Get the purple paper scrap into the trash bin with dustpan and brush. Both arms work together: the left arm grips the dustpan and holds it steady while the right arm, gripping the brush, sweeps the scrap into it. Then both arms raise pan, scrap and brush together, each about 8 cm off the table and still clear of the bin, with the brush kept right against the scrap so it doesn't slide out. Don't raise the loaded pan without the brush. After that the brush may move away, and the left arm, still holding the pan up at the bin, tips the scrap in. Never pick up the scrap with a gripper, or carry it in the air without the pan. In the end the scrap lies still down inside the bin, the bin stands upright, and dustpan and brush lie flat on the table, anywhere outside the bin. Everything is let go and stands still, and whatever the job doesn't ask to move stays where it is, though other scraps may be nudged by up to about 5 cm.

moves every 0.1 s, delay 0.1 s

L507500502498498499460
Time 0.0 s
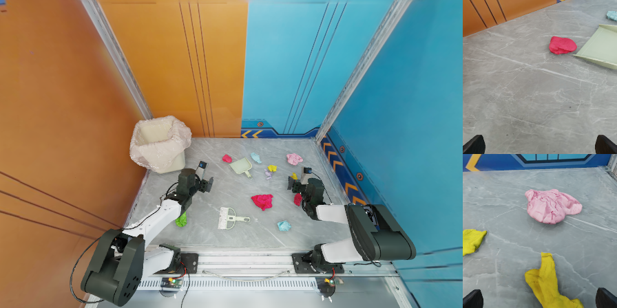C550 R593689358506543590600499494092 L463675354523553582592516464093

L513500504496497498460
L526498508492493496477
L536492513490489493500
L530488513492488493500
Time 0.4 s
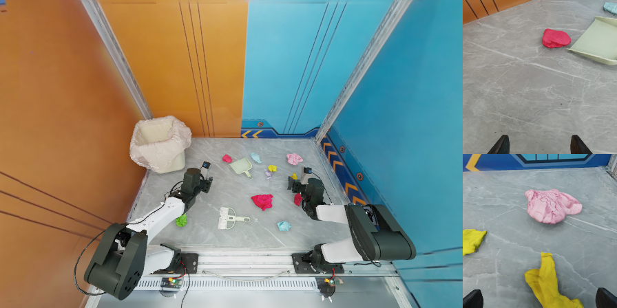C550 R593689358506543590600499494092 L469677354522559578592513464051

L528491511491484494500
L528497507488481495500
L524498507489481496500
L528497506489479496500
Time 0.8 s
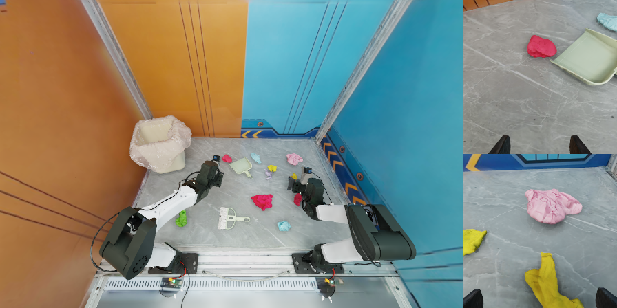C550 R593689358506543590600499494092 L482675357518565574596505473051

L526497505489476497500
L517498505491479499500
L519499503492478500500
L520500502492475502500
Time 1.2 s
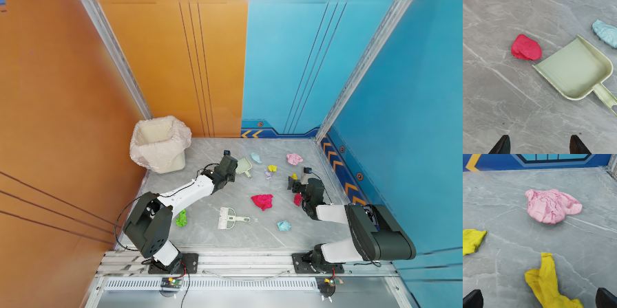C550 R593689358506543590600499494092 L494674360509571570599499488051

L516499504494478502500
L520501503497478503500
L518503501498477505500
L518502505499478505500
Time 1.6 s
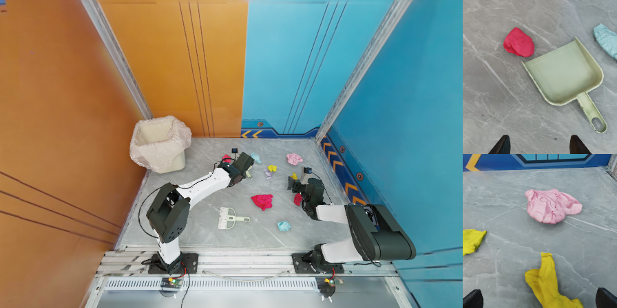C550 R593689358506543590600499494092 L504674362497575566600498506051

L521505503502478506500
L520508500504478507500
L519508501505479508500
L518513497507480509500
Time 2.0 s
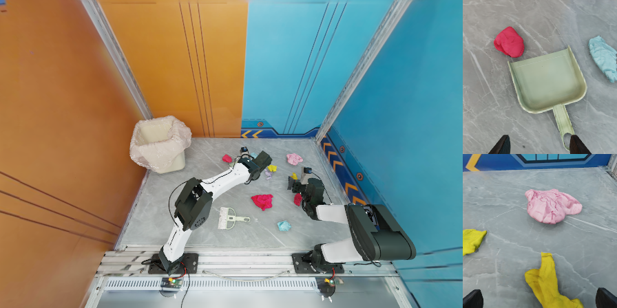C550 R593689358506543590600499494092 L517675365485573566597499523051

L512516494509481509500
L507515493509483510500
L500510494508487509500
L496508496507489508500
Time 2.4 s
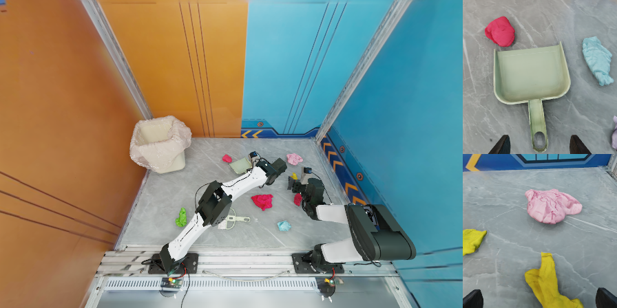C550 R593689358506543590600499494092 L527682365473568568593500537051

L492507497507491508500
L493507498507493507500
L493509498506494508500
L494508498505495507500
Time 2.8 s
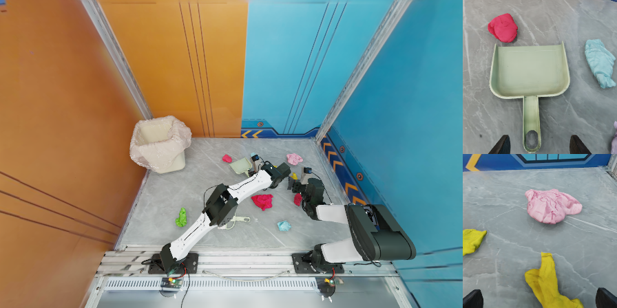C550 R593689358506543590600499494092 L529685365467564570590498544051

L496507498504496507500
L495504497503497507500
L493503499503498506500
L491504499503498507500
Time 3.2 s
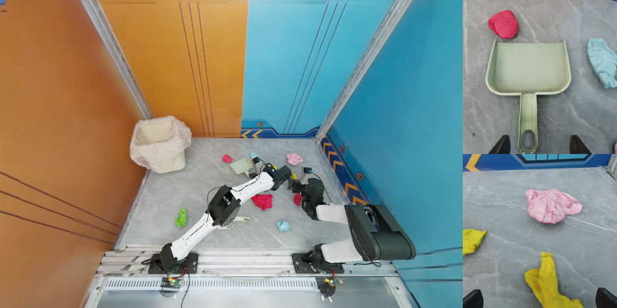C550 R593689358506543590600499494092 L530688365465562570589498546051

L490505499502499507500
L491503499502499506500
L491501499501499506500
L492496499502499506500
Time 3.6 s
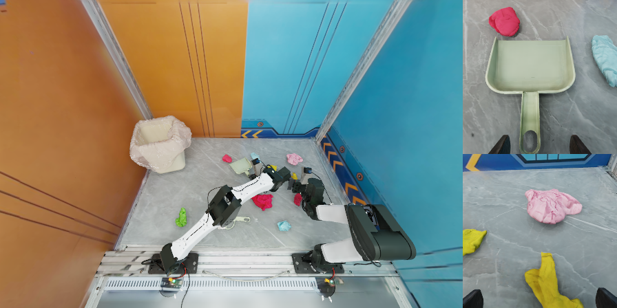C550 R593689358506543590600499494092 L529690364464561570589499546051

L492495499502499506500
L492495499502499506500
L492495499502499506500
L492495499502499505500
L494496499501499504500
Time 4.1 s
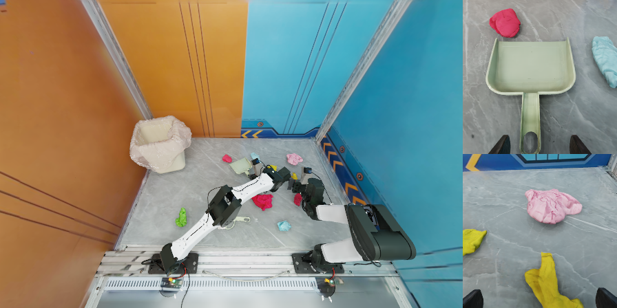C550 R593689358506543590600499494092 L529690365463560571588499547051

L495497499500499504500
L495498498500499503500
L497499499
L496502498
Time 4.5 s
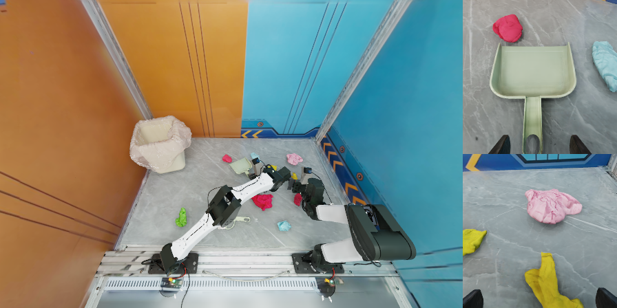C550 R593689358506543590600499494092 L528688365462559571588500547051

L497502498
L497502499
L497502499
L497502499
L497502499
L497502499
L497502499
L497502499
L497502499
L497502499
L497502499
L498502499
L499502499
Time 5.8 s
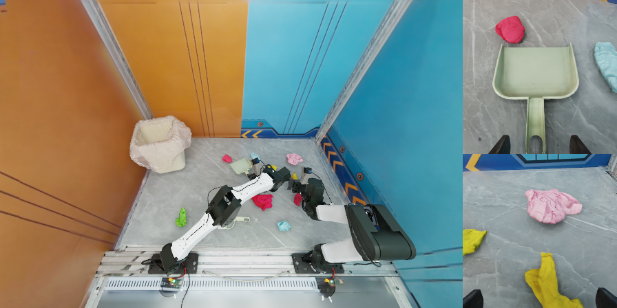C550 R593689358506543590600499494092 L528688365461559571588501547051

L500502499
L500502500
L500502500
hold
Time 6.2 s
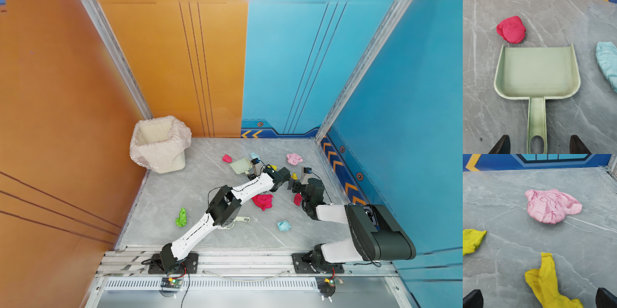C550 R593689358506543590600499494092 L527688364461558571588501548051

hold
hold
R500500500500500500460 L498507502
R500500500500500500460 L496513504499500502500
R500500500500500500477 L494524506
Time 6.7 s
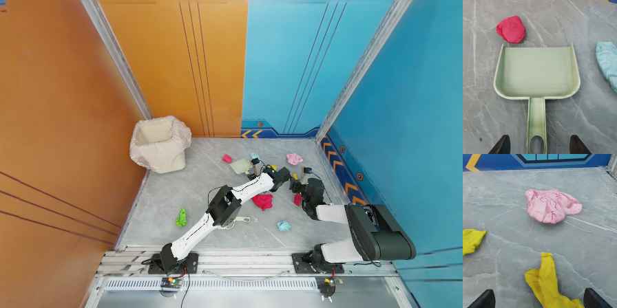C550 R593689358506543590600499494063 L527689365461558571588501548051

L493533506498500502500
R500499499 L490540507497500503500
L490540509497499502500
R502492490498498499500 L491536509497500501500
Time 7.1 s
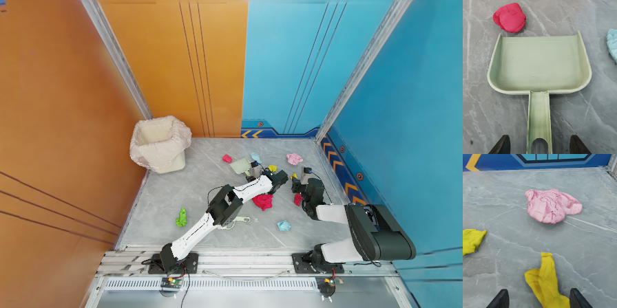C550 R593689358506543590600499494050 L526697365459558570588503548051

R504485481497495498500 L493533507497500501500
R503480469496492497500 L495524504497501501500
R502481462494490496500 L496523502495501501500
R497491456491489496500 L494524500494501502500
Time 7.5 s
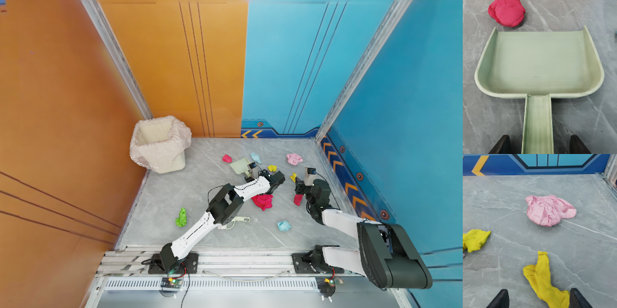C550 R594682352504542591600498497050 L525701368459556571587502549051

R491503453488487497500 L494524498493501502460
R486511450486485497500 L494524498493501502460
R483516449485485497500 L493524497492501502469
R485517461487488498500 L494524496492501502481
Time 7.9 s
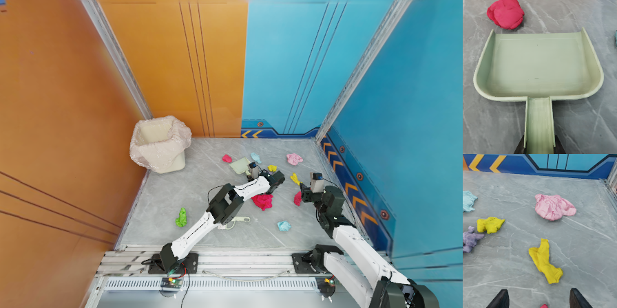C550 R593676340496544590600494507050 L525701369459555572587501549020

R481520463487487499500 L494524496492501502481
R478521461487485498500 L494524496492501502481
R475520457487484498500 L494524496492501502490
R469515458488481497500 L494517496492501502490
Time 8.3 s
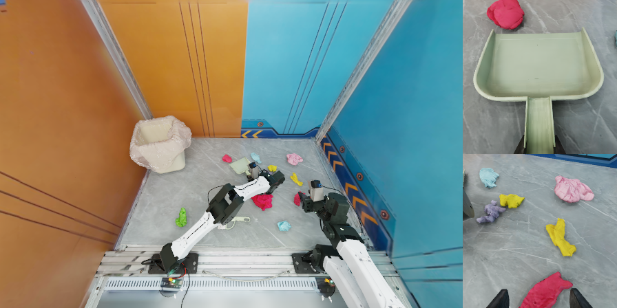C550 R589678329487551585598492519050 L525701369459555572587501549020

R464517459486479497500 L495509496492501502490
R469518467486482497500 L495507496492501502490
R469509471488481496500 L497496497494501500490
R468500475490480495500 L499484498495501498490
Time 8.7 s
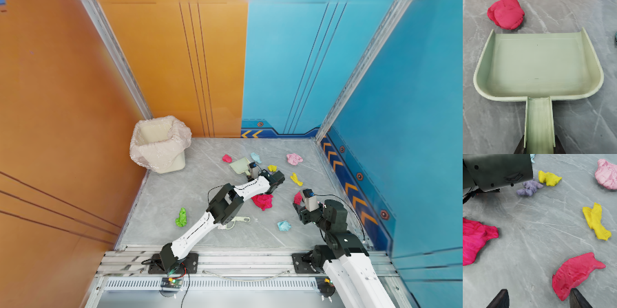C550 R579682319474560576592492538050 L525701369458556572587502549020

R464491478492477494500 L497473499493503499490
R465487482493477493500 L496463500490505500490
R468486486493479492500 L493456500485508501490
R468485489493479492500 L490451499481511501490
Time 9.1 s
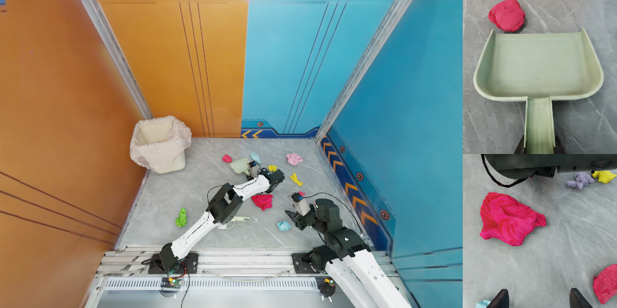C550 R567682312459568561578492562050 L524700368458559569588508547020

R466483493494479492500 L488450497478514500490
R465483496494478492500 L488450495478516500490
R462484498495478493500 L491453492478517499490
R460485500496478494500 L493456490479519498490
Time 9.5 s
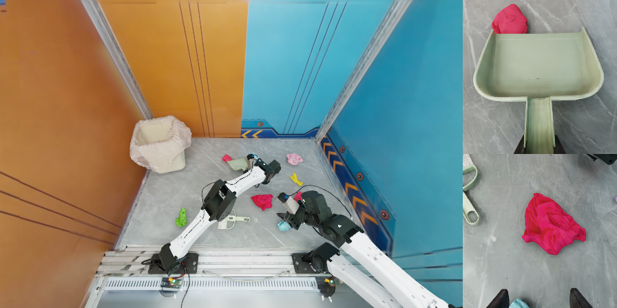C550 R554679309452576543560493580050 L519692369462571559592521535020

R470487500498484496500 L497462490485515497490
R468490500497484497500 L497464488485516496490
R464491499497483498500 L497466487486516496490
R463492499497484498500 L497467488487515495490
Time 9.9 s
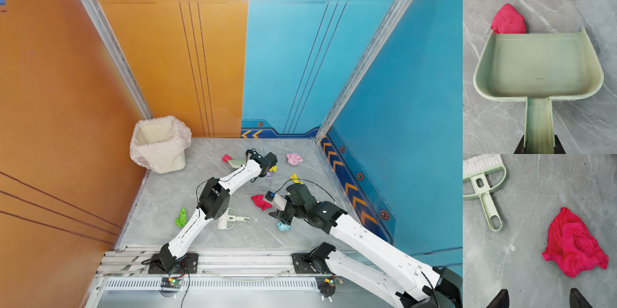C550 R544678310451582530544494590050 L516686367468580551595526518020

R461496496497483498500 L496468487487515495490
R459497496498483499500 L495468487487516495490
R457499497497483499500 L496468486488516494490
R458506496497484500500 L496469485487517494490
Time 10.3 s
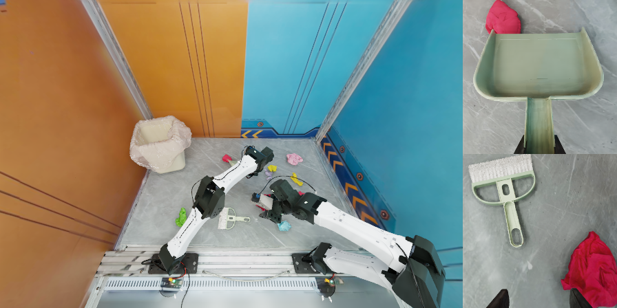C550 R532680308452586516528497596050 L514682365475586543596527503020

R460510494498485500500 L496469485488518493490
R463512493498486501500 L496470485489517493490
R469514494499489502500 L496469485488519492490
R473516497500492503500 L496468484487522491490
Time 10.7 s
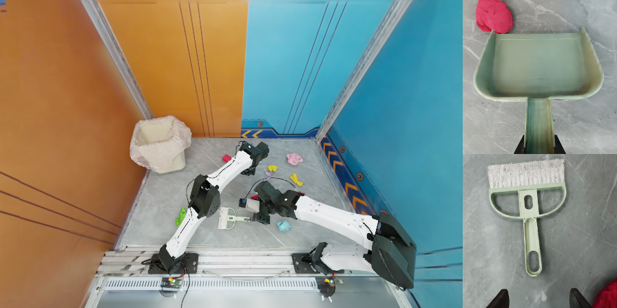C550 R522687306454589506514501599050 L512679362482592534596524485020

R480510499500495503500 L496469485488524489490
R487506498500496503500 L497468485488526487490
R493501498499498502500 L498469485489527486490
R496500497499498502500 L501470488491528484490
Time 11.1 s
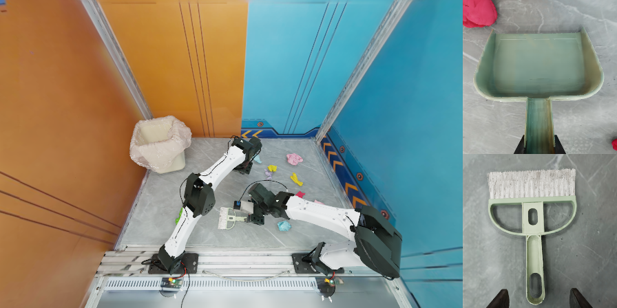C550 R516691306452588505510500599050 L508676360493597523592515464020

R498501495 L501473490492528483490
R499501494498498500500 L502474492494528483490
R500502494498498500500 L503475495496529481490
R500502494497498500500 L504475497498529480490
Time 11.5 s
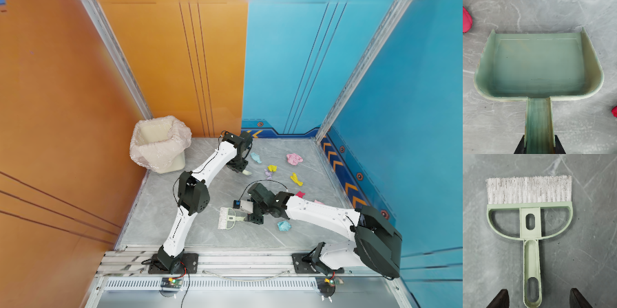C550 R516691307451587506510499599050 L506674359507599512582501443020

R500502494497498500500 L505475500500529478490
R500502494497498500500 L507475504503528477490
R501502494497498499500 L507476507505528476490
R501502494497498499500 L508477509507528475490
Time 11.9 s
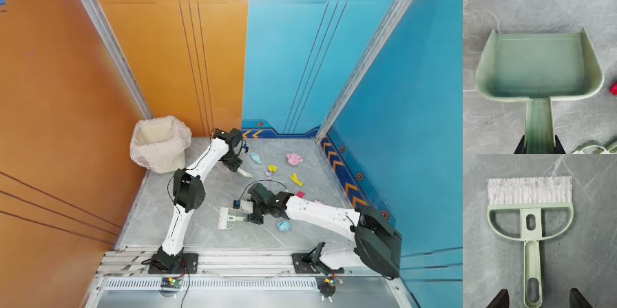C550 R515691307451587506510499600050 L503675361522598502566487426020

R501502494 L508478512510527474490
R501502495 L507481513511527473490
R501502495 L507483513513526473490
R501503495 L507482515515526472490
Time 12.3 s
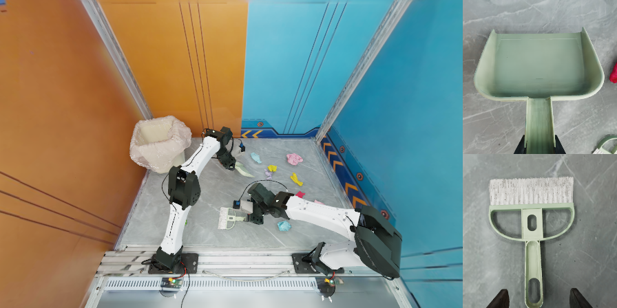C550 R515691307451587506510499600050 L500676365538592497546479414020

R501502495 L507486514517525472490
R501502495 L507487514518524472490
R501502495 L507492512519522473490
R501502495 L508489511519520474490
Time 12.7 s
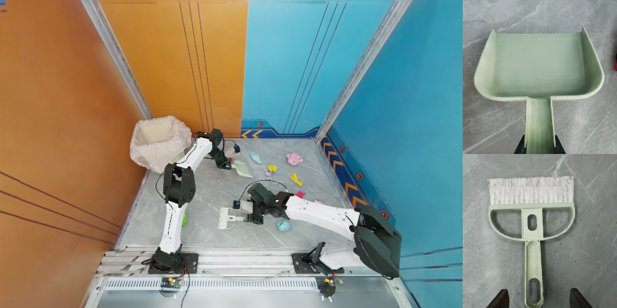C550 R515691307451587505510499600050 L497681368553584495525479405020

R501502495 L509489509518517476490
R501502495 L511480507516513481490
R501502495 L511480505514510483490
R501501495 L511480503513509484490
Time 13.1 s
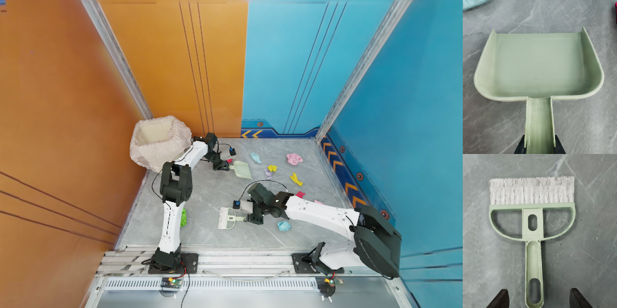C550 R515691306451587505509500600050 L496685370563577496510486402020

R501501496 L509482501511508485490
R501500498 L507480502511507485490
L507478503511506485490
L507476503510505486490
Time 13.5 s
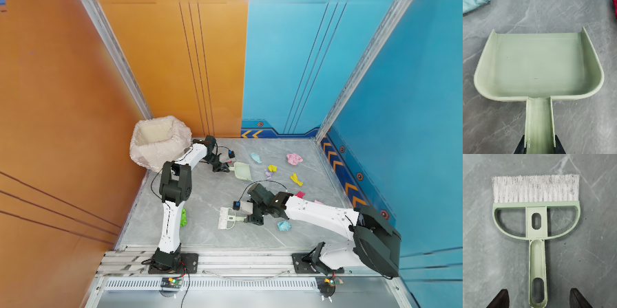C550 R516691306451587504508501600050 L495689370567574496505490401020

L508475502510505487490
L509473502510505487490
L509473501508504488490
L509470501508504489490
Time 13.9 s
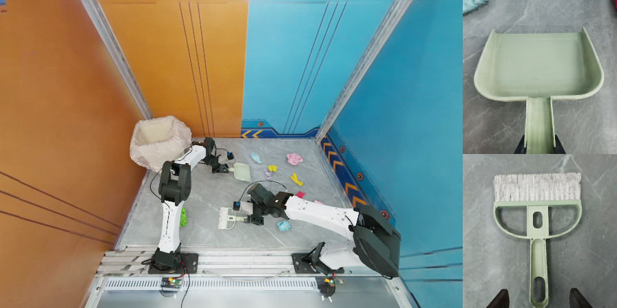C550 R516691305452587503508501600050 L495691370569572496502493400020

L509469502507503490490
R499498501 L508469501507503490490
R499498501 L508469501506502490490
R498498501 L508469501506502490490
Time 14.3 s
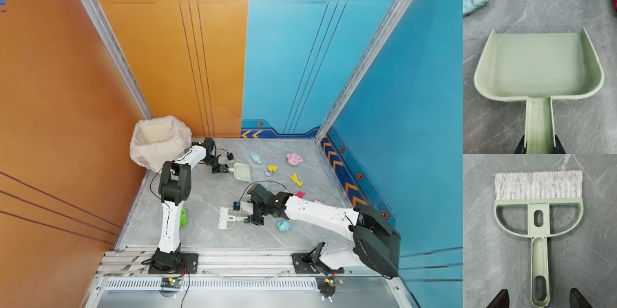C550 R516692305452588503508502600050 L495691370569572496501494400020

R498498501 L508469501506502490490
R499498501 L508469501506502490490
R499498501 L508469501506502490490
R498498501 L508469501506502490490
R498498501 L508472501506502491490
R499498501 L507478500504502492490
R499498501 L505488499502502495490
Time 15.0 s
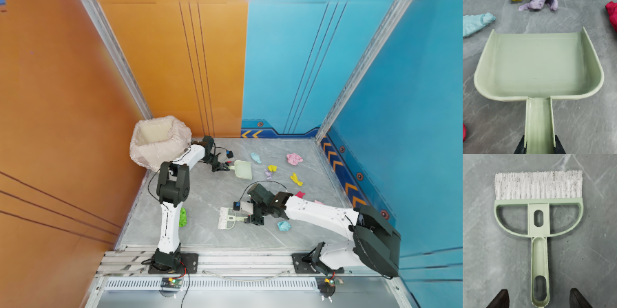C550 R516692305452588503508502600050 L496686371573568499500498400020

R498498501 L503497499500501497490
R499498501 L502499499
R499498501 L502499499
R499498501 L502499499
R498498501 L502499499
R499498501 L502499499
R499498501 L502500499
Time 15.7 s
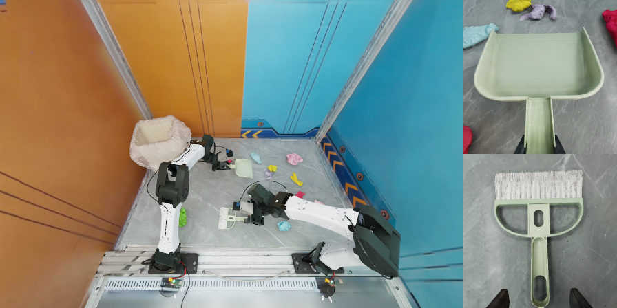C550 R516692305452588503508502600050 L497684371574567499499500400020

R498498501
R499498501
R499498501
R499498501
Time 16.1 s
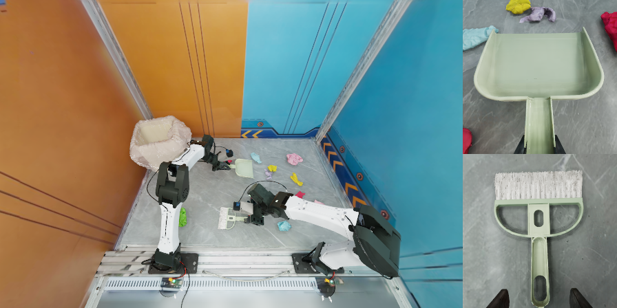C550 R516692305452588503508502600050 L497684371575566499499500400020

R498498501
R497503502 L507502497
R497508503501502500500 L515503495
R494516504502502500500 L519506494
R491522505503502500500 L522506495500501500490
R492527505503502500500 L509509500
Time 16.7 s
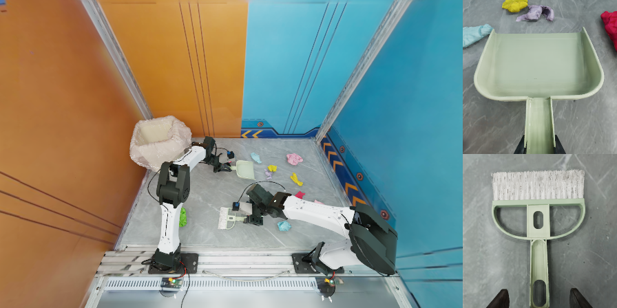C550 R515694305452588502507502600050 L500686369575566498499498400020

R496529505503503499500 L494513507501500499490
R498524505503504499500 L490521507
R497519505504503500500 L490528507
R498514505503503500500 L497532503
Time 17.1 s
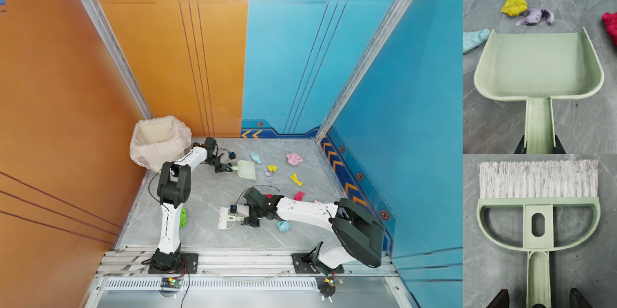C550 R513701305453588502507501600050 L500687370576565499498501400020

R500512504503503500500 L503533500
R502510503502503499460 L504528499
R504510502502503499460 L504522499
R506511501501503498469 L504517500
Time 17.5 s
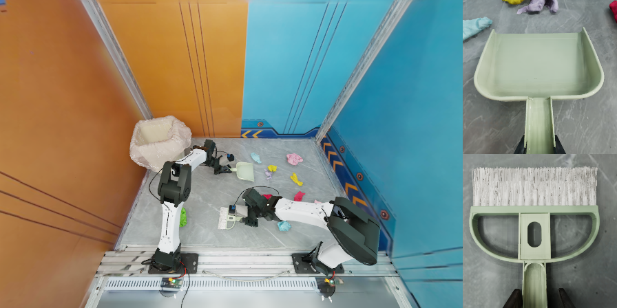C550 R511702306451587504507500600024 L499692371576565500499501400020

R507511501501504497482 L503516499
R507506502499504497483 L502517498497501501490
R506500503497505498483 L502517498497501501490
R506496504495506498490 L502517498497501501490
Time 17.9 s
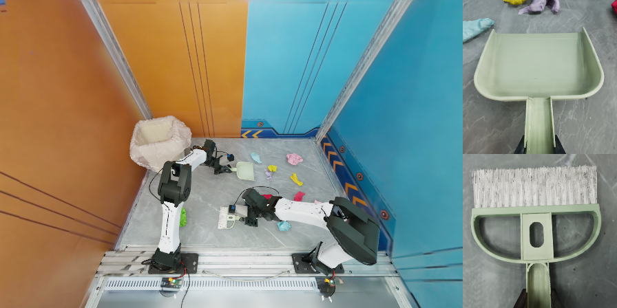C550 R511702307450587504507500600018 L499692371577564500499502400020

R504492503494506499490 L502517498497501501490
R506484508491510499490 L502516498497501501490
R508477511489513499490 L502516498497501501490
R514469514487517499490 L502514498497501501490
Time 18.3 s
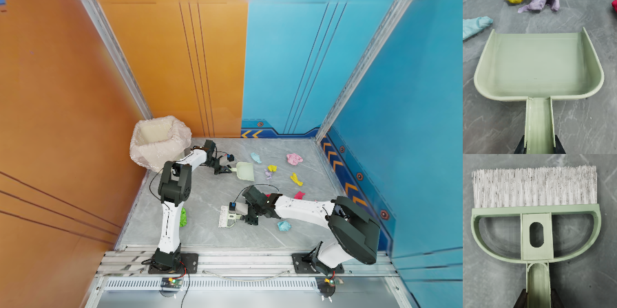C550 R512700308452588502512505599018 L499693371576564500499501400020

R520465513485520499490 L502509499
R527464509483522498490 L502508499
R530464506482523498490 L502507499
R532466502481523498490 L502507499
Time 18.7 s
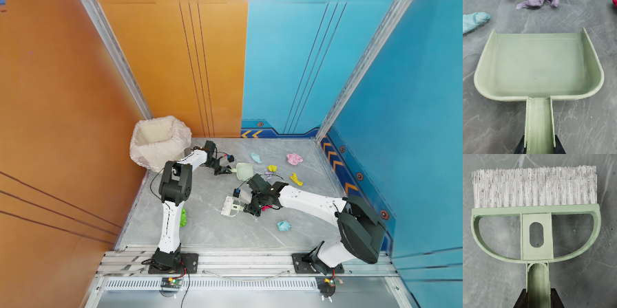C550 R517691314454589499531517594018 L499694371576565499499500400020

R534469499481523498490 L502508499
R536472496481523499490 L502508499
R535473494481523499490 L502507499
R535474492481523500490 L502508499
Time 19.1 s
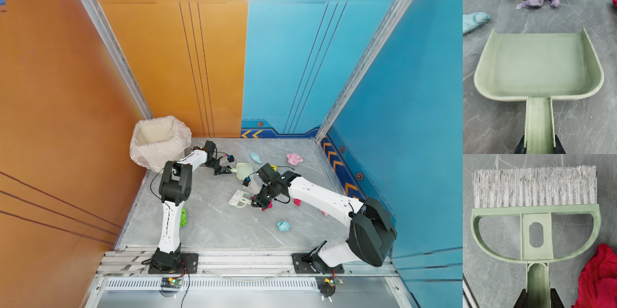C550 R527682317455589495552530580018 L499694371576565499499500400020

R533474490481522500490 L502508499
R532476488481522500490 L502508499
R531477487482522501490 L502507499
R528478487482523501490 L502508499
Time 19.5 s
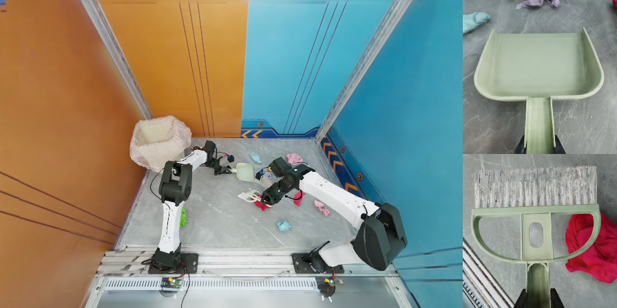C550 R538676317454588491568542560018 L499694371576565499499500400020

R526479488482523501490 L502506499
R522479490482523502490 L502504500
R519480492482523502490 L502503500
R517480493482523503490 L502503500
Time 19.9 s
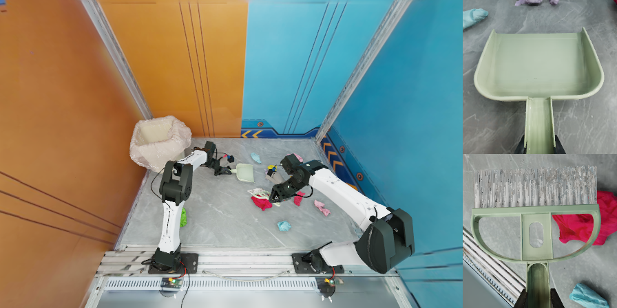C550 R546672317451586488579550535018 L499695371576565499499499400020

R515480495482523503490 L502503500
R513481497481523504490 L502503500
R512483499480523504490 L502502500
R510486502479522504490
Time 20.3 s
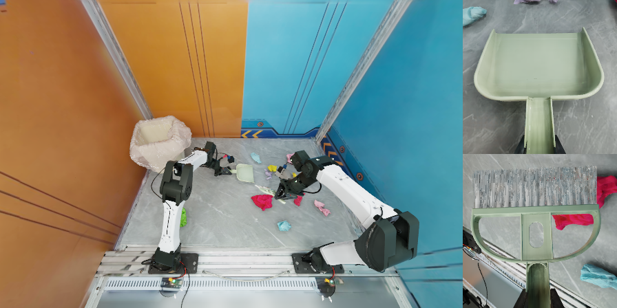C550 R551666318446583488583555509018 L499696371576565498498499400020

R509489504479522503490 L501498501
R508490506479522503490 L500497501
R508490508479523504490
R508491511479523504490
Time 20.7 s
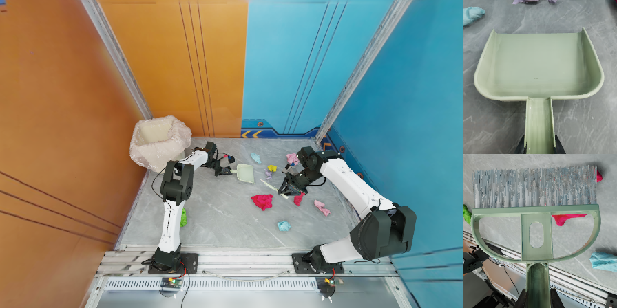C550 R555663322441580487581556482018 L500696371576565497498499400020

R508492513478523504490
R507494516478523505490
R507495517478523505490
R507497519478523505490
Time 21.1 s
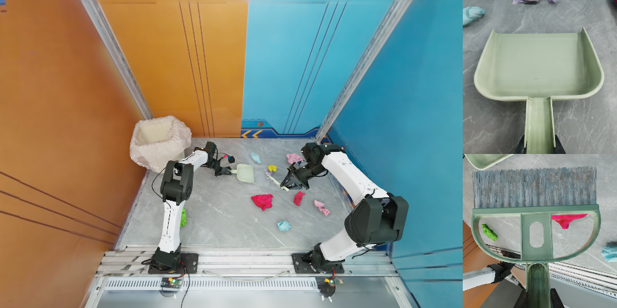C550 R558662329436576488572554456018 L500696370576565497498498400020

R508497520478523505490
R508499522478523506490
R509500522477523506490
R510502522477522506490
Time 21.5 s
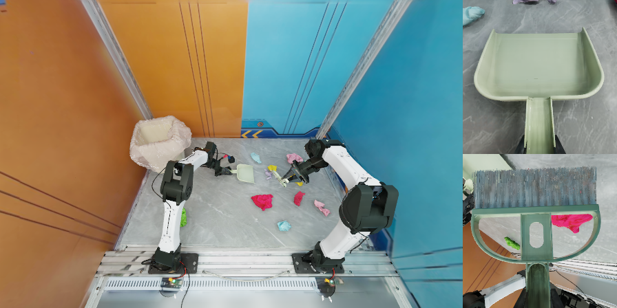C550 R561662338431571490557547433018 L500696370576565497498498400020

R510503522477522506490
R512504521477522507490
R512504521476522507490
R513504520476522508490
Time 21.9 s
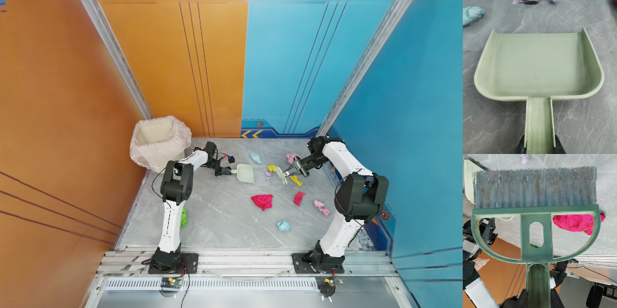C550 R565664348426567493540535415018 L500696370576565497498498400020

R513505519476522508490
R513505516476521508490
R512504513477519508490
R509502509480516507490
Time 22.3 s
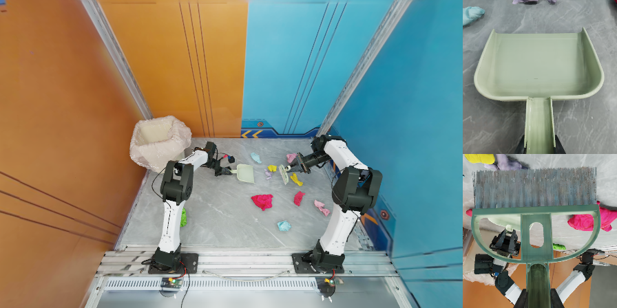C550 R570667356421562497520521404018 L500696370576565497498498400020

R505503505482514507490
R501503503484512507490
R500504502486511506490
R498506502489508505490
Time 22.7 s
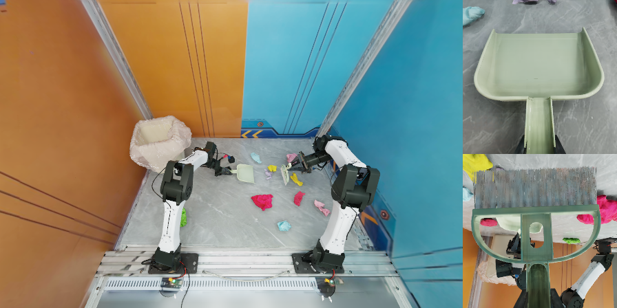C550 R572669359419558500507509401018 L500696370576565497498498400020

R496507500491506504490
R495509498491505504490
R494510496492504504490
R494510494492503503490
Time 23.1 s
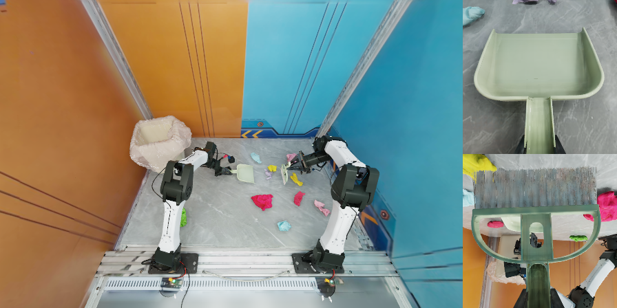C550 R572669361418557502502507400018 L500696370576565497498498400020

R495508494493502503490
R496505494494502503490
R496504494494501503490
R496504493493501503490
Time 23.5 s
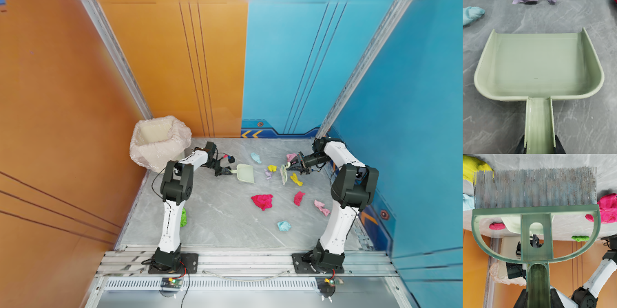C550 R572671361418557503500506400018 L500696370576565497498498400020

R496503493493501503490
R496503493493501503490
R496503493493501503490
R496503493493501503490
R496503493493501503490
R496503493494501502490
R497503493495501502490
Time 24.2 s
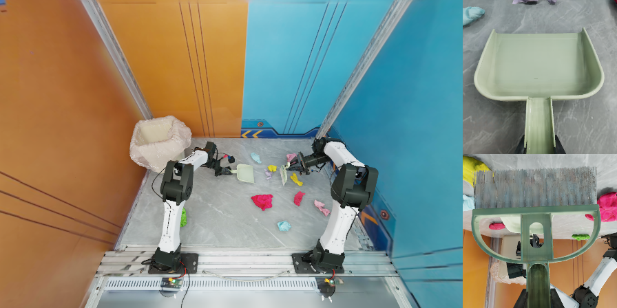C550 R572671361417556502500504400018 L500696370576565497498498400020

R498502495496500501490
R499500497
R499500498
hold
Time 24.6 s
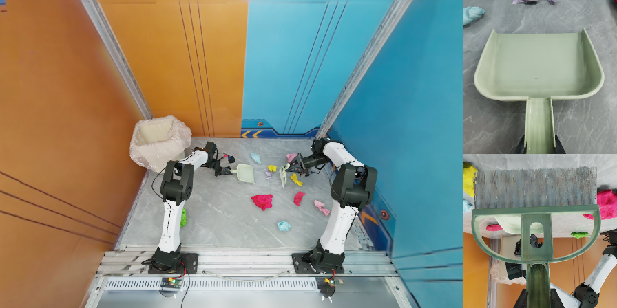C550 R571672360416555501499501400018 L500696370576565497498498400020

hold
hold
R499499499
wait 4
R498502501
R496505502499500500490
R489508503498500500490
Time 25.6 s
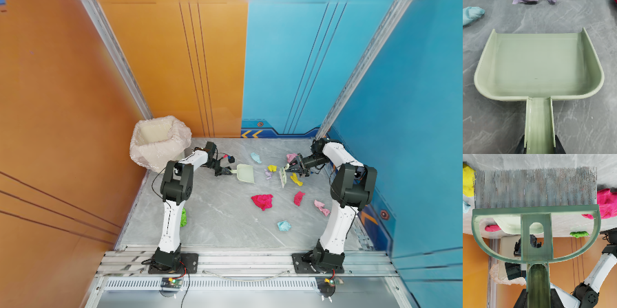C550 R571672359416555500500499400018 L500696370576565497498498400020

R484510505
R479508505
R477505505
R477502505
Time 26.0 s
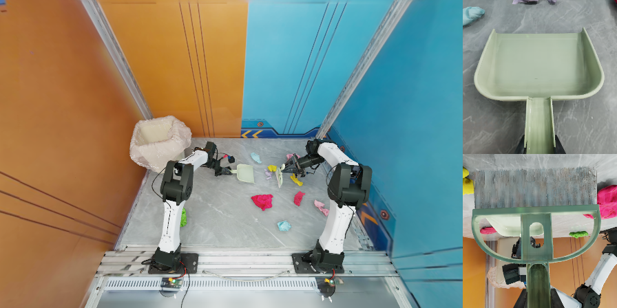C550 R565674360416555497501497400018 L500696370576565497498498400020

R477498506502502500490
R485495505503502500490
R487493504504502499490
R488493503504502498490
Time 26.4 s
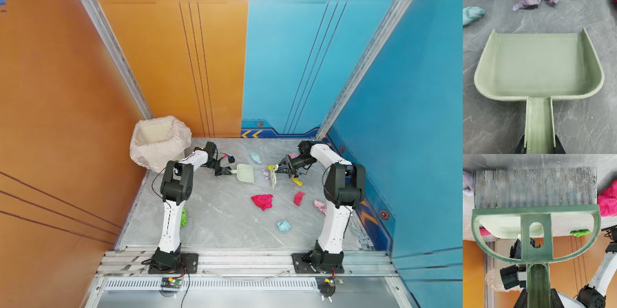C550 R558676360416553496501494400018 L500696370576565497498498400020

R487493502504502498490
R490493502504501498490
R493493502505501498490
R495493503505501498490
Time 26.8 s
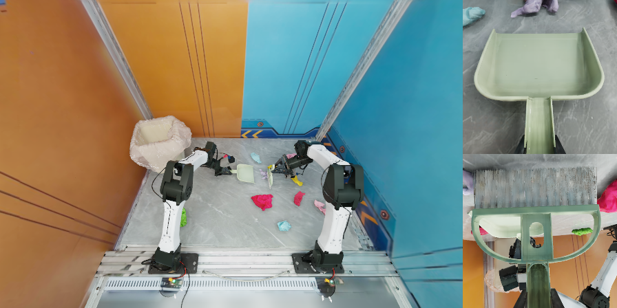C550 R553676360415553496501494400018 L500696370576565497498499400020

R494493502505501498490
R493492501505501498490
R495492501505501498490
R498493501505501498490
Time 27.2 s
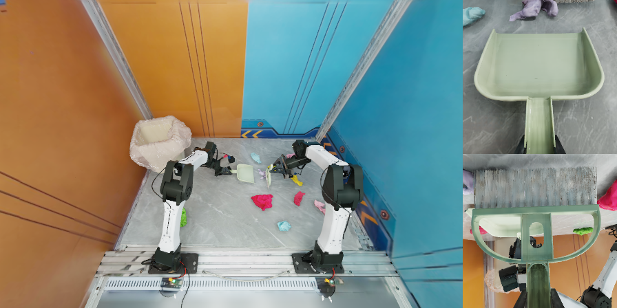C550 R551676360415553496500494400018 L500696370576565497498499400020

R500494502505501498490
R501495502504501498490
R501495502504500498490
R502495501504500498490
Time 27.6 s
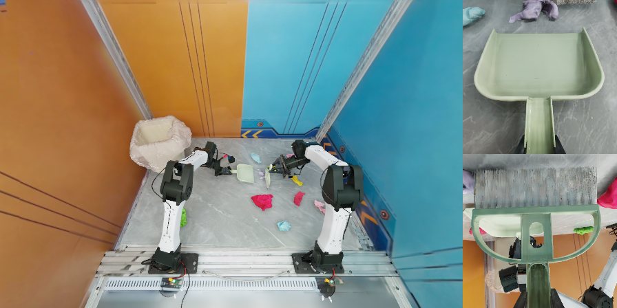C550 R550676360415553496500493400018 L500696370576565497498499400020

R501495501505500498490
R502495502505500498490
R502495502505500498490
R501495501505500498490
R501495501505500498490
R502495501504500497490
R502495501504500497490
R502495501504500498490
R502495502505500498490
R502495502505500498490
R502495502505500498490
R502495502505500498490
R502495502505500497490
R502495502505500498490
R502495502505500498490
R502495502505500497490
R502495502505500498490
R502495502505500498490
R502495502505500498490
R502495501505500498490
R502495501504500497490
R502495501504500498490
R502495501504500498490
R508495502506501496490 L500503500
R514494504508502495490 L500506500
R518498507506503495490 L500510500
R520501510503503496490 L500515500
R517501517502503496490 L500517499
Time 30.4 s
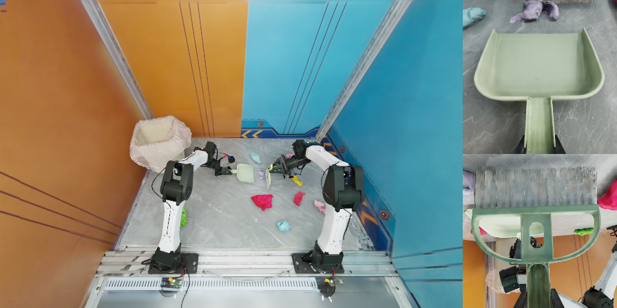C550 R551676361416554498499494400018 L500696371576565498498499400020

R512501524502501496490 L500518499
R502504528504500497490 L500517499
R495506528505499497490 L500516499
R487502516504500497490 L499516498
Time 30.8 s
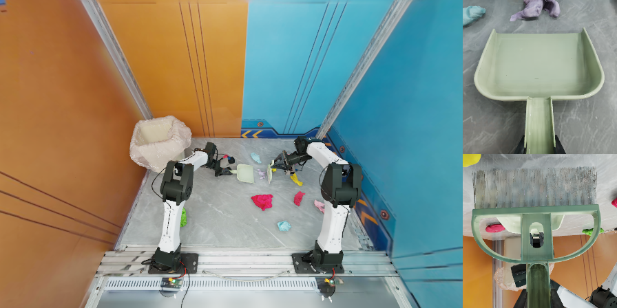C550 R553675368416554501497496400018 L500698371576565499498501400020

R482495508504500497490 L499517498
R478494504504500497490 L499518498
R478494504504501497490 L500518498
R479492505505502497490 L500519497
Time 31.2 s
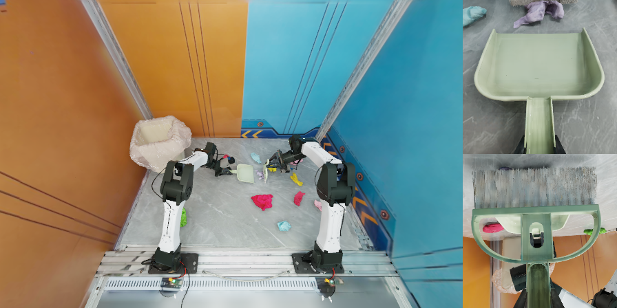C550 R547676369416554499499496400018 L500698371576564499498501400020

R479490505505503497490 L499520497497500501490
R479490506505503497490 L499520497497500501490
R478488507506503498490 L499519497497500501490
R480488508506503498490 L499514497497500501490
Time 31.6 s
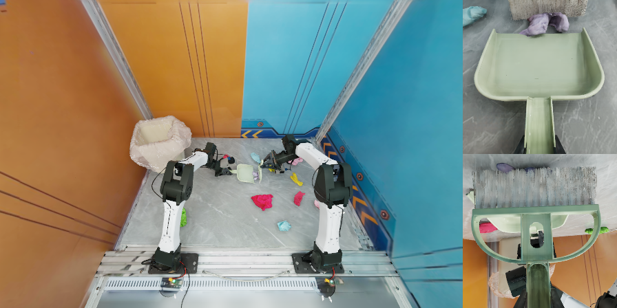C550 R539676368416555498498494400018 L500698371576564499498502400020

R481488508506503498490 L499510497496500501490
R487488509507502499490 L499510497496500501490
R494488509507502499490 L499505497497500501490
R497486508507502499490 L501501498
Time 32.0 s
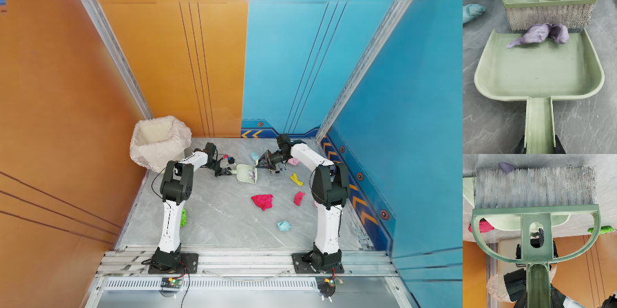C550 R533676368417556498498493400018 L500698371576565499498501400020

R496486508508502499490 L501498498
R496486508508501499490 L501497498
R497486507508501500490 L501496499
R497489506507500501490 L501496499
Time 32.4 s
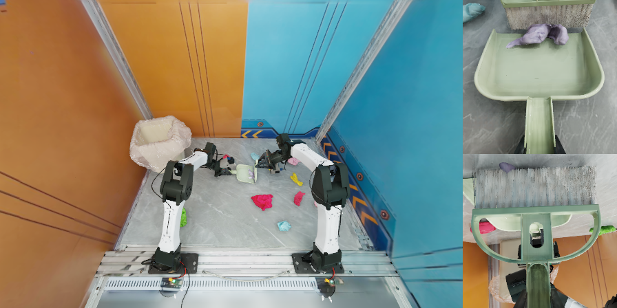C550 R533676369417556499496493400018 L499698371576565499498500400020

R497491505505500501490 L502497500
R496494505504500502490 L502497500
R497494505504500502490 L502497500
R497494505504500502490 L502497501
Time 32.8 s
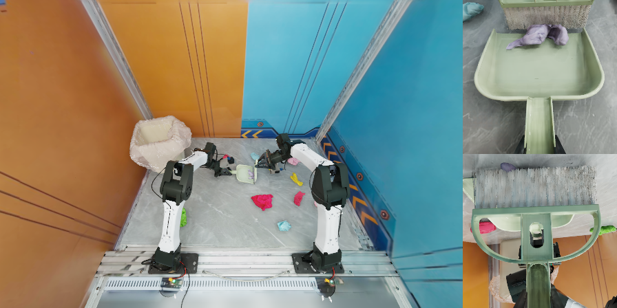C550 R533676369417556499496493400018 L499698370576565498498499400020

R497494505505500501490 L502497501
R497494505505500502490 L502497501
R497494505505500502490 L502497501
R497494505505500501490 L502497501
R497494504505499501490 L502497501
R497494504505499501490 L502498501
R497494504504500501490 L502498502
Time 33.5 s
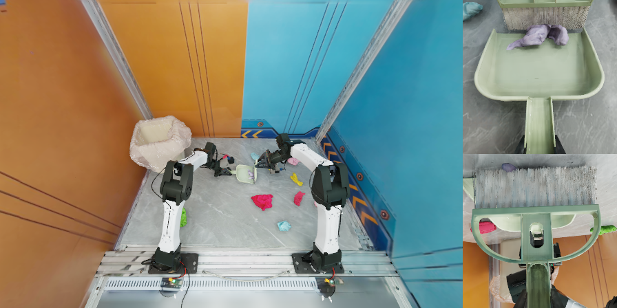C550 R532676369417556499496493400018 L499697370576565497498498400020

R497494504504500501490 L502499502
R497494504504500501490 L502499502
R498494504504500501490 L501500502
R497494504504500501490 L501500502
R497494504504500501490 L502500502
R497494504504500501490 L501500502
R498494504504500501490 L501500502
R498494504504500501490 L501500502
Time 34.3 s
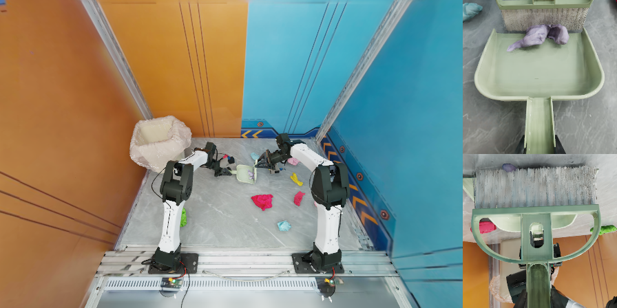C550 R532676369417556499496493400018 L499697370576565497498498400020

R498494504504500501490 L501500503
R499494503504500501490 L502500502
R499494503504500501490 L501500503
R499495503504500501490 L501500502
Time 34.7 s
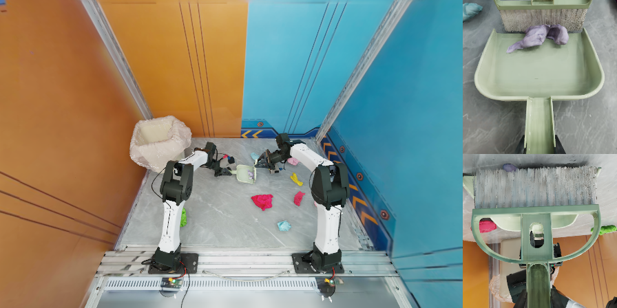C550 R532675369417556500496494400018 L499697370576565497498498400020

R499495503503500501490 L501500503
R499495502503500501490 L501500502
R499495502503500501490 L501500502
R499495502503500501490 L501500502
R498493503503499502490 L502507504
R498491505504498503490 L502513505502500499490
R495492505502498503490 L502517505
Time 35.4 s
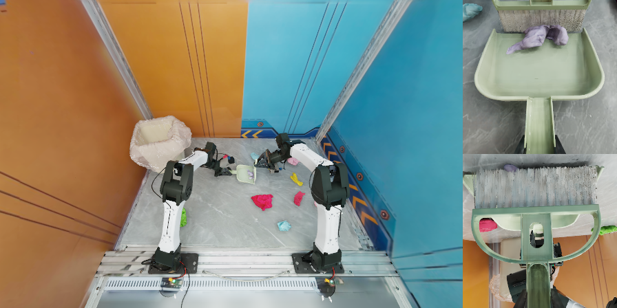C550 R532675369417556500496494400018 L499697370576565497498498400020

R492493505501498503490 L502520505
R488495506502498504490 L501520501
R483497507503497504490 L500520497497500500490
R485498503500498503490 L500510496496500499490
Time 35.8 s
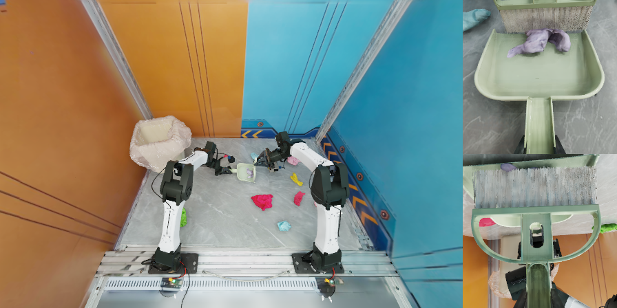C550 R530673370416555500497496400018 L500697372576565500498503400020

R490497500497499501490 L499500498496500499490
R496487499498500501490 L498491498496499497490
R498476500500500501490 L498483500497499496490
R499468500 L498477500498500493490
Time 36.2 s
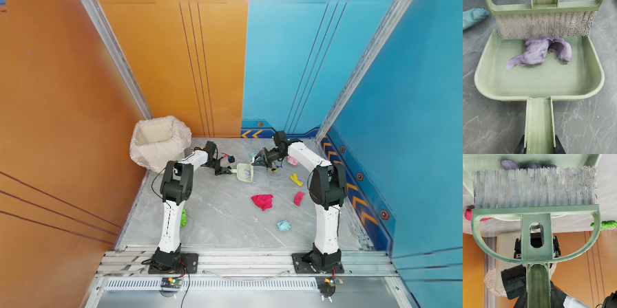C550 R527671370416554499499496400018 L500696372576565499498502400020

R498462501 L499471499498500492490
R499465501500500500490 L498467498498500491490
R499472501497501499490 L497466498498499491490
R499474500496501499490 L497467498498499490490
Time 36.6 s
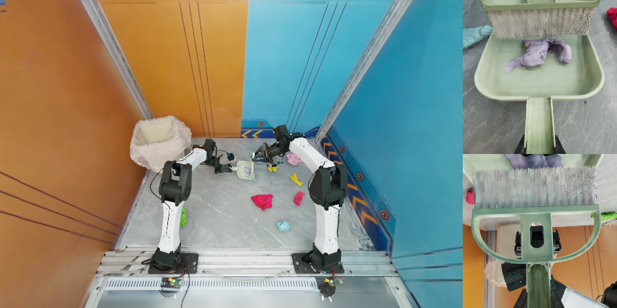C550 R527662371416554499499497400018 L500689372579561499497501400020

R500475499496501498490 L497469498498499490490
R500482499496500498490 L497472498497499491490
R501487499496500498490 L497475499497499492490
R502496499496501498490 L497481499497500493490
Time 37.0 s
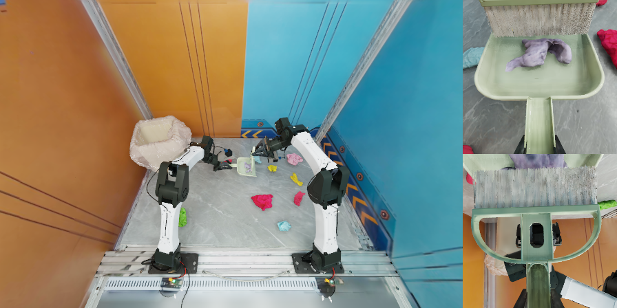C550 R526651371415553499499497400018 L500681371583556499498502400010

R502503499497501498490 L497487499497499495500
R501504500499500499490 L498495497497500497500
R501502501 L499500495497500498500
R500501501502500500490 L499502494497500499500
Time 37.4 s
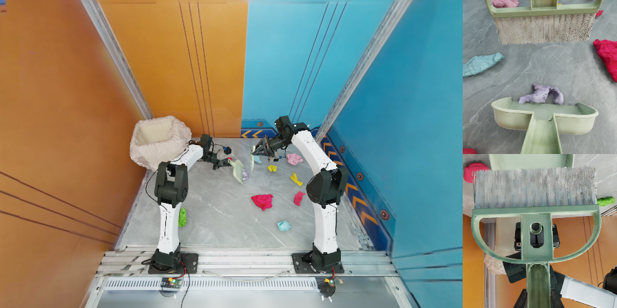C550 R526650370416554498499495400018 L500678371585553498498501400000

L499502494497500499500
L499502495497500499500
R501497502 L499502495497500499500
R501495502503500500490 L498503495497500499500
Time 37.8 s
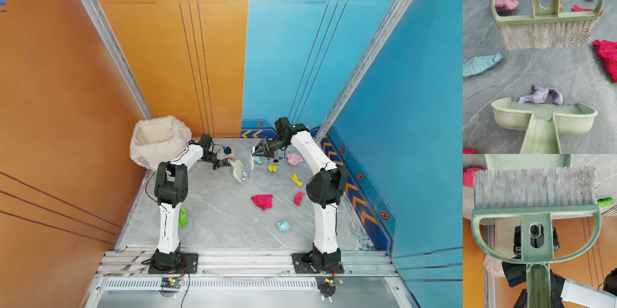C550 R526651370416554498499494400018 L500678371585553499498501400000

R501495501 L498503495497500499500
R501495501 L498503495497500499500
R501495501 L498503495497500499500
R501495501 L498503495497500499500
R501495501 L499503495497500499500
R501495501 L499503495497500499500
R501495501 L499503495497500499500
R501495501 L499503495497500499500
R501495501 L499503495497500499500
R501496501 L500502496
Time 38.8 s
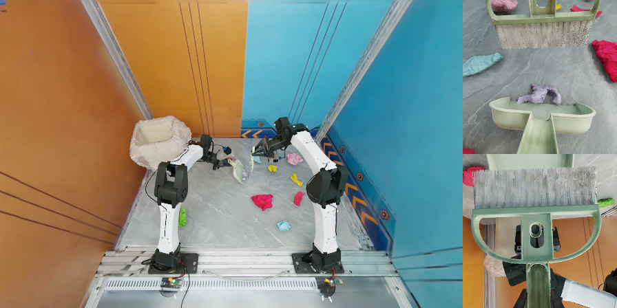C550 R526651370416554498499495400018 L500678371585553498497500400000

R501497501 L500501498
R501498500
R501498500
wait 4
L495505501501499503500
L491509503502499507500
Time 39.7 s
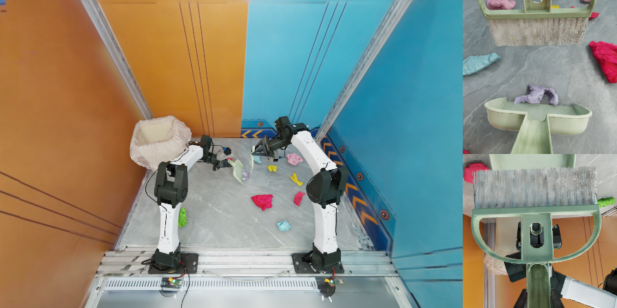C550 R526650370416554499499495400018 L500678370585552497497499400000

L486512504502498511500
L481514506503497514500
L476517506503496517500
L473519506503496518500
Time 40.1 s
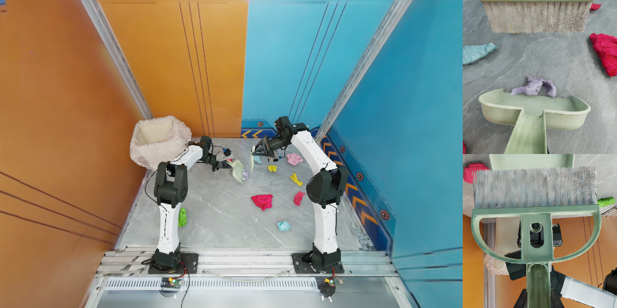C550 R526650370416554498499495400018 L498681369582557497499497400000

L472523503502496519500
L471528499500497520500
L474531503501496519500
L477531508503496518500
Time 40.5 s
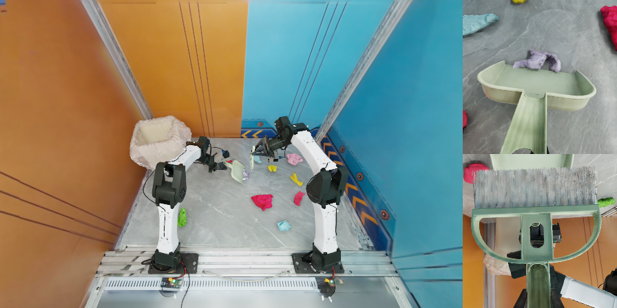C550 R526650370416554498499496400018 L491686369573568500503496400000

L483536508502497517500
L488542506501497516500
L492543504500498513500
L494545503499498511500
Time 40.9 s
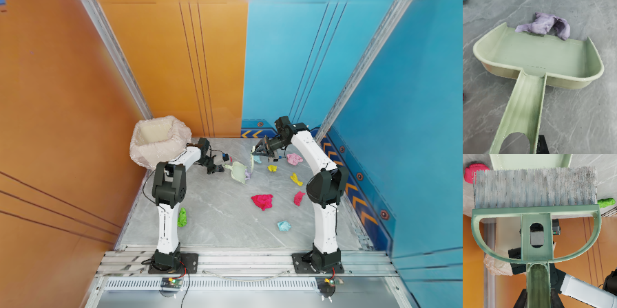C550 R526650370416554499499496400018 L488692370565576502506498400000

L499544503499499509500
L502545503499499508500
L503544502499499507500
L503540502499498506500
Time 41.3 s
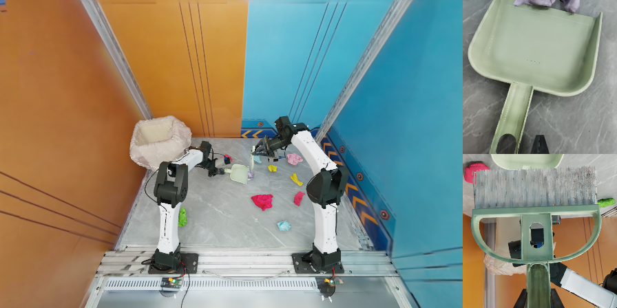C550 R526650370416554499499496400018 L488699369562579502506498400000

L501533503499498505500
L498529504499498505500
L497512506500499503500
L496498507501499501500
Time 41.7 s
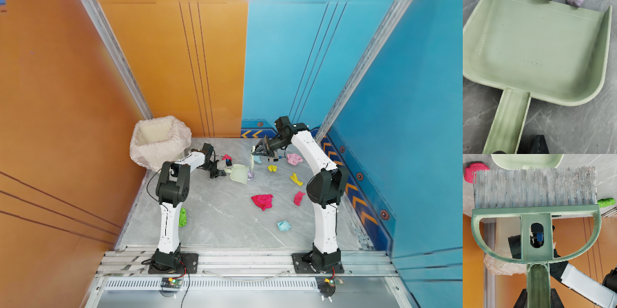C550 R526650370416554499499496400018 L490702369562579503507499400000

L496499506
L498499506
L499499507
L498499507
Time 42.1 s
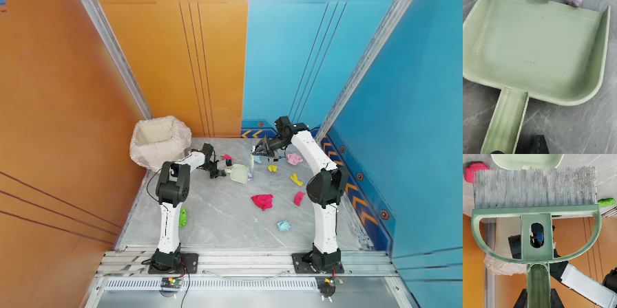C550 R526650370416554499499496400018 L490702369562579503507498400000

L499499508
L499499508
L499499508
L499499508
L499499508
L499499508
L499500507
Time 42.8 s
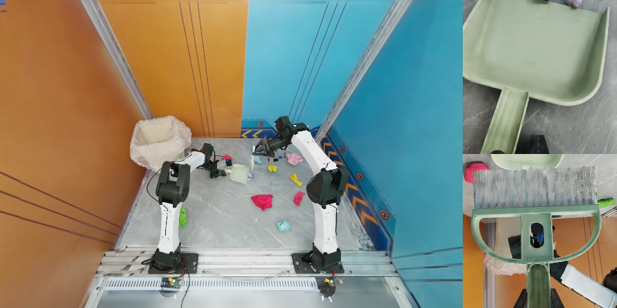C550 R526650370416554499499496400018 L490701369562579503507498400000

L498501506
L498502506
L498503505
L498504504
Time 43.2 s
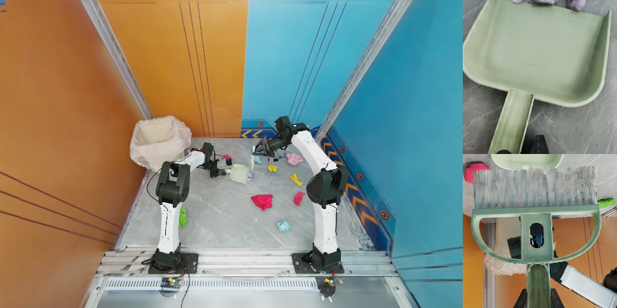C550 R526650370416554499499496400018 L490701370562578503507499400000

L498504504
L498504504
L498504504
L498504503
L498505502
L497506501
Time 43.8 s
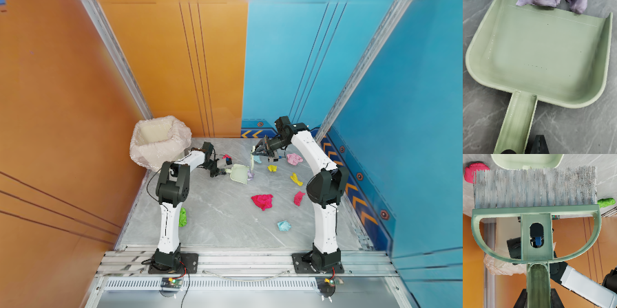C550 R526650370416554499499496400018 L490700371562578504507500400000

L497506501
L497506501
L497506501
L497506501
L495503499497499503500
L494499496496499504500
L495492495496500504500
L496487494497500503500
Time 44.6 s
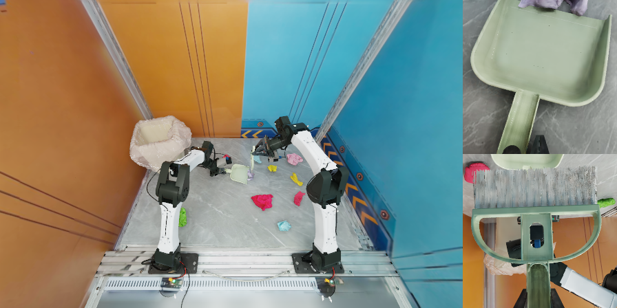C550 R526650370416554499499496400018 L490699371561579503507499400000

L498484495497503501540
L501482496497505498540
L501483501499508497534
L502489503498511497511
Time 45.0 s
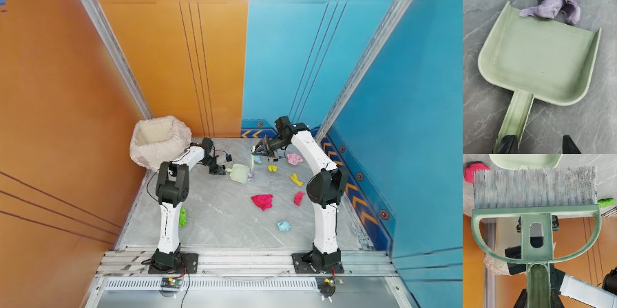C550 R526650370416554499499496400018 L490692371561579502505498400041

L502500501496514497506
L502506499494515497500
R501501500 L502511494493515497500
L502513491494515496500
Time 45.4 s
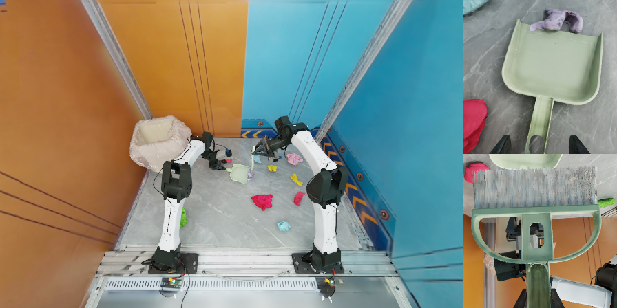C550 R526650370416554499499496400018 L490689377562578497494501400049

R509504502500498500490 L502524489494512497500
R515507503500497499490 L502534489495509497500
R527514504500494498490 L502539489495506497500
R538529505496493497490 L502541490495504497500
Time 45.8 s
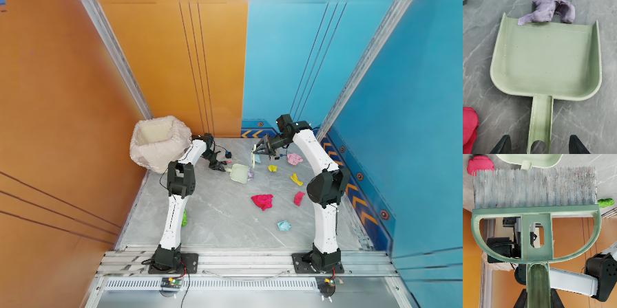C550 R528646370416554500501502400018 L490695377562577490484499401049

R531537502492494497490 L502533491495502498500
R529544496490493499490 L501532492495501498500
R527543492492492500490 L501532492495501498500
R521545493494492501490 L501529491495501498500
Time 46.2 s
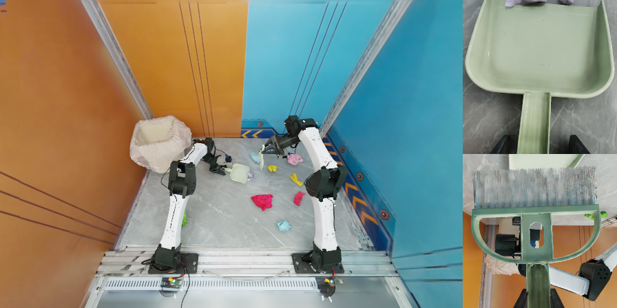C550 R539652373418557497505502400018 L490702376563577487483498402049

R515550494493494502490 L500529490494501499500
R505551493493496502490 L500529489494501501460
R495549493493497502490 L499529488493501502460
R490534496498499503490 L498528486492501502470
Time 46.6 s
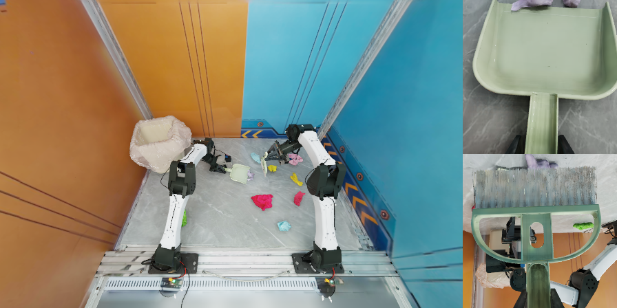C550 R544665371418557489510496401018 L491702377565575489483501402025

R489518499501500503490 L498528485492501503480
R489507499502500503490 L496525486492500505480
R491501499 L494521487493499507480
R494501498498501503490 L496510486495497507490
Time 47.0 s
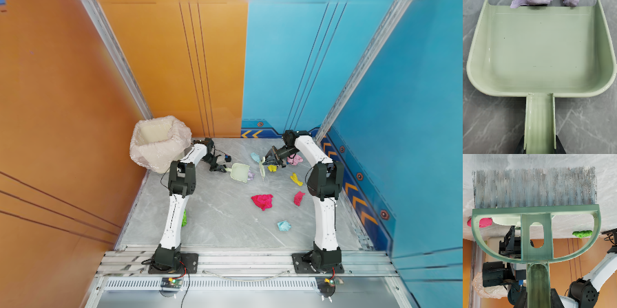C550 R542672371419557490512499401018 L491702378566575489483501402020

R497502496496501502490 L498502485497496508490
R497503495495501502490 L498499486498495508490
R497503494494501502490 L496494486499493508490
R497503494494501502490 L496492487499492508490
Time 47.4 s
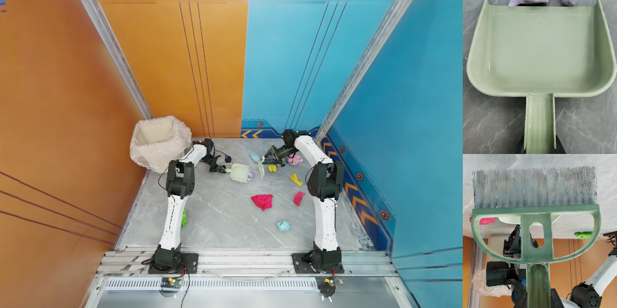C550 R541672371418557491512501401018 L490701376564576491486500401020

R497503494494501502490 L495490487500492508490
R498503494494501502490 L496491492501493506490
R497503494494501502490 L497492493501494505490
R497503494495500502490 L498493493501494504490
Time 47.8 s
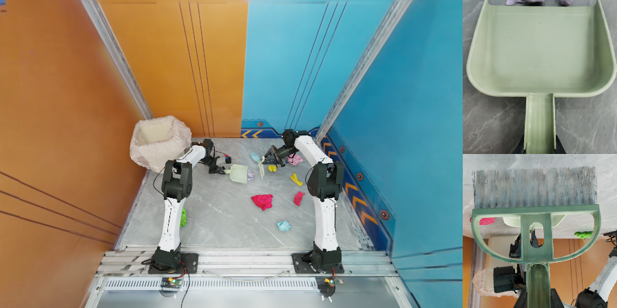C550 R541672371418557491512501401018 L489699372560580494493498400020

R497503494495500502490 L498493491501494504490
R498503494495500502490 L498493490501494504490
R497502494495500502490 L498492492501494504490
R498503495495500502490 L499493493501495504490
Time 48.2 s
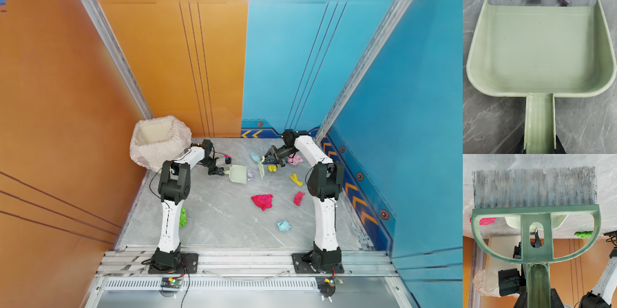C550 R541672371418557491511500401018 L488698370558581497499498400020

R497503495495500502490 L500495496502497503490
R497502495496500502490 L501496496502498502490
R497503495496500502490 L501496496
R497503495496500502490 L501496496
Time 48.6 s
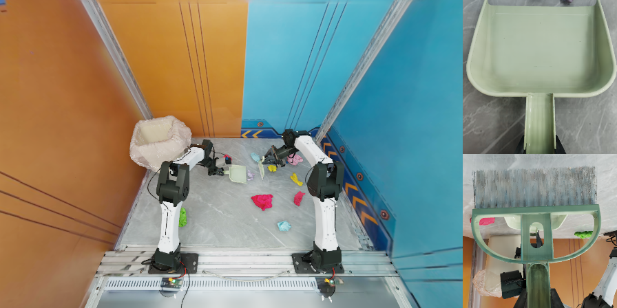C550 R541672371418557491511500401018 L487698370557582500502498400020

R498503495495500502490 L501496496
R498503494495500502490 L501496496
R498502495495500502490 L502496495
R497503495496500502490 L502496495
R497502495496500502490 L501496495
R497503496496500502490 L501496495
R498503495495500502490 L501496495
R497503495495500502490 L501496495
R497502495496500502490 L501496495
R497502496496500502490 L501496495
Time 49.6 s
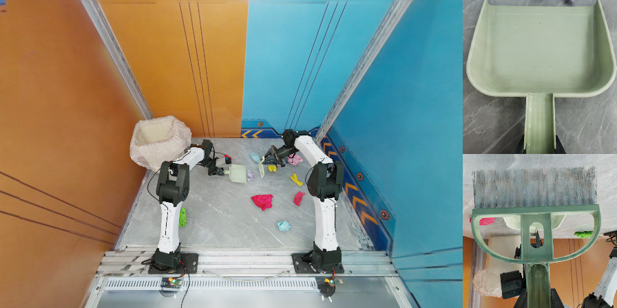C550 R541672371418557491511500401018 L487698370557582500503499400020

R497503495496500502490 L501496496
R497503495496500502490 L502497498
R498502495496500502490 L501498499
R498503495495500502490
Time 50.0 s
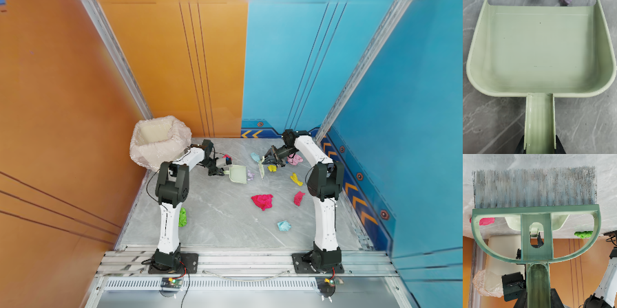C550 R541672371418557491511500401018 L487697369556583501503499400020

R498502495495500502490
R497503495495500502490
R497502496496500502490
R497502496496500502490
R497502496496500502490
R497503496496500502490
R497503496496500502490
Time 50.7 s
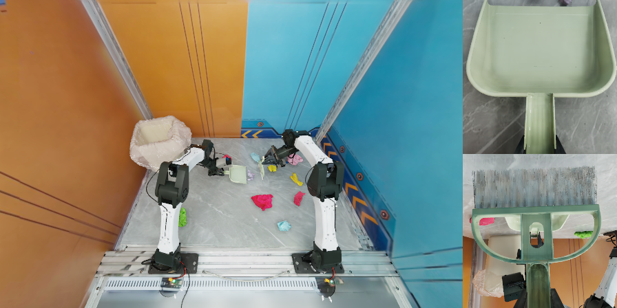C550 R541672371418557491512500401018 L487697369556583501503499400020

R498503496496500502490
R498503496496500502490
R498503496496500502490
R497506496496501503490 L500502500
R495508496496502504490 L500505500
R491512496497503503490 L500509500
R487509498500503501490 L500512500
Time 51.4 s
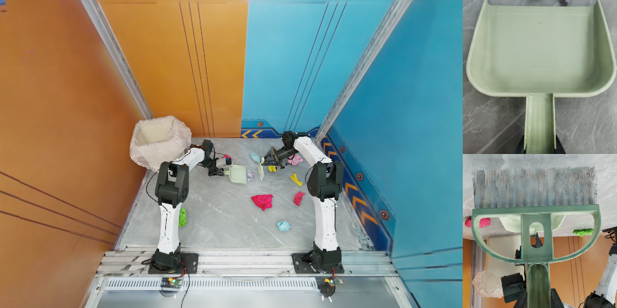C550 R541674370417555489511496401018 L487697369556583501503499400020

R481503501502502500490 L500512501
R478502503503502499490 L499512499
R477503504 L499512498
R478503504 L498513498
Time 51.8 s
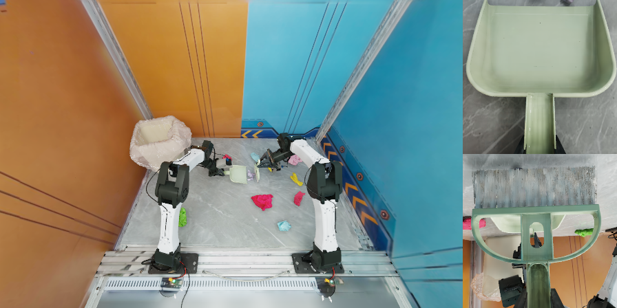C550 R534676369417554489510496401018 L488698369557582502502501400020

R479498507502502498490 L498514498498500502490
R478495508502502498490 L498515497497500502490
R478494509503502498490 L497513497497500502490
R479493512504503498490 L497511497497500502490
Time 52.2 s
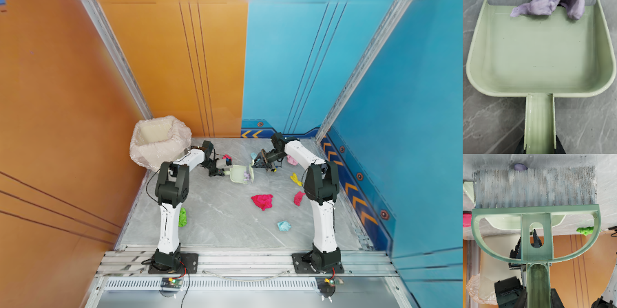C550 R526675368416554489511496401018 L488699369557582503502502400020

R486496512504503498490 L497511497497500502490
R490498511504503498490 L497506497497500502490
R493500511503503498490 L497502497497500502490
R494500510503503498490 L497499497497500502490
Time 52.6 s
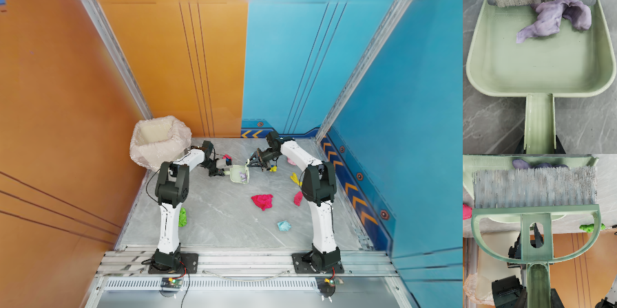C550 R521674369416554489510496401018 L488699369557582503502502400020

R496500509503502498490 L498496498498500502490
R498500508503502498490 L498493499
R500501508503502498490 L498492500
R501501508503502498490 L498493501
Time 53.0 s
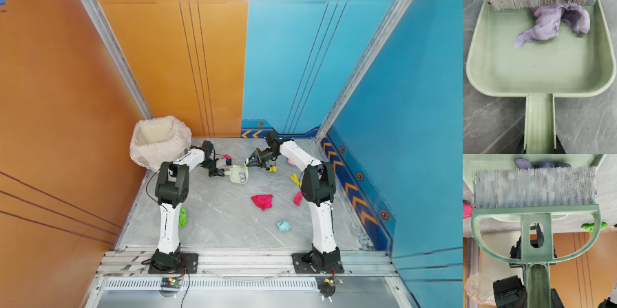C550 R520674369416554490509496401018 L488698369557582502502500400020

R501501508503501498490 L499494502
R501502505502501498490 L499494503
R501503502 L499494503
R502504501 L499494503
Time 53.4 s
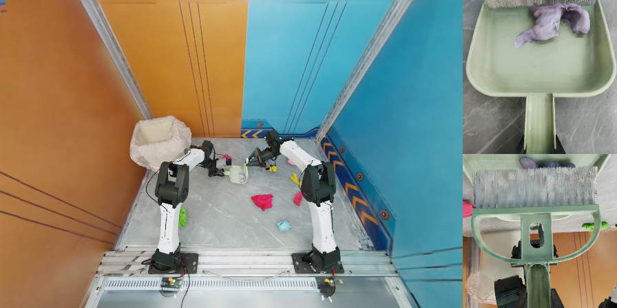C550 R519673369416553490509496400018 L488698368557583501502499400020

R502504502 L499494503
R502503502 L499494504
R501502503 L500495504
R501502503 L500495504
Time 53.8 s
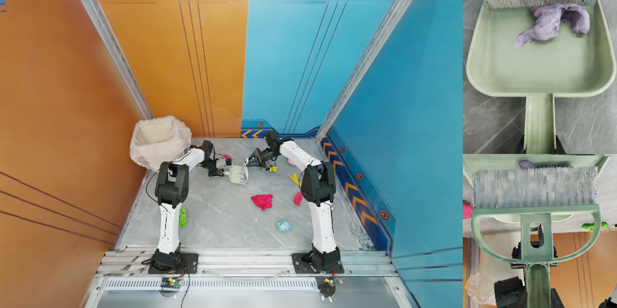C550 R520674369416554490509496401018 L488698368556583500503498400020

R502503503 L500496504
R501502503 L500496504
R501502503 L500496504
R501502502 L500496504
R501502503 L500497503
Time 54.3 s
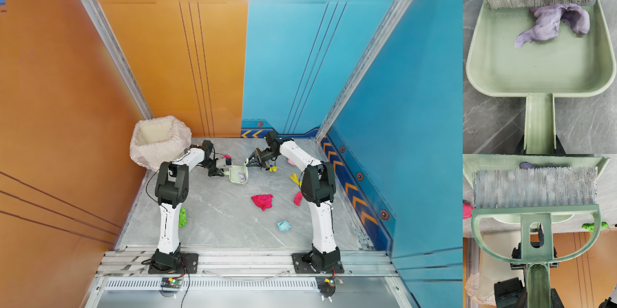C550 R520674369416554490509496401018 L487697368556583500503499400020

R501503503
R502503503
R501502503
R501502503
R501503502
R502502503
R501502502
R501502502
R501502503
R502502503
R501502502
R501502502
R501502502
R501502502
R501502503
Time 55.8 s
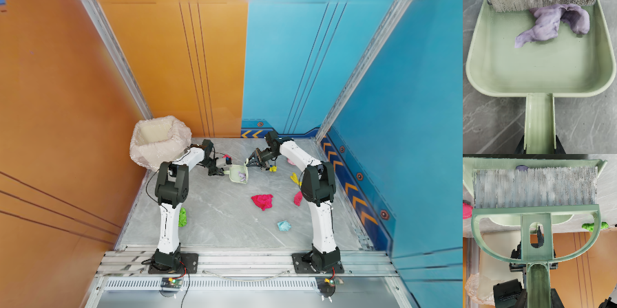C550 R519674369416554490509496401018 L487696369556583501503499400020

R501502502
R502501502
R502501502
R502501502
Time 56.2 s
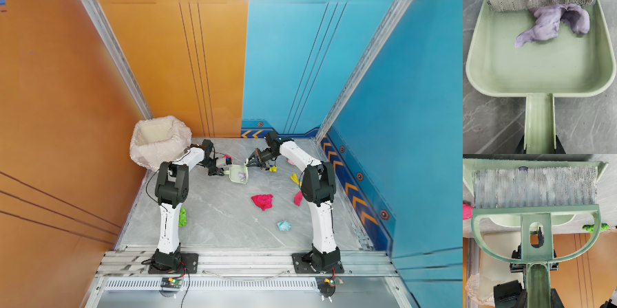C550 R519674369416554491509497400018 L487696369556583501503499400020

R502501502
R499499502502500500490
R497496502503500502490 L501501500
R493495500503500503490 L502500500
R490493498502500504490 L502500499
R491488495500500503490 L503498495498500497490
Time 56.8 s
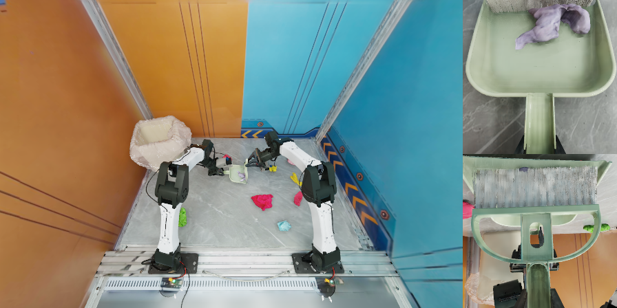C550 R519674369416554491509498400018 L487696369555583501503499400020

R493485494498500502490 L504496492497500495490
R497477493 L503491490497499493490
R499470493499500502490 L503485487497499491490
R501464491 L503480485497499490490
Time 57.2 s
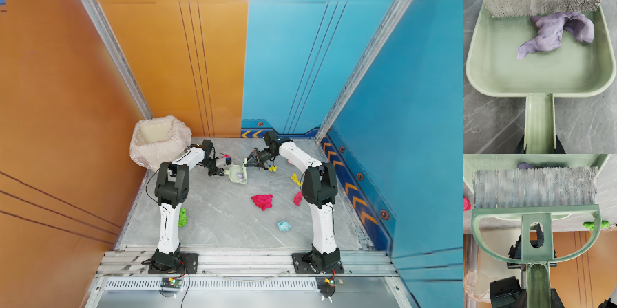C550 R517671367416553491509498400018 L488696368557582500502499400020

R501460490 L503477486497499490490
R501460489 L502478485497499490490
R501463488 L503480484497499490490
R501466488 L503482482496499490490
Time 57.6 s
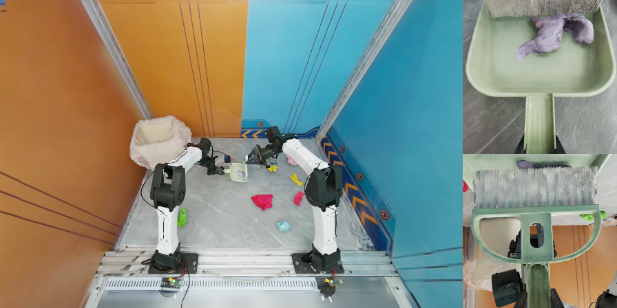C550 R518662365416553492509499400018 L489688366562578501502500400020

R501466488 L504482483496499490490
R501467488499500501490 L504483483496499490490
R501468488 L504484483496499490490
R501475491 L503488485495499491490
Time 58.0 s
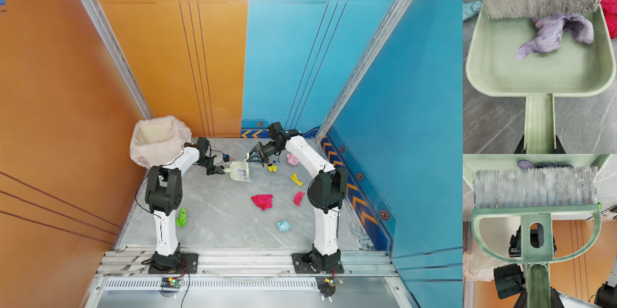C550 R518653362416553492509498400018 L489682362567574502502501400020

R500481494 L502491488495499492490
R500491497 L502496492496499495490
R500498499499500500490 L502500494497499498490
R500502500499500499490 L502500496498499499490
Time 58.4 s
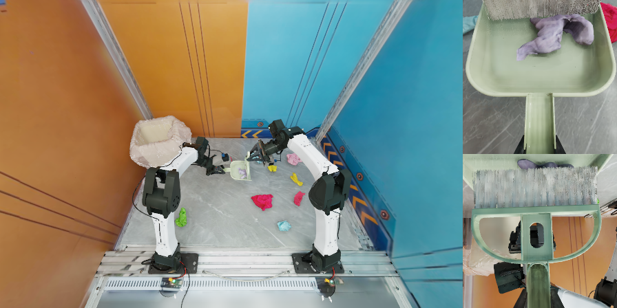C550 R519649360416553492509498400018 L490679361570571502501501400020

R500503500 L502500497
R500502500 L502500497
R500503500 L501500497
R500503500 L501500497
R500503500 L501500498
R500503500 L501500498
R500503500 L501500498
R500503500 L501500498
R500502500 L501500498
R500502500 L501500498
R500502500 L501500498
R500502500
R500502500
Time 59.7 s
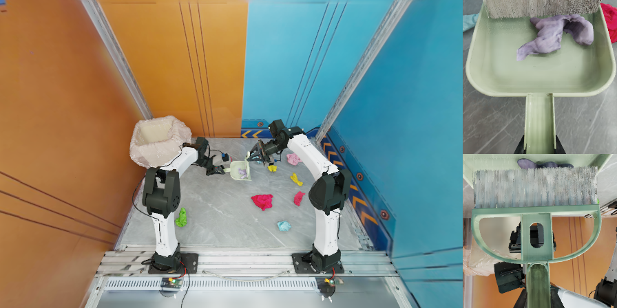C550 R519649360416553492509498400018 L490679361570571501502499400020

R499502500
R499502501
R499502501
R500502501
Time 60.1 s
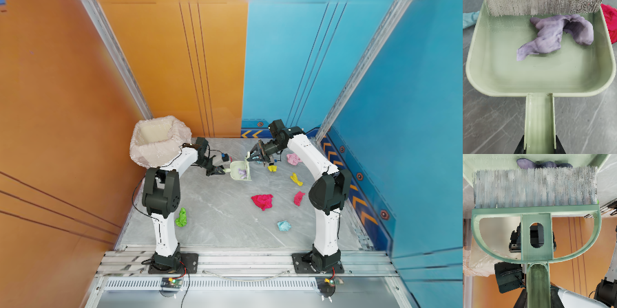C550 R519649360416553492509498400018 L490679360570571501503499400020

R500503501
R500503501
R499503501
R499503501
R499503501
R499503501
R499503501
R499503501
R500503501
R500503501
R499504501
R499504501
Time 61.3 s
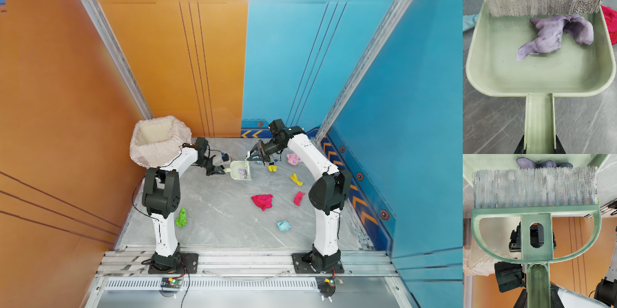C550 R519649360416553492508498400018 L490679360571571502503499400020

R499504501
R499502502498500499490
R499500503
R502490504
R506482506499500501490 L498502499
R516480505 L497503499
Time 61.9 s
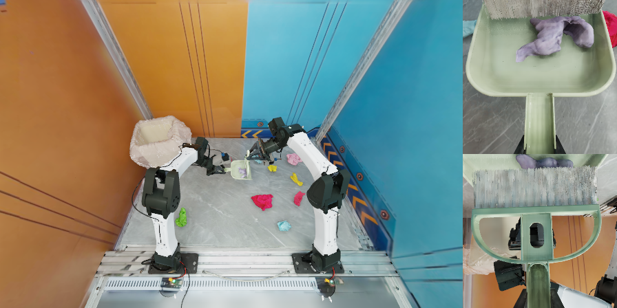C550 R518646360416554491509498400018 L491678361572569502503500400020

R523482502 L497503499
R535499501498500497490 L497500496
R542514502497500494490 L497497494
R535520500497499494490 L497496493
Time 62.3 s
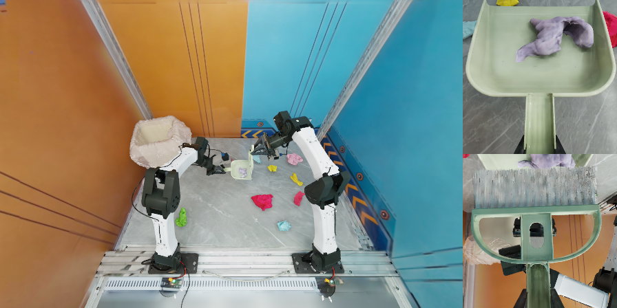C550 R524639361417555493508499400018 L491678361572569502503500400020

R523530501501496491490 L493487487499497501490
R513536502505494488490 L490478481498495501490
R509535503505494488490 L490478481497494501490
R508538503505494486490 L486472487498491501490
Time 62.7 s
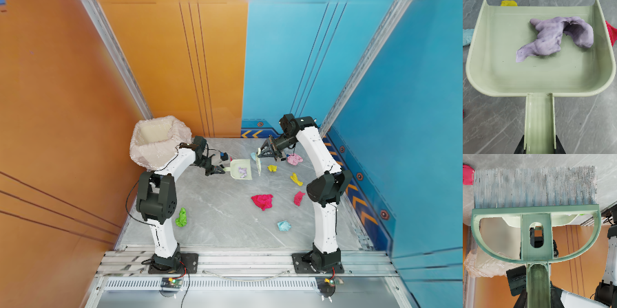C550 R532646361422562491510498400018 L490671357573568505504503400020

R507537504506493485490 L481473492497488501490
R508540504505493484490 L476475493495486502490
R508540504505493483490 L472475500495483502490
R510540503505493482490 L470476504495482503490
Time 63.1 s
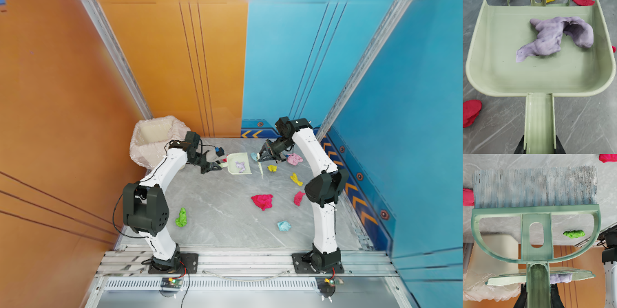C550 R533653361432572490516501401018 L486658355574566514513506401020

R510539503505493482490 L468476510495480504490
R510534502505493482490 L466474515497479505490
R510530502505493481490 L464473518498478505490
R510527501505493482490 L463474518499479505490
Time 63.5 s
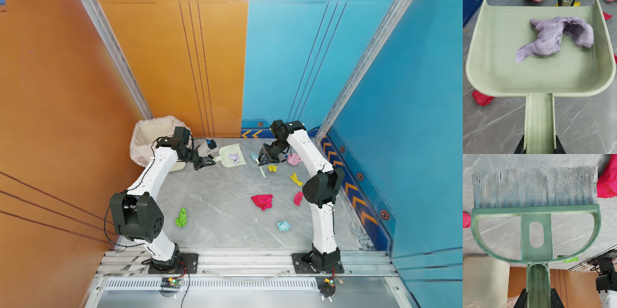C550 R534661359445583489523502403018 L478649356571565525529504404020

R508525503506493481490 L461476519499478505490
R507522504508493481490 L459477519499478506490
R507520506508493482490 L460479518498478506490
R506522508508493482490 L458479517499477505490
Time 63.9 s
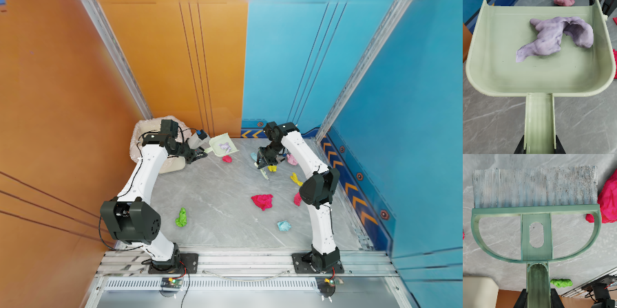C550 R534666358460591491531504405018 L468639361566565538546505411020

R505526509508493482490 L456480517499477504490
R505527510507493482490 L457483516499478504490
R504527508507492482490 L455482517500477504490
R504529507507492481490 L453483518500477504490
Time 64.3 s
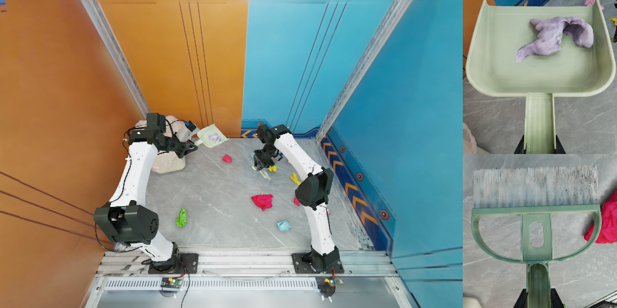C550 R533670358475597494539504408018 L457632365557565550562506421020

R505527508507493482490 L454486517500477504490
R504528507507493482490 L451488518500477504490
R504529508507493481490 L449492519500477504490
R504529508507493481490 L448493520500477503490
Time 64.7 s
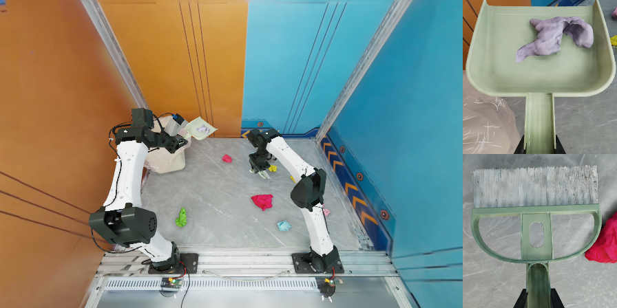C550 R531675358490599499546504412018 L446625368548564561575507434020

R502528508508493481490 L445496522501477503490
R502526508509493481490 L443499523501478503490
R503526509509493481490 L441502526501477503490
R505521509507495485490 L454504524500482504490
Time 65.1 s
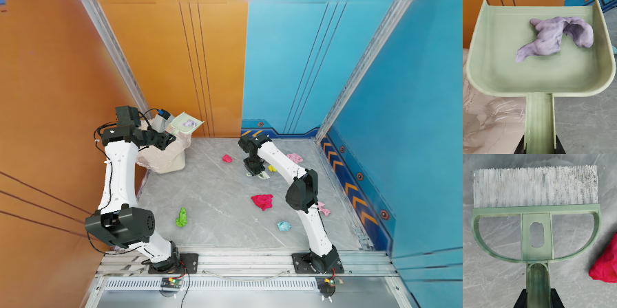C550 R528681358504600506554502416018 L433622370536562569586507449020

R505522510508495485490 L453504522501482504490
R505523509508495484490 L450503520502481504490
R503525508510494483490 L440502519503478504490
R503521508508495486490 L450504518502482504490
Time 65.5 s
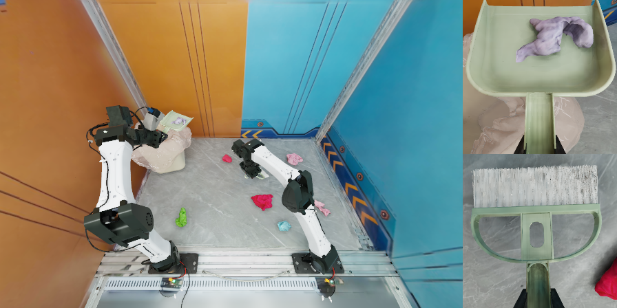C550 R526685358515598513559502419018 L422622372527562574592506461020

R502522508508495486490 L450507516501482504490
R502523510510495486490 L447510514501480503490
R502526509510494484490 L441510512502478503490
R504532508509494483490 L436514507502475503490
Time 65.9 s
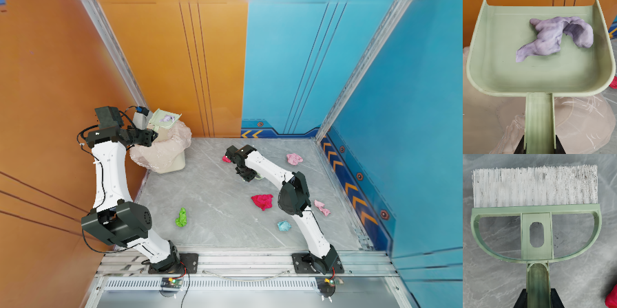C550 R524689358523595521564501423018 L411621373517560578596507474020

R502534508509494484490 L437516503501475503490
R505532507508495486490 L444512501502477503490
R508533507508496487490 L450503497503477508490
R509533507507496488490 L455499494503477513490
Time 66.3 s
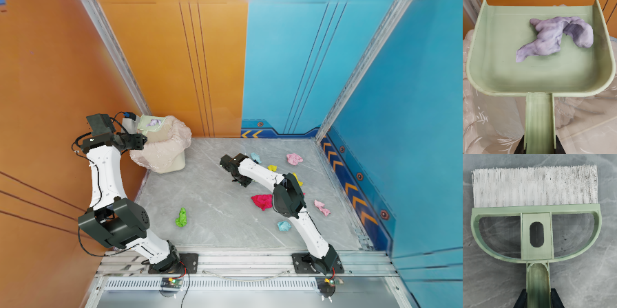C550 R521698357531591527569498428018 L397628372504561579600504492020

R509529508506497489490 L466492494501479520490
R509526507505498491490 L472486496499481525490
R509523504502499493490 L478481499497483529490
R510521502500499494490 L483482500494485531490
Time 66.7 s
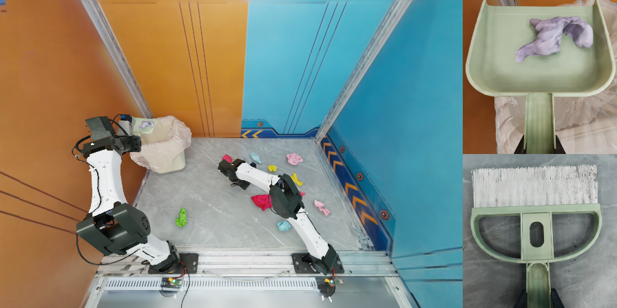C550 R521702358536587534571498429018 L392627369485562577598517506020

R510520501499500495533 L483482499492486532490
R510520501499500495533 L481478496491486532490
R509517500499500496525 L481474495491486533490
R507513499498501498500 L482474496490486533490
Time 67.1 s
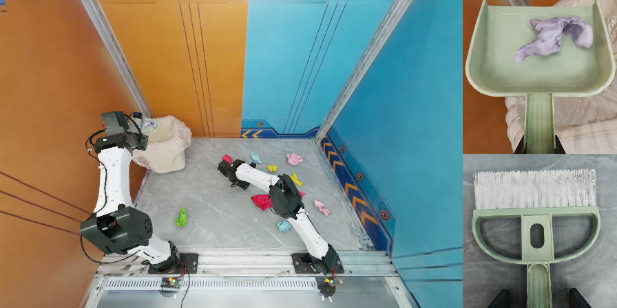C550 R522702358537586535571499430049 L394624370467561572591541507020

R506503498499501499500 L484478497488487532490
R504493497499502501500 L484480498486487532490
R502483496 L484482500485488531490
R499472495 L485484501484488531490
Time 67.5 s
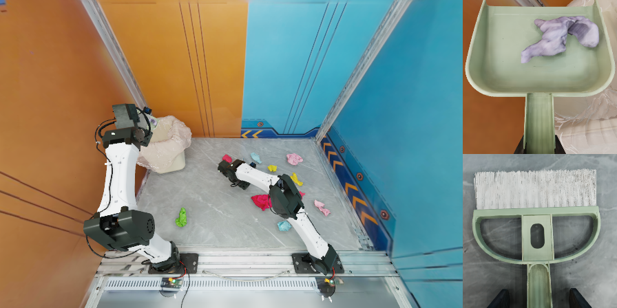C550 R521702358536586535571498429049 L396617370449556566577564505020

R496459494 L487483502483489531490
R496453493 L488481502483489531490
R500461492 L489479503483490531490
R505472492499502498500 L490479502483491531490
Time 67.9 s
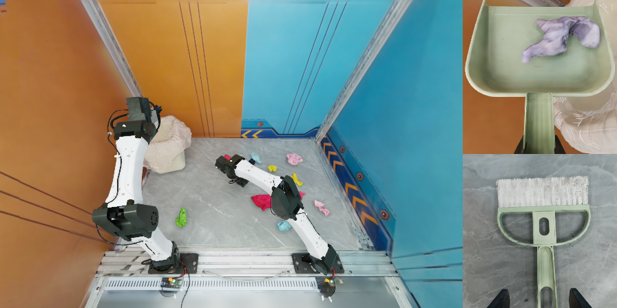C550 R518691357533587535571501430049 L398612372436550558559581495020

R509486494499502497500 L491480503482492530490
R509493496499502497500 L493480504482493530490
R508496498 L494481507482494529490
R506496500 L495482507481494529490
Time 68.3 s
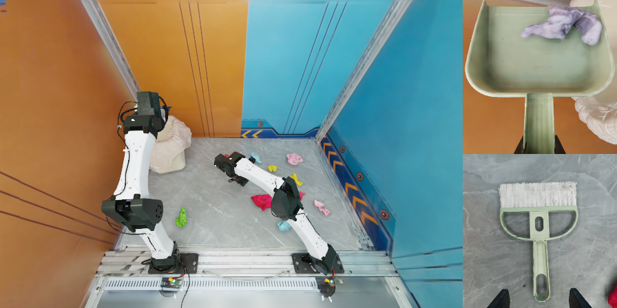C550 R518687355535587534571499429049 L400606375426542553538591481020

R505497501 L496482509481495529490
R504497502 L496482510482496528490
R504497502 L494486507488495522490
R504497502 L494485508490495520490
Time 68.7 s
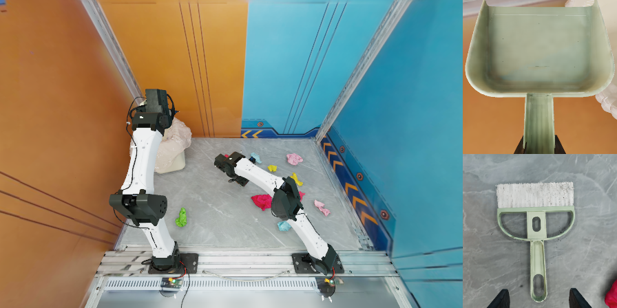C550 R519687355535587533571498429049 L402603378421534551515591462020

R504497502 L495485508491495518490
R504497502 L496487509491496518490
R504497502 L496490508494495514490
R504497502 L495492507495495513490
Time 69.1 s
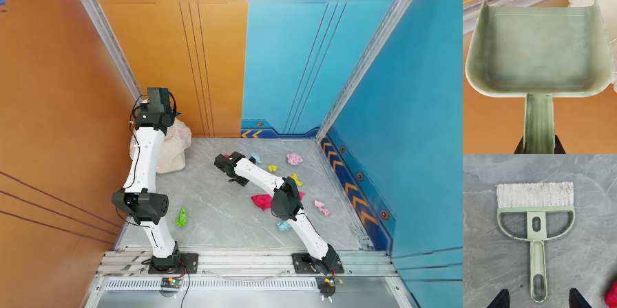C550 R519687355535587533571498429049 L403599380419528552501588453020

R504497502 L495494507494495513490
R503497502 L497495509493495513490
R503497501 L497498508494495511490
R502497501 L496500508495494510490
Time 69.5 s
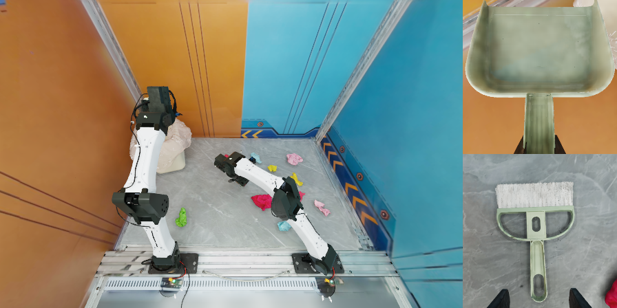C550 R519687355535587533570499429049 L404597381419524553491585448020

R502497501 L495499507497494509490
R502497501 L494500505498493507490
R502497502 L494502504499492506490
R502497501 L494504504500492505490
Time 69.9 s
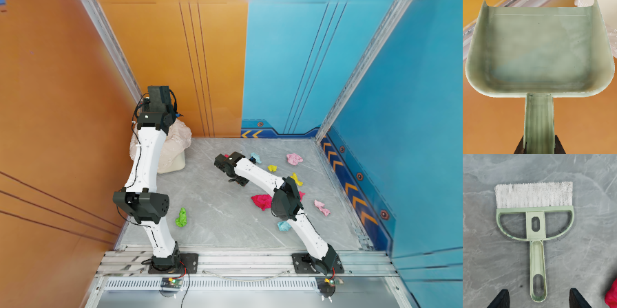C550 R519687355535587533570499429049 L404595382419522554485582444020

R502497501 L494504504501491504490
R502497501 L494504503501491504490
R502497502 L494505503501491503490
R502497502 L494505503501491503490
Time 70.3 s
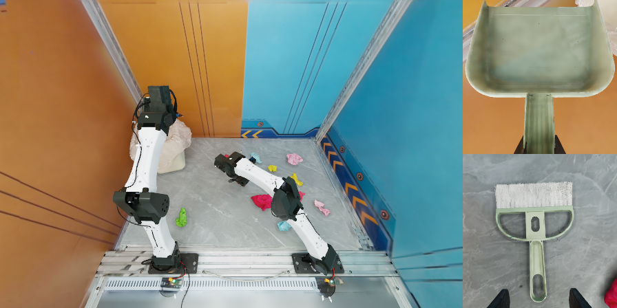C550 R519687355536587533570499429049 L404595382419522554485581444020

R502497501 L494505503501491503490
R502497501 L493504503501491503490
R501497501 L494503502501491503490
R502497501 L494503501501491503490
R502497501 L493502501502491503490
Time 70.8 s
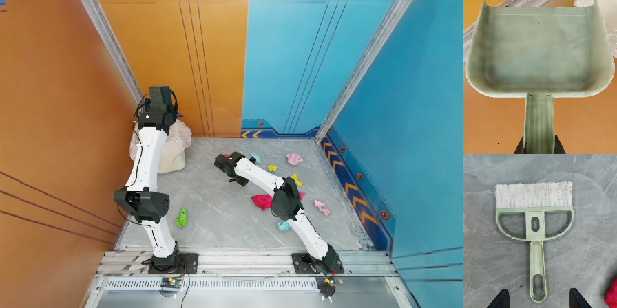C550 R519687355536587533570499429049 L405596383419522554485581443020

R502497502 L493501500502491503490
R502497501 L493501500502491503490
R502497501 L493501500502491503490
R502497501 L493501500502491503490
R502497501 L493501500502491503490
R502497501 L494501500502492503490
R502497501 L495499499502494502490
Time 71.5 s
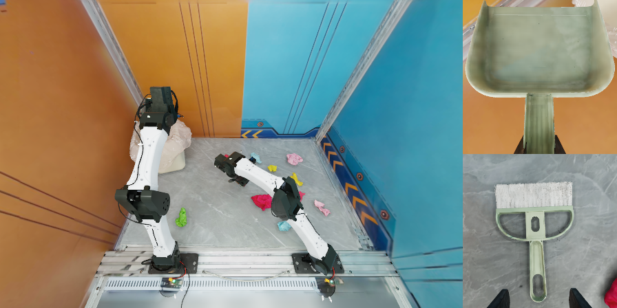C550 R519687355536587533570499429049 L404597384417522552485580442020

R501497501 L497495497503495502490
R501497501 L497494496502496501490
R501497501 L498495497502497501490
R501497501 L498496497502497501490
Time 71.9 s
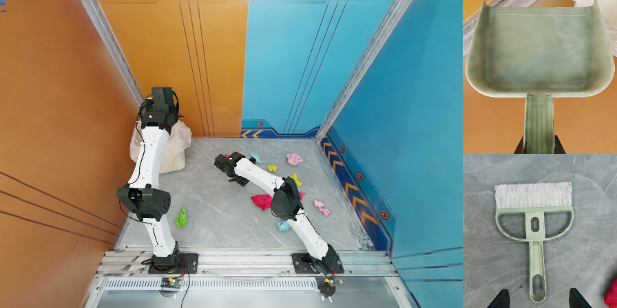C550 R519687355536587533570498429049 L403597384416520550486581443020

R501497501 L498498497501497501490
R501497501 L498498497501497501490
R501497501 L498499497501497501490
R501497501 L498499497
R501497501 L497502492499496501490
R501497501 L497505487496495501490
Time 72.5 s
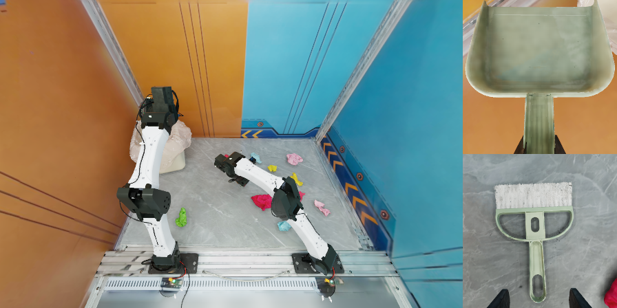C550 R519687355536587533570498429049 L403597384416520550486581444020

R501497501 L503503480496498499490
R501498501 L509499474497501497490
R501498501 L513492462499503496490
R500498500 L514482452501504494490
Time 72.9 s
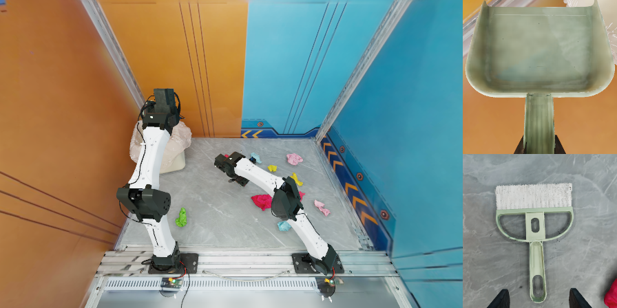C550 R519687355536587534570499429049 L405599382416523549486579440020

R500498500 L513477445503503494490
R500498500 L507483459503502495490
R501498501 L508495460500502495490
R501498501 L510504462498503493490
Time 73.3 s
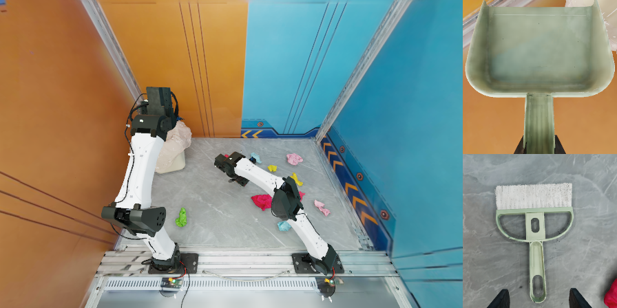C550 R519687355536587534570499429049 L410591369420524554488583445020

R501498501 L513508457497505492490
R500498500 L510504463499504493490
R500498500 L509506459500504492490
L510510458501504490490
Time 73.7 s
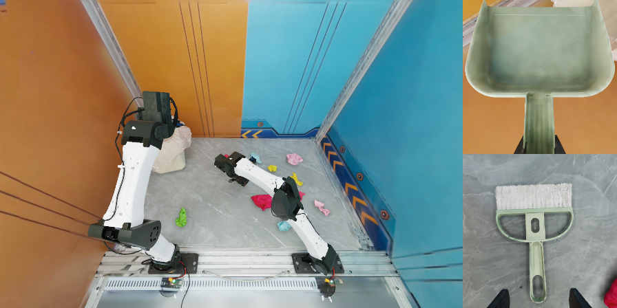C550 R519686355536587534570499429049 L414591359424530558490583445020

L514518455500506488490
L510514465499504491490
L510518467500504489490
L511524468499505487490
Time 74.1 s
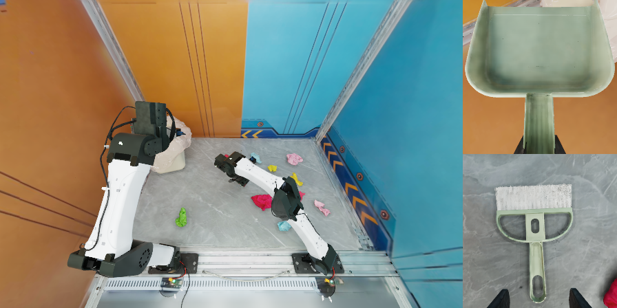C550 R519686355536587534570499429049 L418593347431535564495585448020

L514533465498506485490
L516535464498506483490
L516537466499506482490
L516539470498505482490
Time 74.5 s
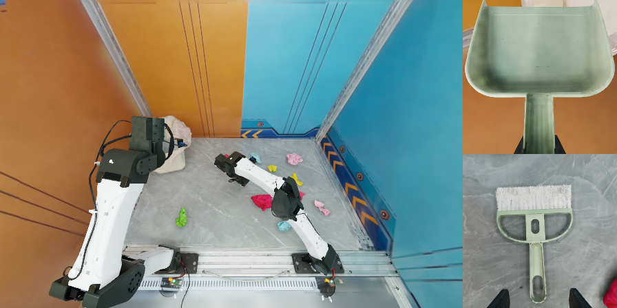C550 R519686355536587534570499429049 L422601337442544568503585448020

L515537479498504483490
L515533487499503484490
L515531492499503485490
L515531493500503485490
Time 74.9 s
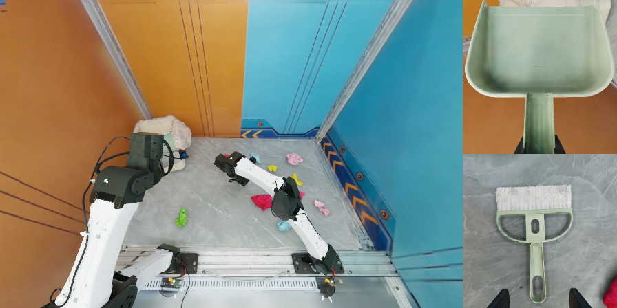C550 R519686355536587534570499429049 L427610331453553571514584447020

L516535494499502483490
L516539494499502481490
L516539496498501481490
L517541499497501481490
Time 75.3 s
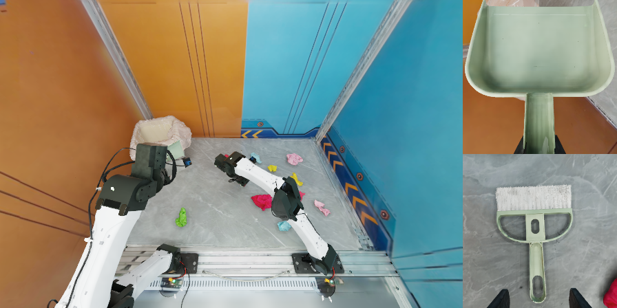C550 R519686355536587534570499429049 L431621329464561570525579444020

L518541502497501481490
L517541503497501481490
L517542505497500481490
L517541507496500481490
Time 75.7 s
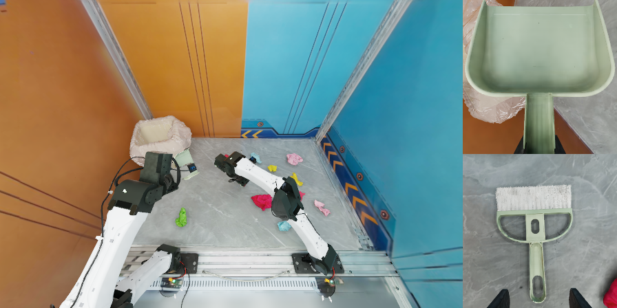C550 R519686355536587534570499429049 L437635329477571567536570438020

L518541509496500481490
L513530508497499485490
L513532508497499485490
L514535509497499484490
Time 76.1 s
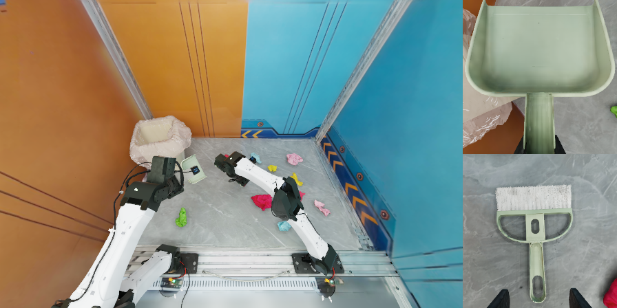C550 R519686355536587534570499429049 L441647331489577563546560435020

L514541508495499482490
L515544508494499481490
L515544509495499480490
L515541508496499481490
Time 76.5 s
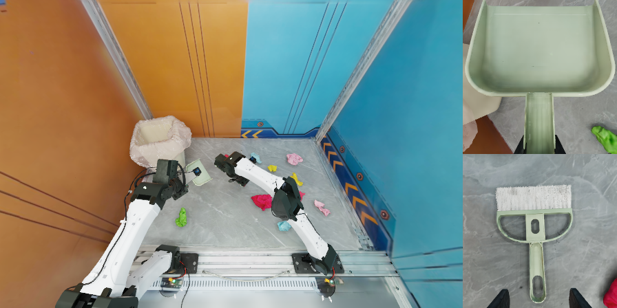C550 R519686355536587534570499429049 L444659333500581558556548432020

L515541506496499480490
L516541505496499479490
L515539504496499480490
L515540500496500480490
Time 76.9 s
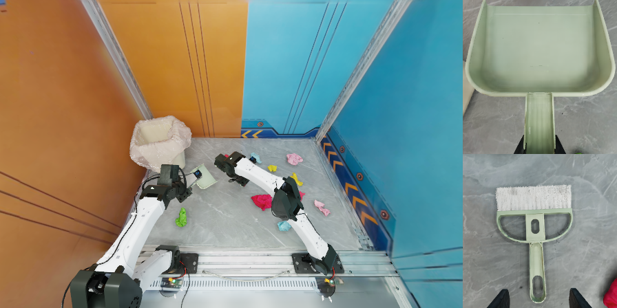C550 R519686355536587534570499429049 L447673334514584553565533431020

L515539497496499480490
L514538495497499480490
L515538492496499480490
L515538489497499480490
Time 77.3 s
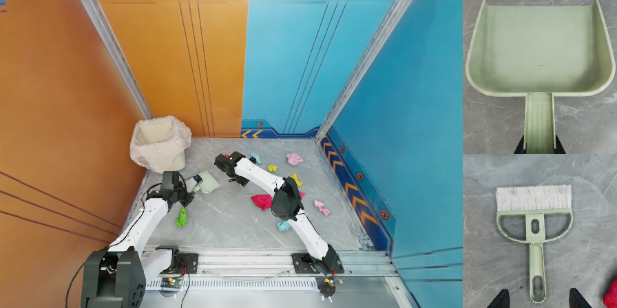C550 R519686355536587534570499429049 L450687333527583548571517431020

L514531489497500483490
L513527488498500485490
L513523489499500487490
L511520488499500489490
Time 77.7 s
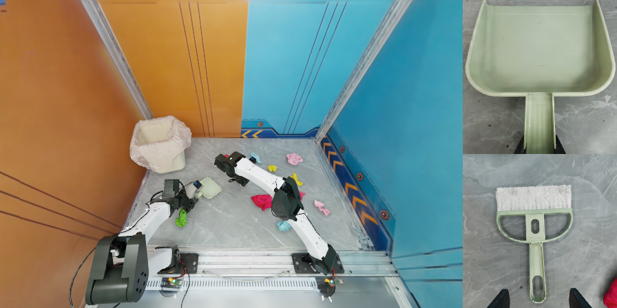C550 R519686355536587534570499429049 L453698330538580546573504432020

L509518487498500491490
L506512490498500493490
L505511489497500495490
L503510488496500496490
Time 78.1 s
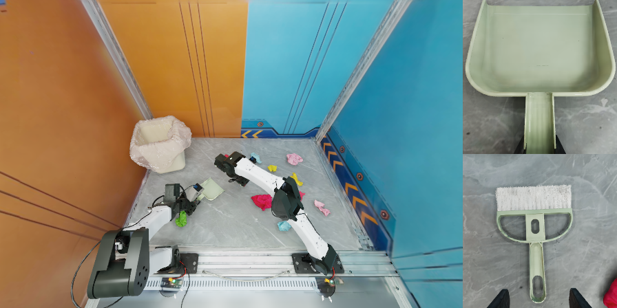C550 R519686355536587534570499429049 L455701329543577547574500432020

L503509488496501497490
L502508488496501497530
L502508488495501497530
L502508487495501497525
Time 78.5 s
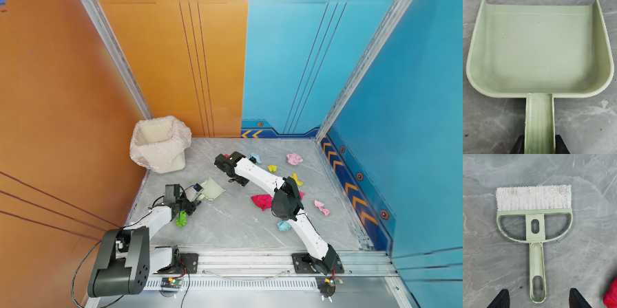C550 R519686355536587534570499429049 L455701329544576548574500433036

L503508487495501497500
L503508488496501498500
L502508487496501498500
L502508488496501498500
L503504490497502499500
L503500494498503500500
L501494495499503500500
L499487495500503500500
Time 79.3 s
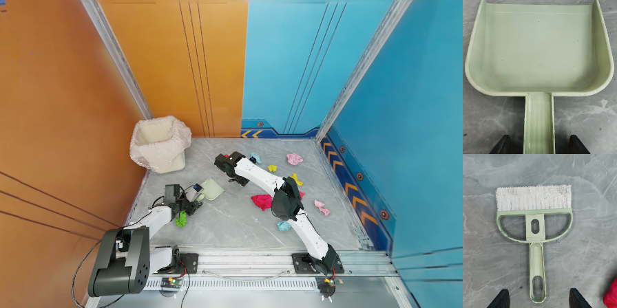C550 R519686355536587534570499429049 L456702329544576547574499433049

L495473493
L492462489
L492460483498503500500
L494463477496503499500
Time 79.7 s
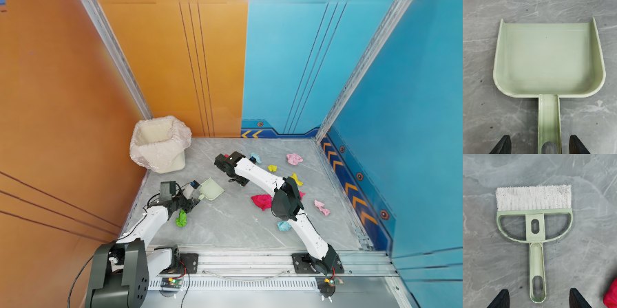C550 R519686355536587534570499429049 L453692330543575551574504433049

L499480475493504498500
L501492476492504498500
L504501480492504498500
L504502485494503498500
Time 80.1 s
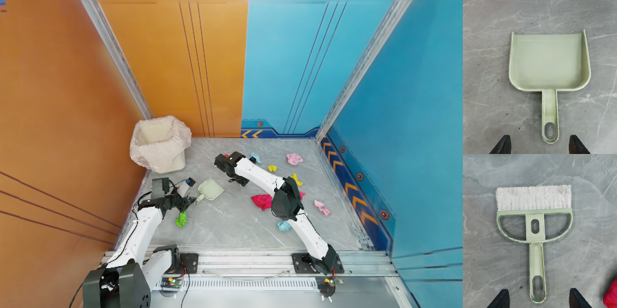C550 R519686355536587534570499429049 L451684327542575550574504432049

L504499490497503498500
L503498493498502498500
L503497494499502498500
L503497494499502498500
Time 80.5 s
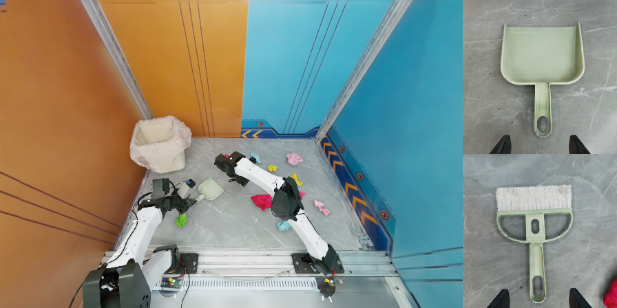C550 R519686355536587534570499429049 L451685325543577548573501432049

L503497494499502498500
L503497494499502498500
L503497495499502498500
L503497495499502498500
L502497496
L502497496
L502498496
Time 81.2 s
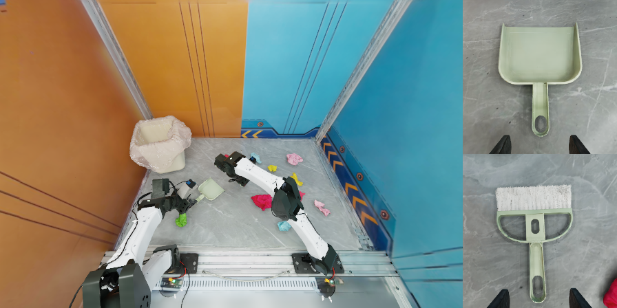C550 R519686355536587534570499429049 L451684325544577547573500432049

L502498497
L502498497
L502498497
L502498497
L502498497
L502498497
L501498497
L501499498
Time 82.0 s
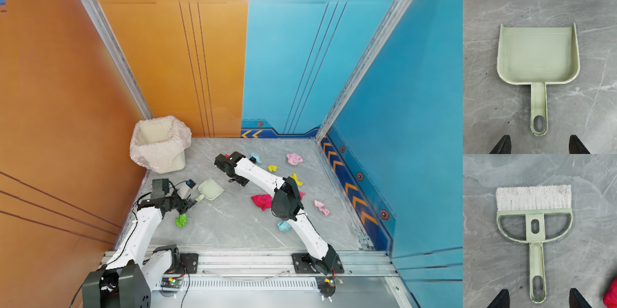C550 R519686355536587534570499429049 L452684324544577546573500431049

hold
hold
hold
hold
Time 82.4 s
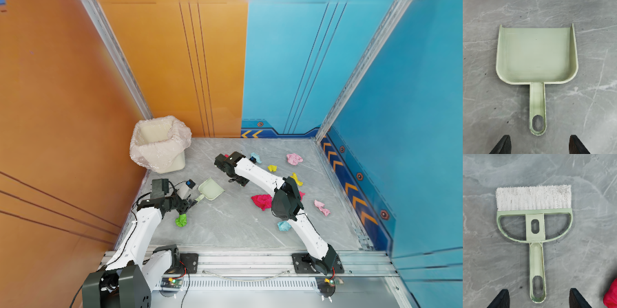C550 R519686355536587534570499429049 L452684324545576546572499431049

hold
hold
hold
hold
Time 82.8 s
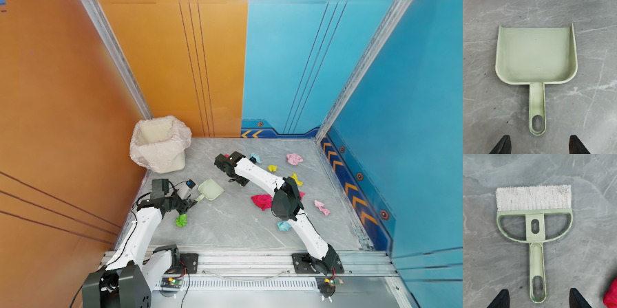C550 R519686355536587534570499429049 L452684324545576546572499431049

hold
hold
hold
hold
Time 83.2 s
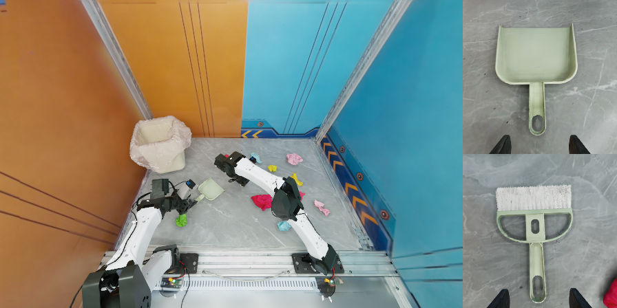C550 R519686355536587534570499429049 L452684324545576546572499431049

hold
hold
hold
hold
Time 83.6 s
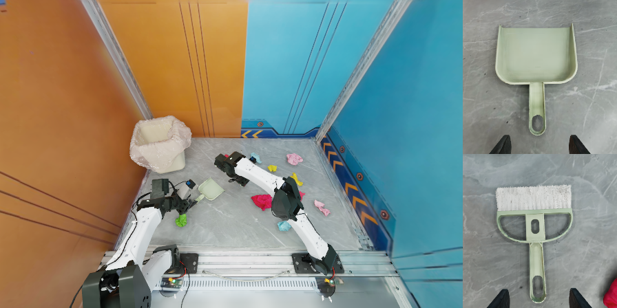C550 R519686355536587534570499429049 L452684324545576546572499431049

done
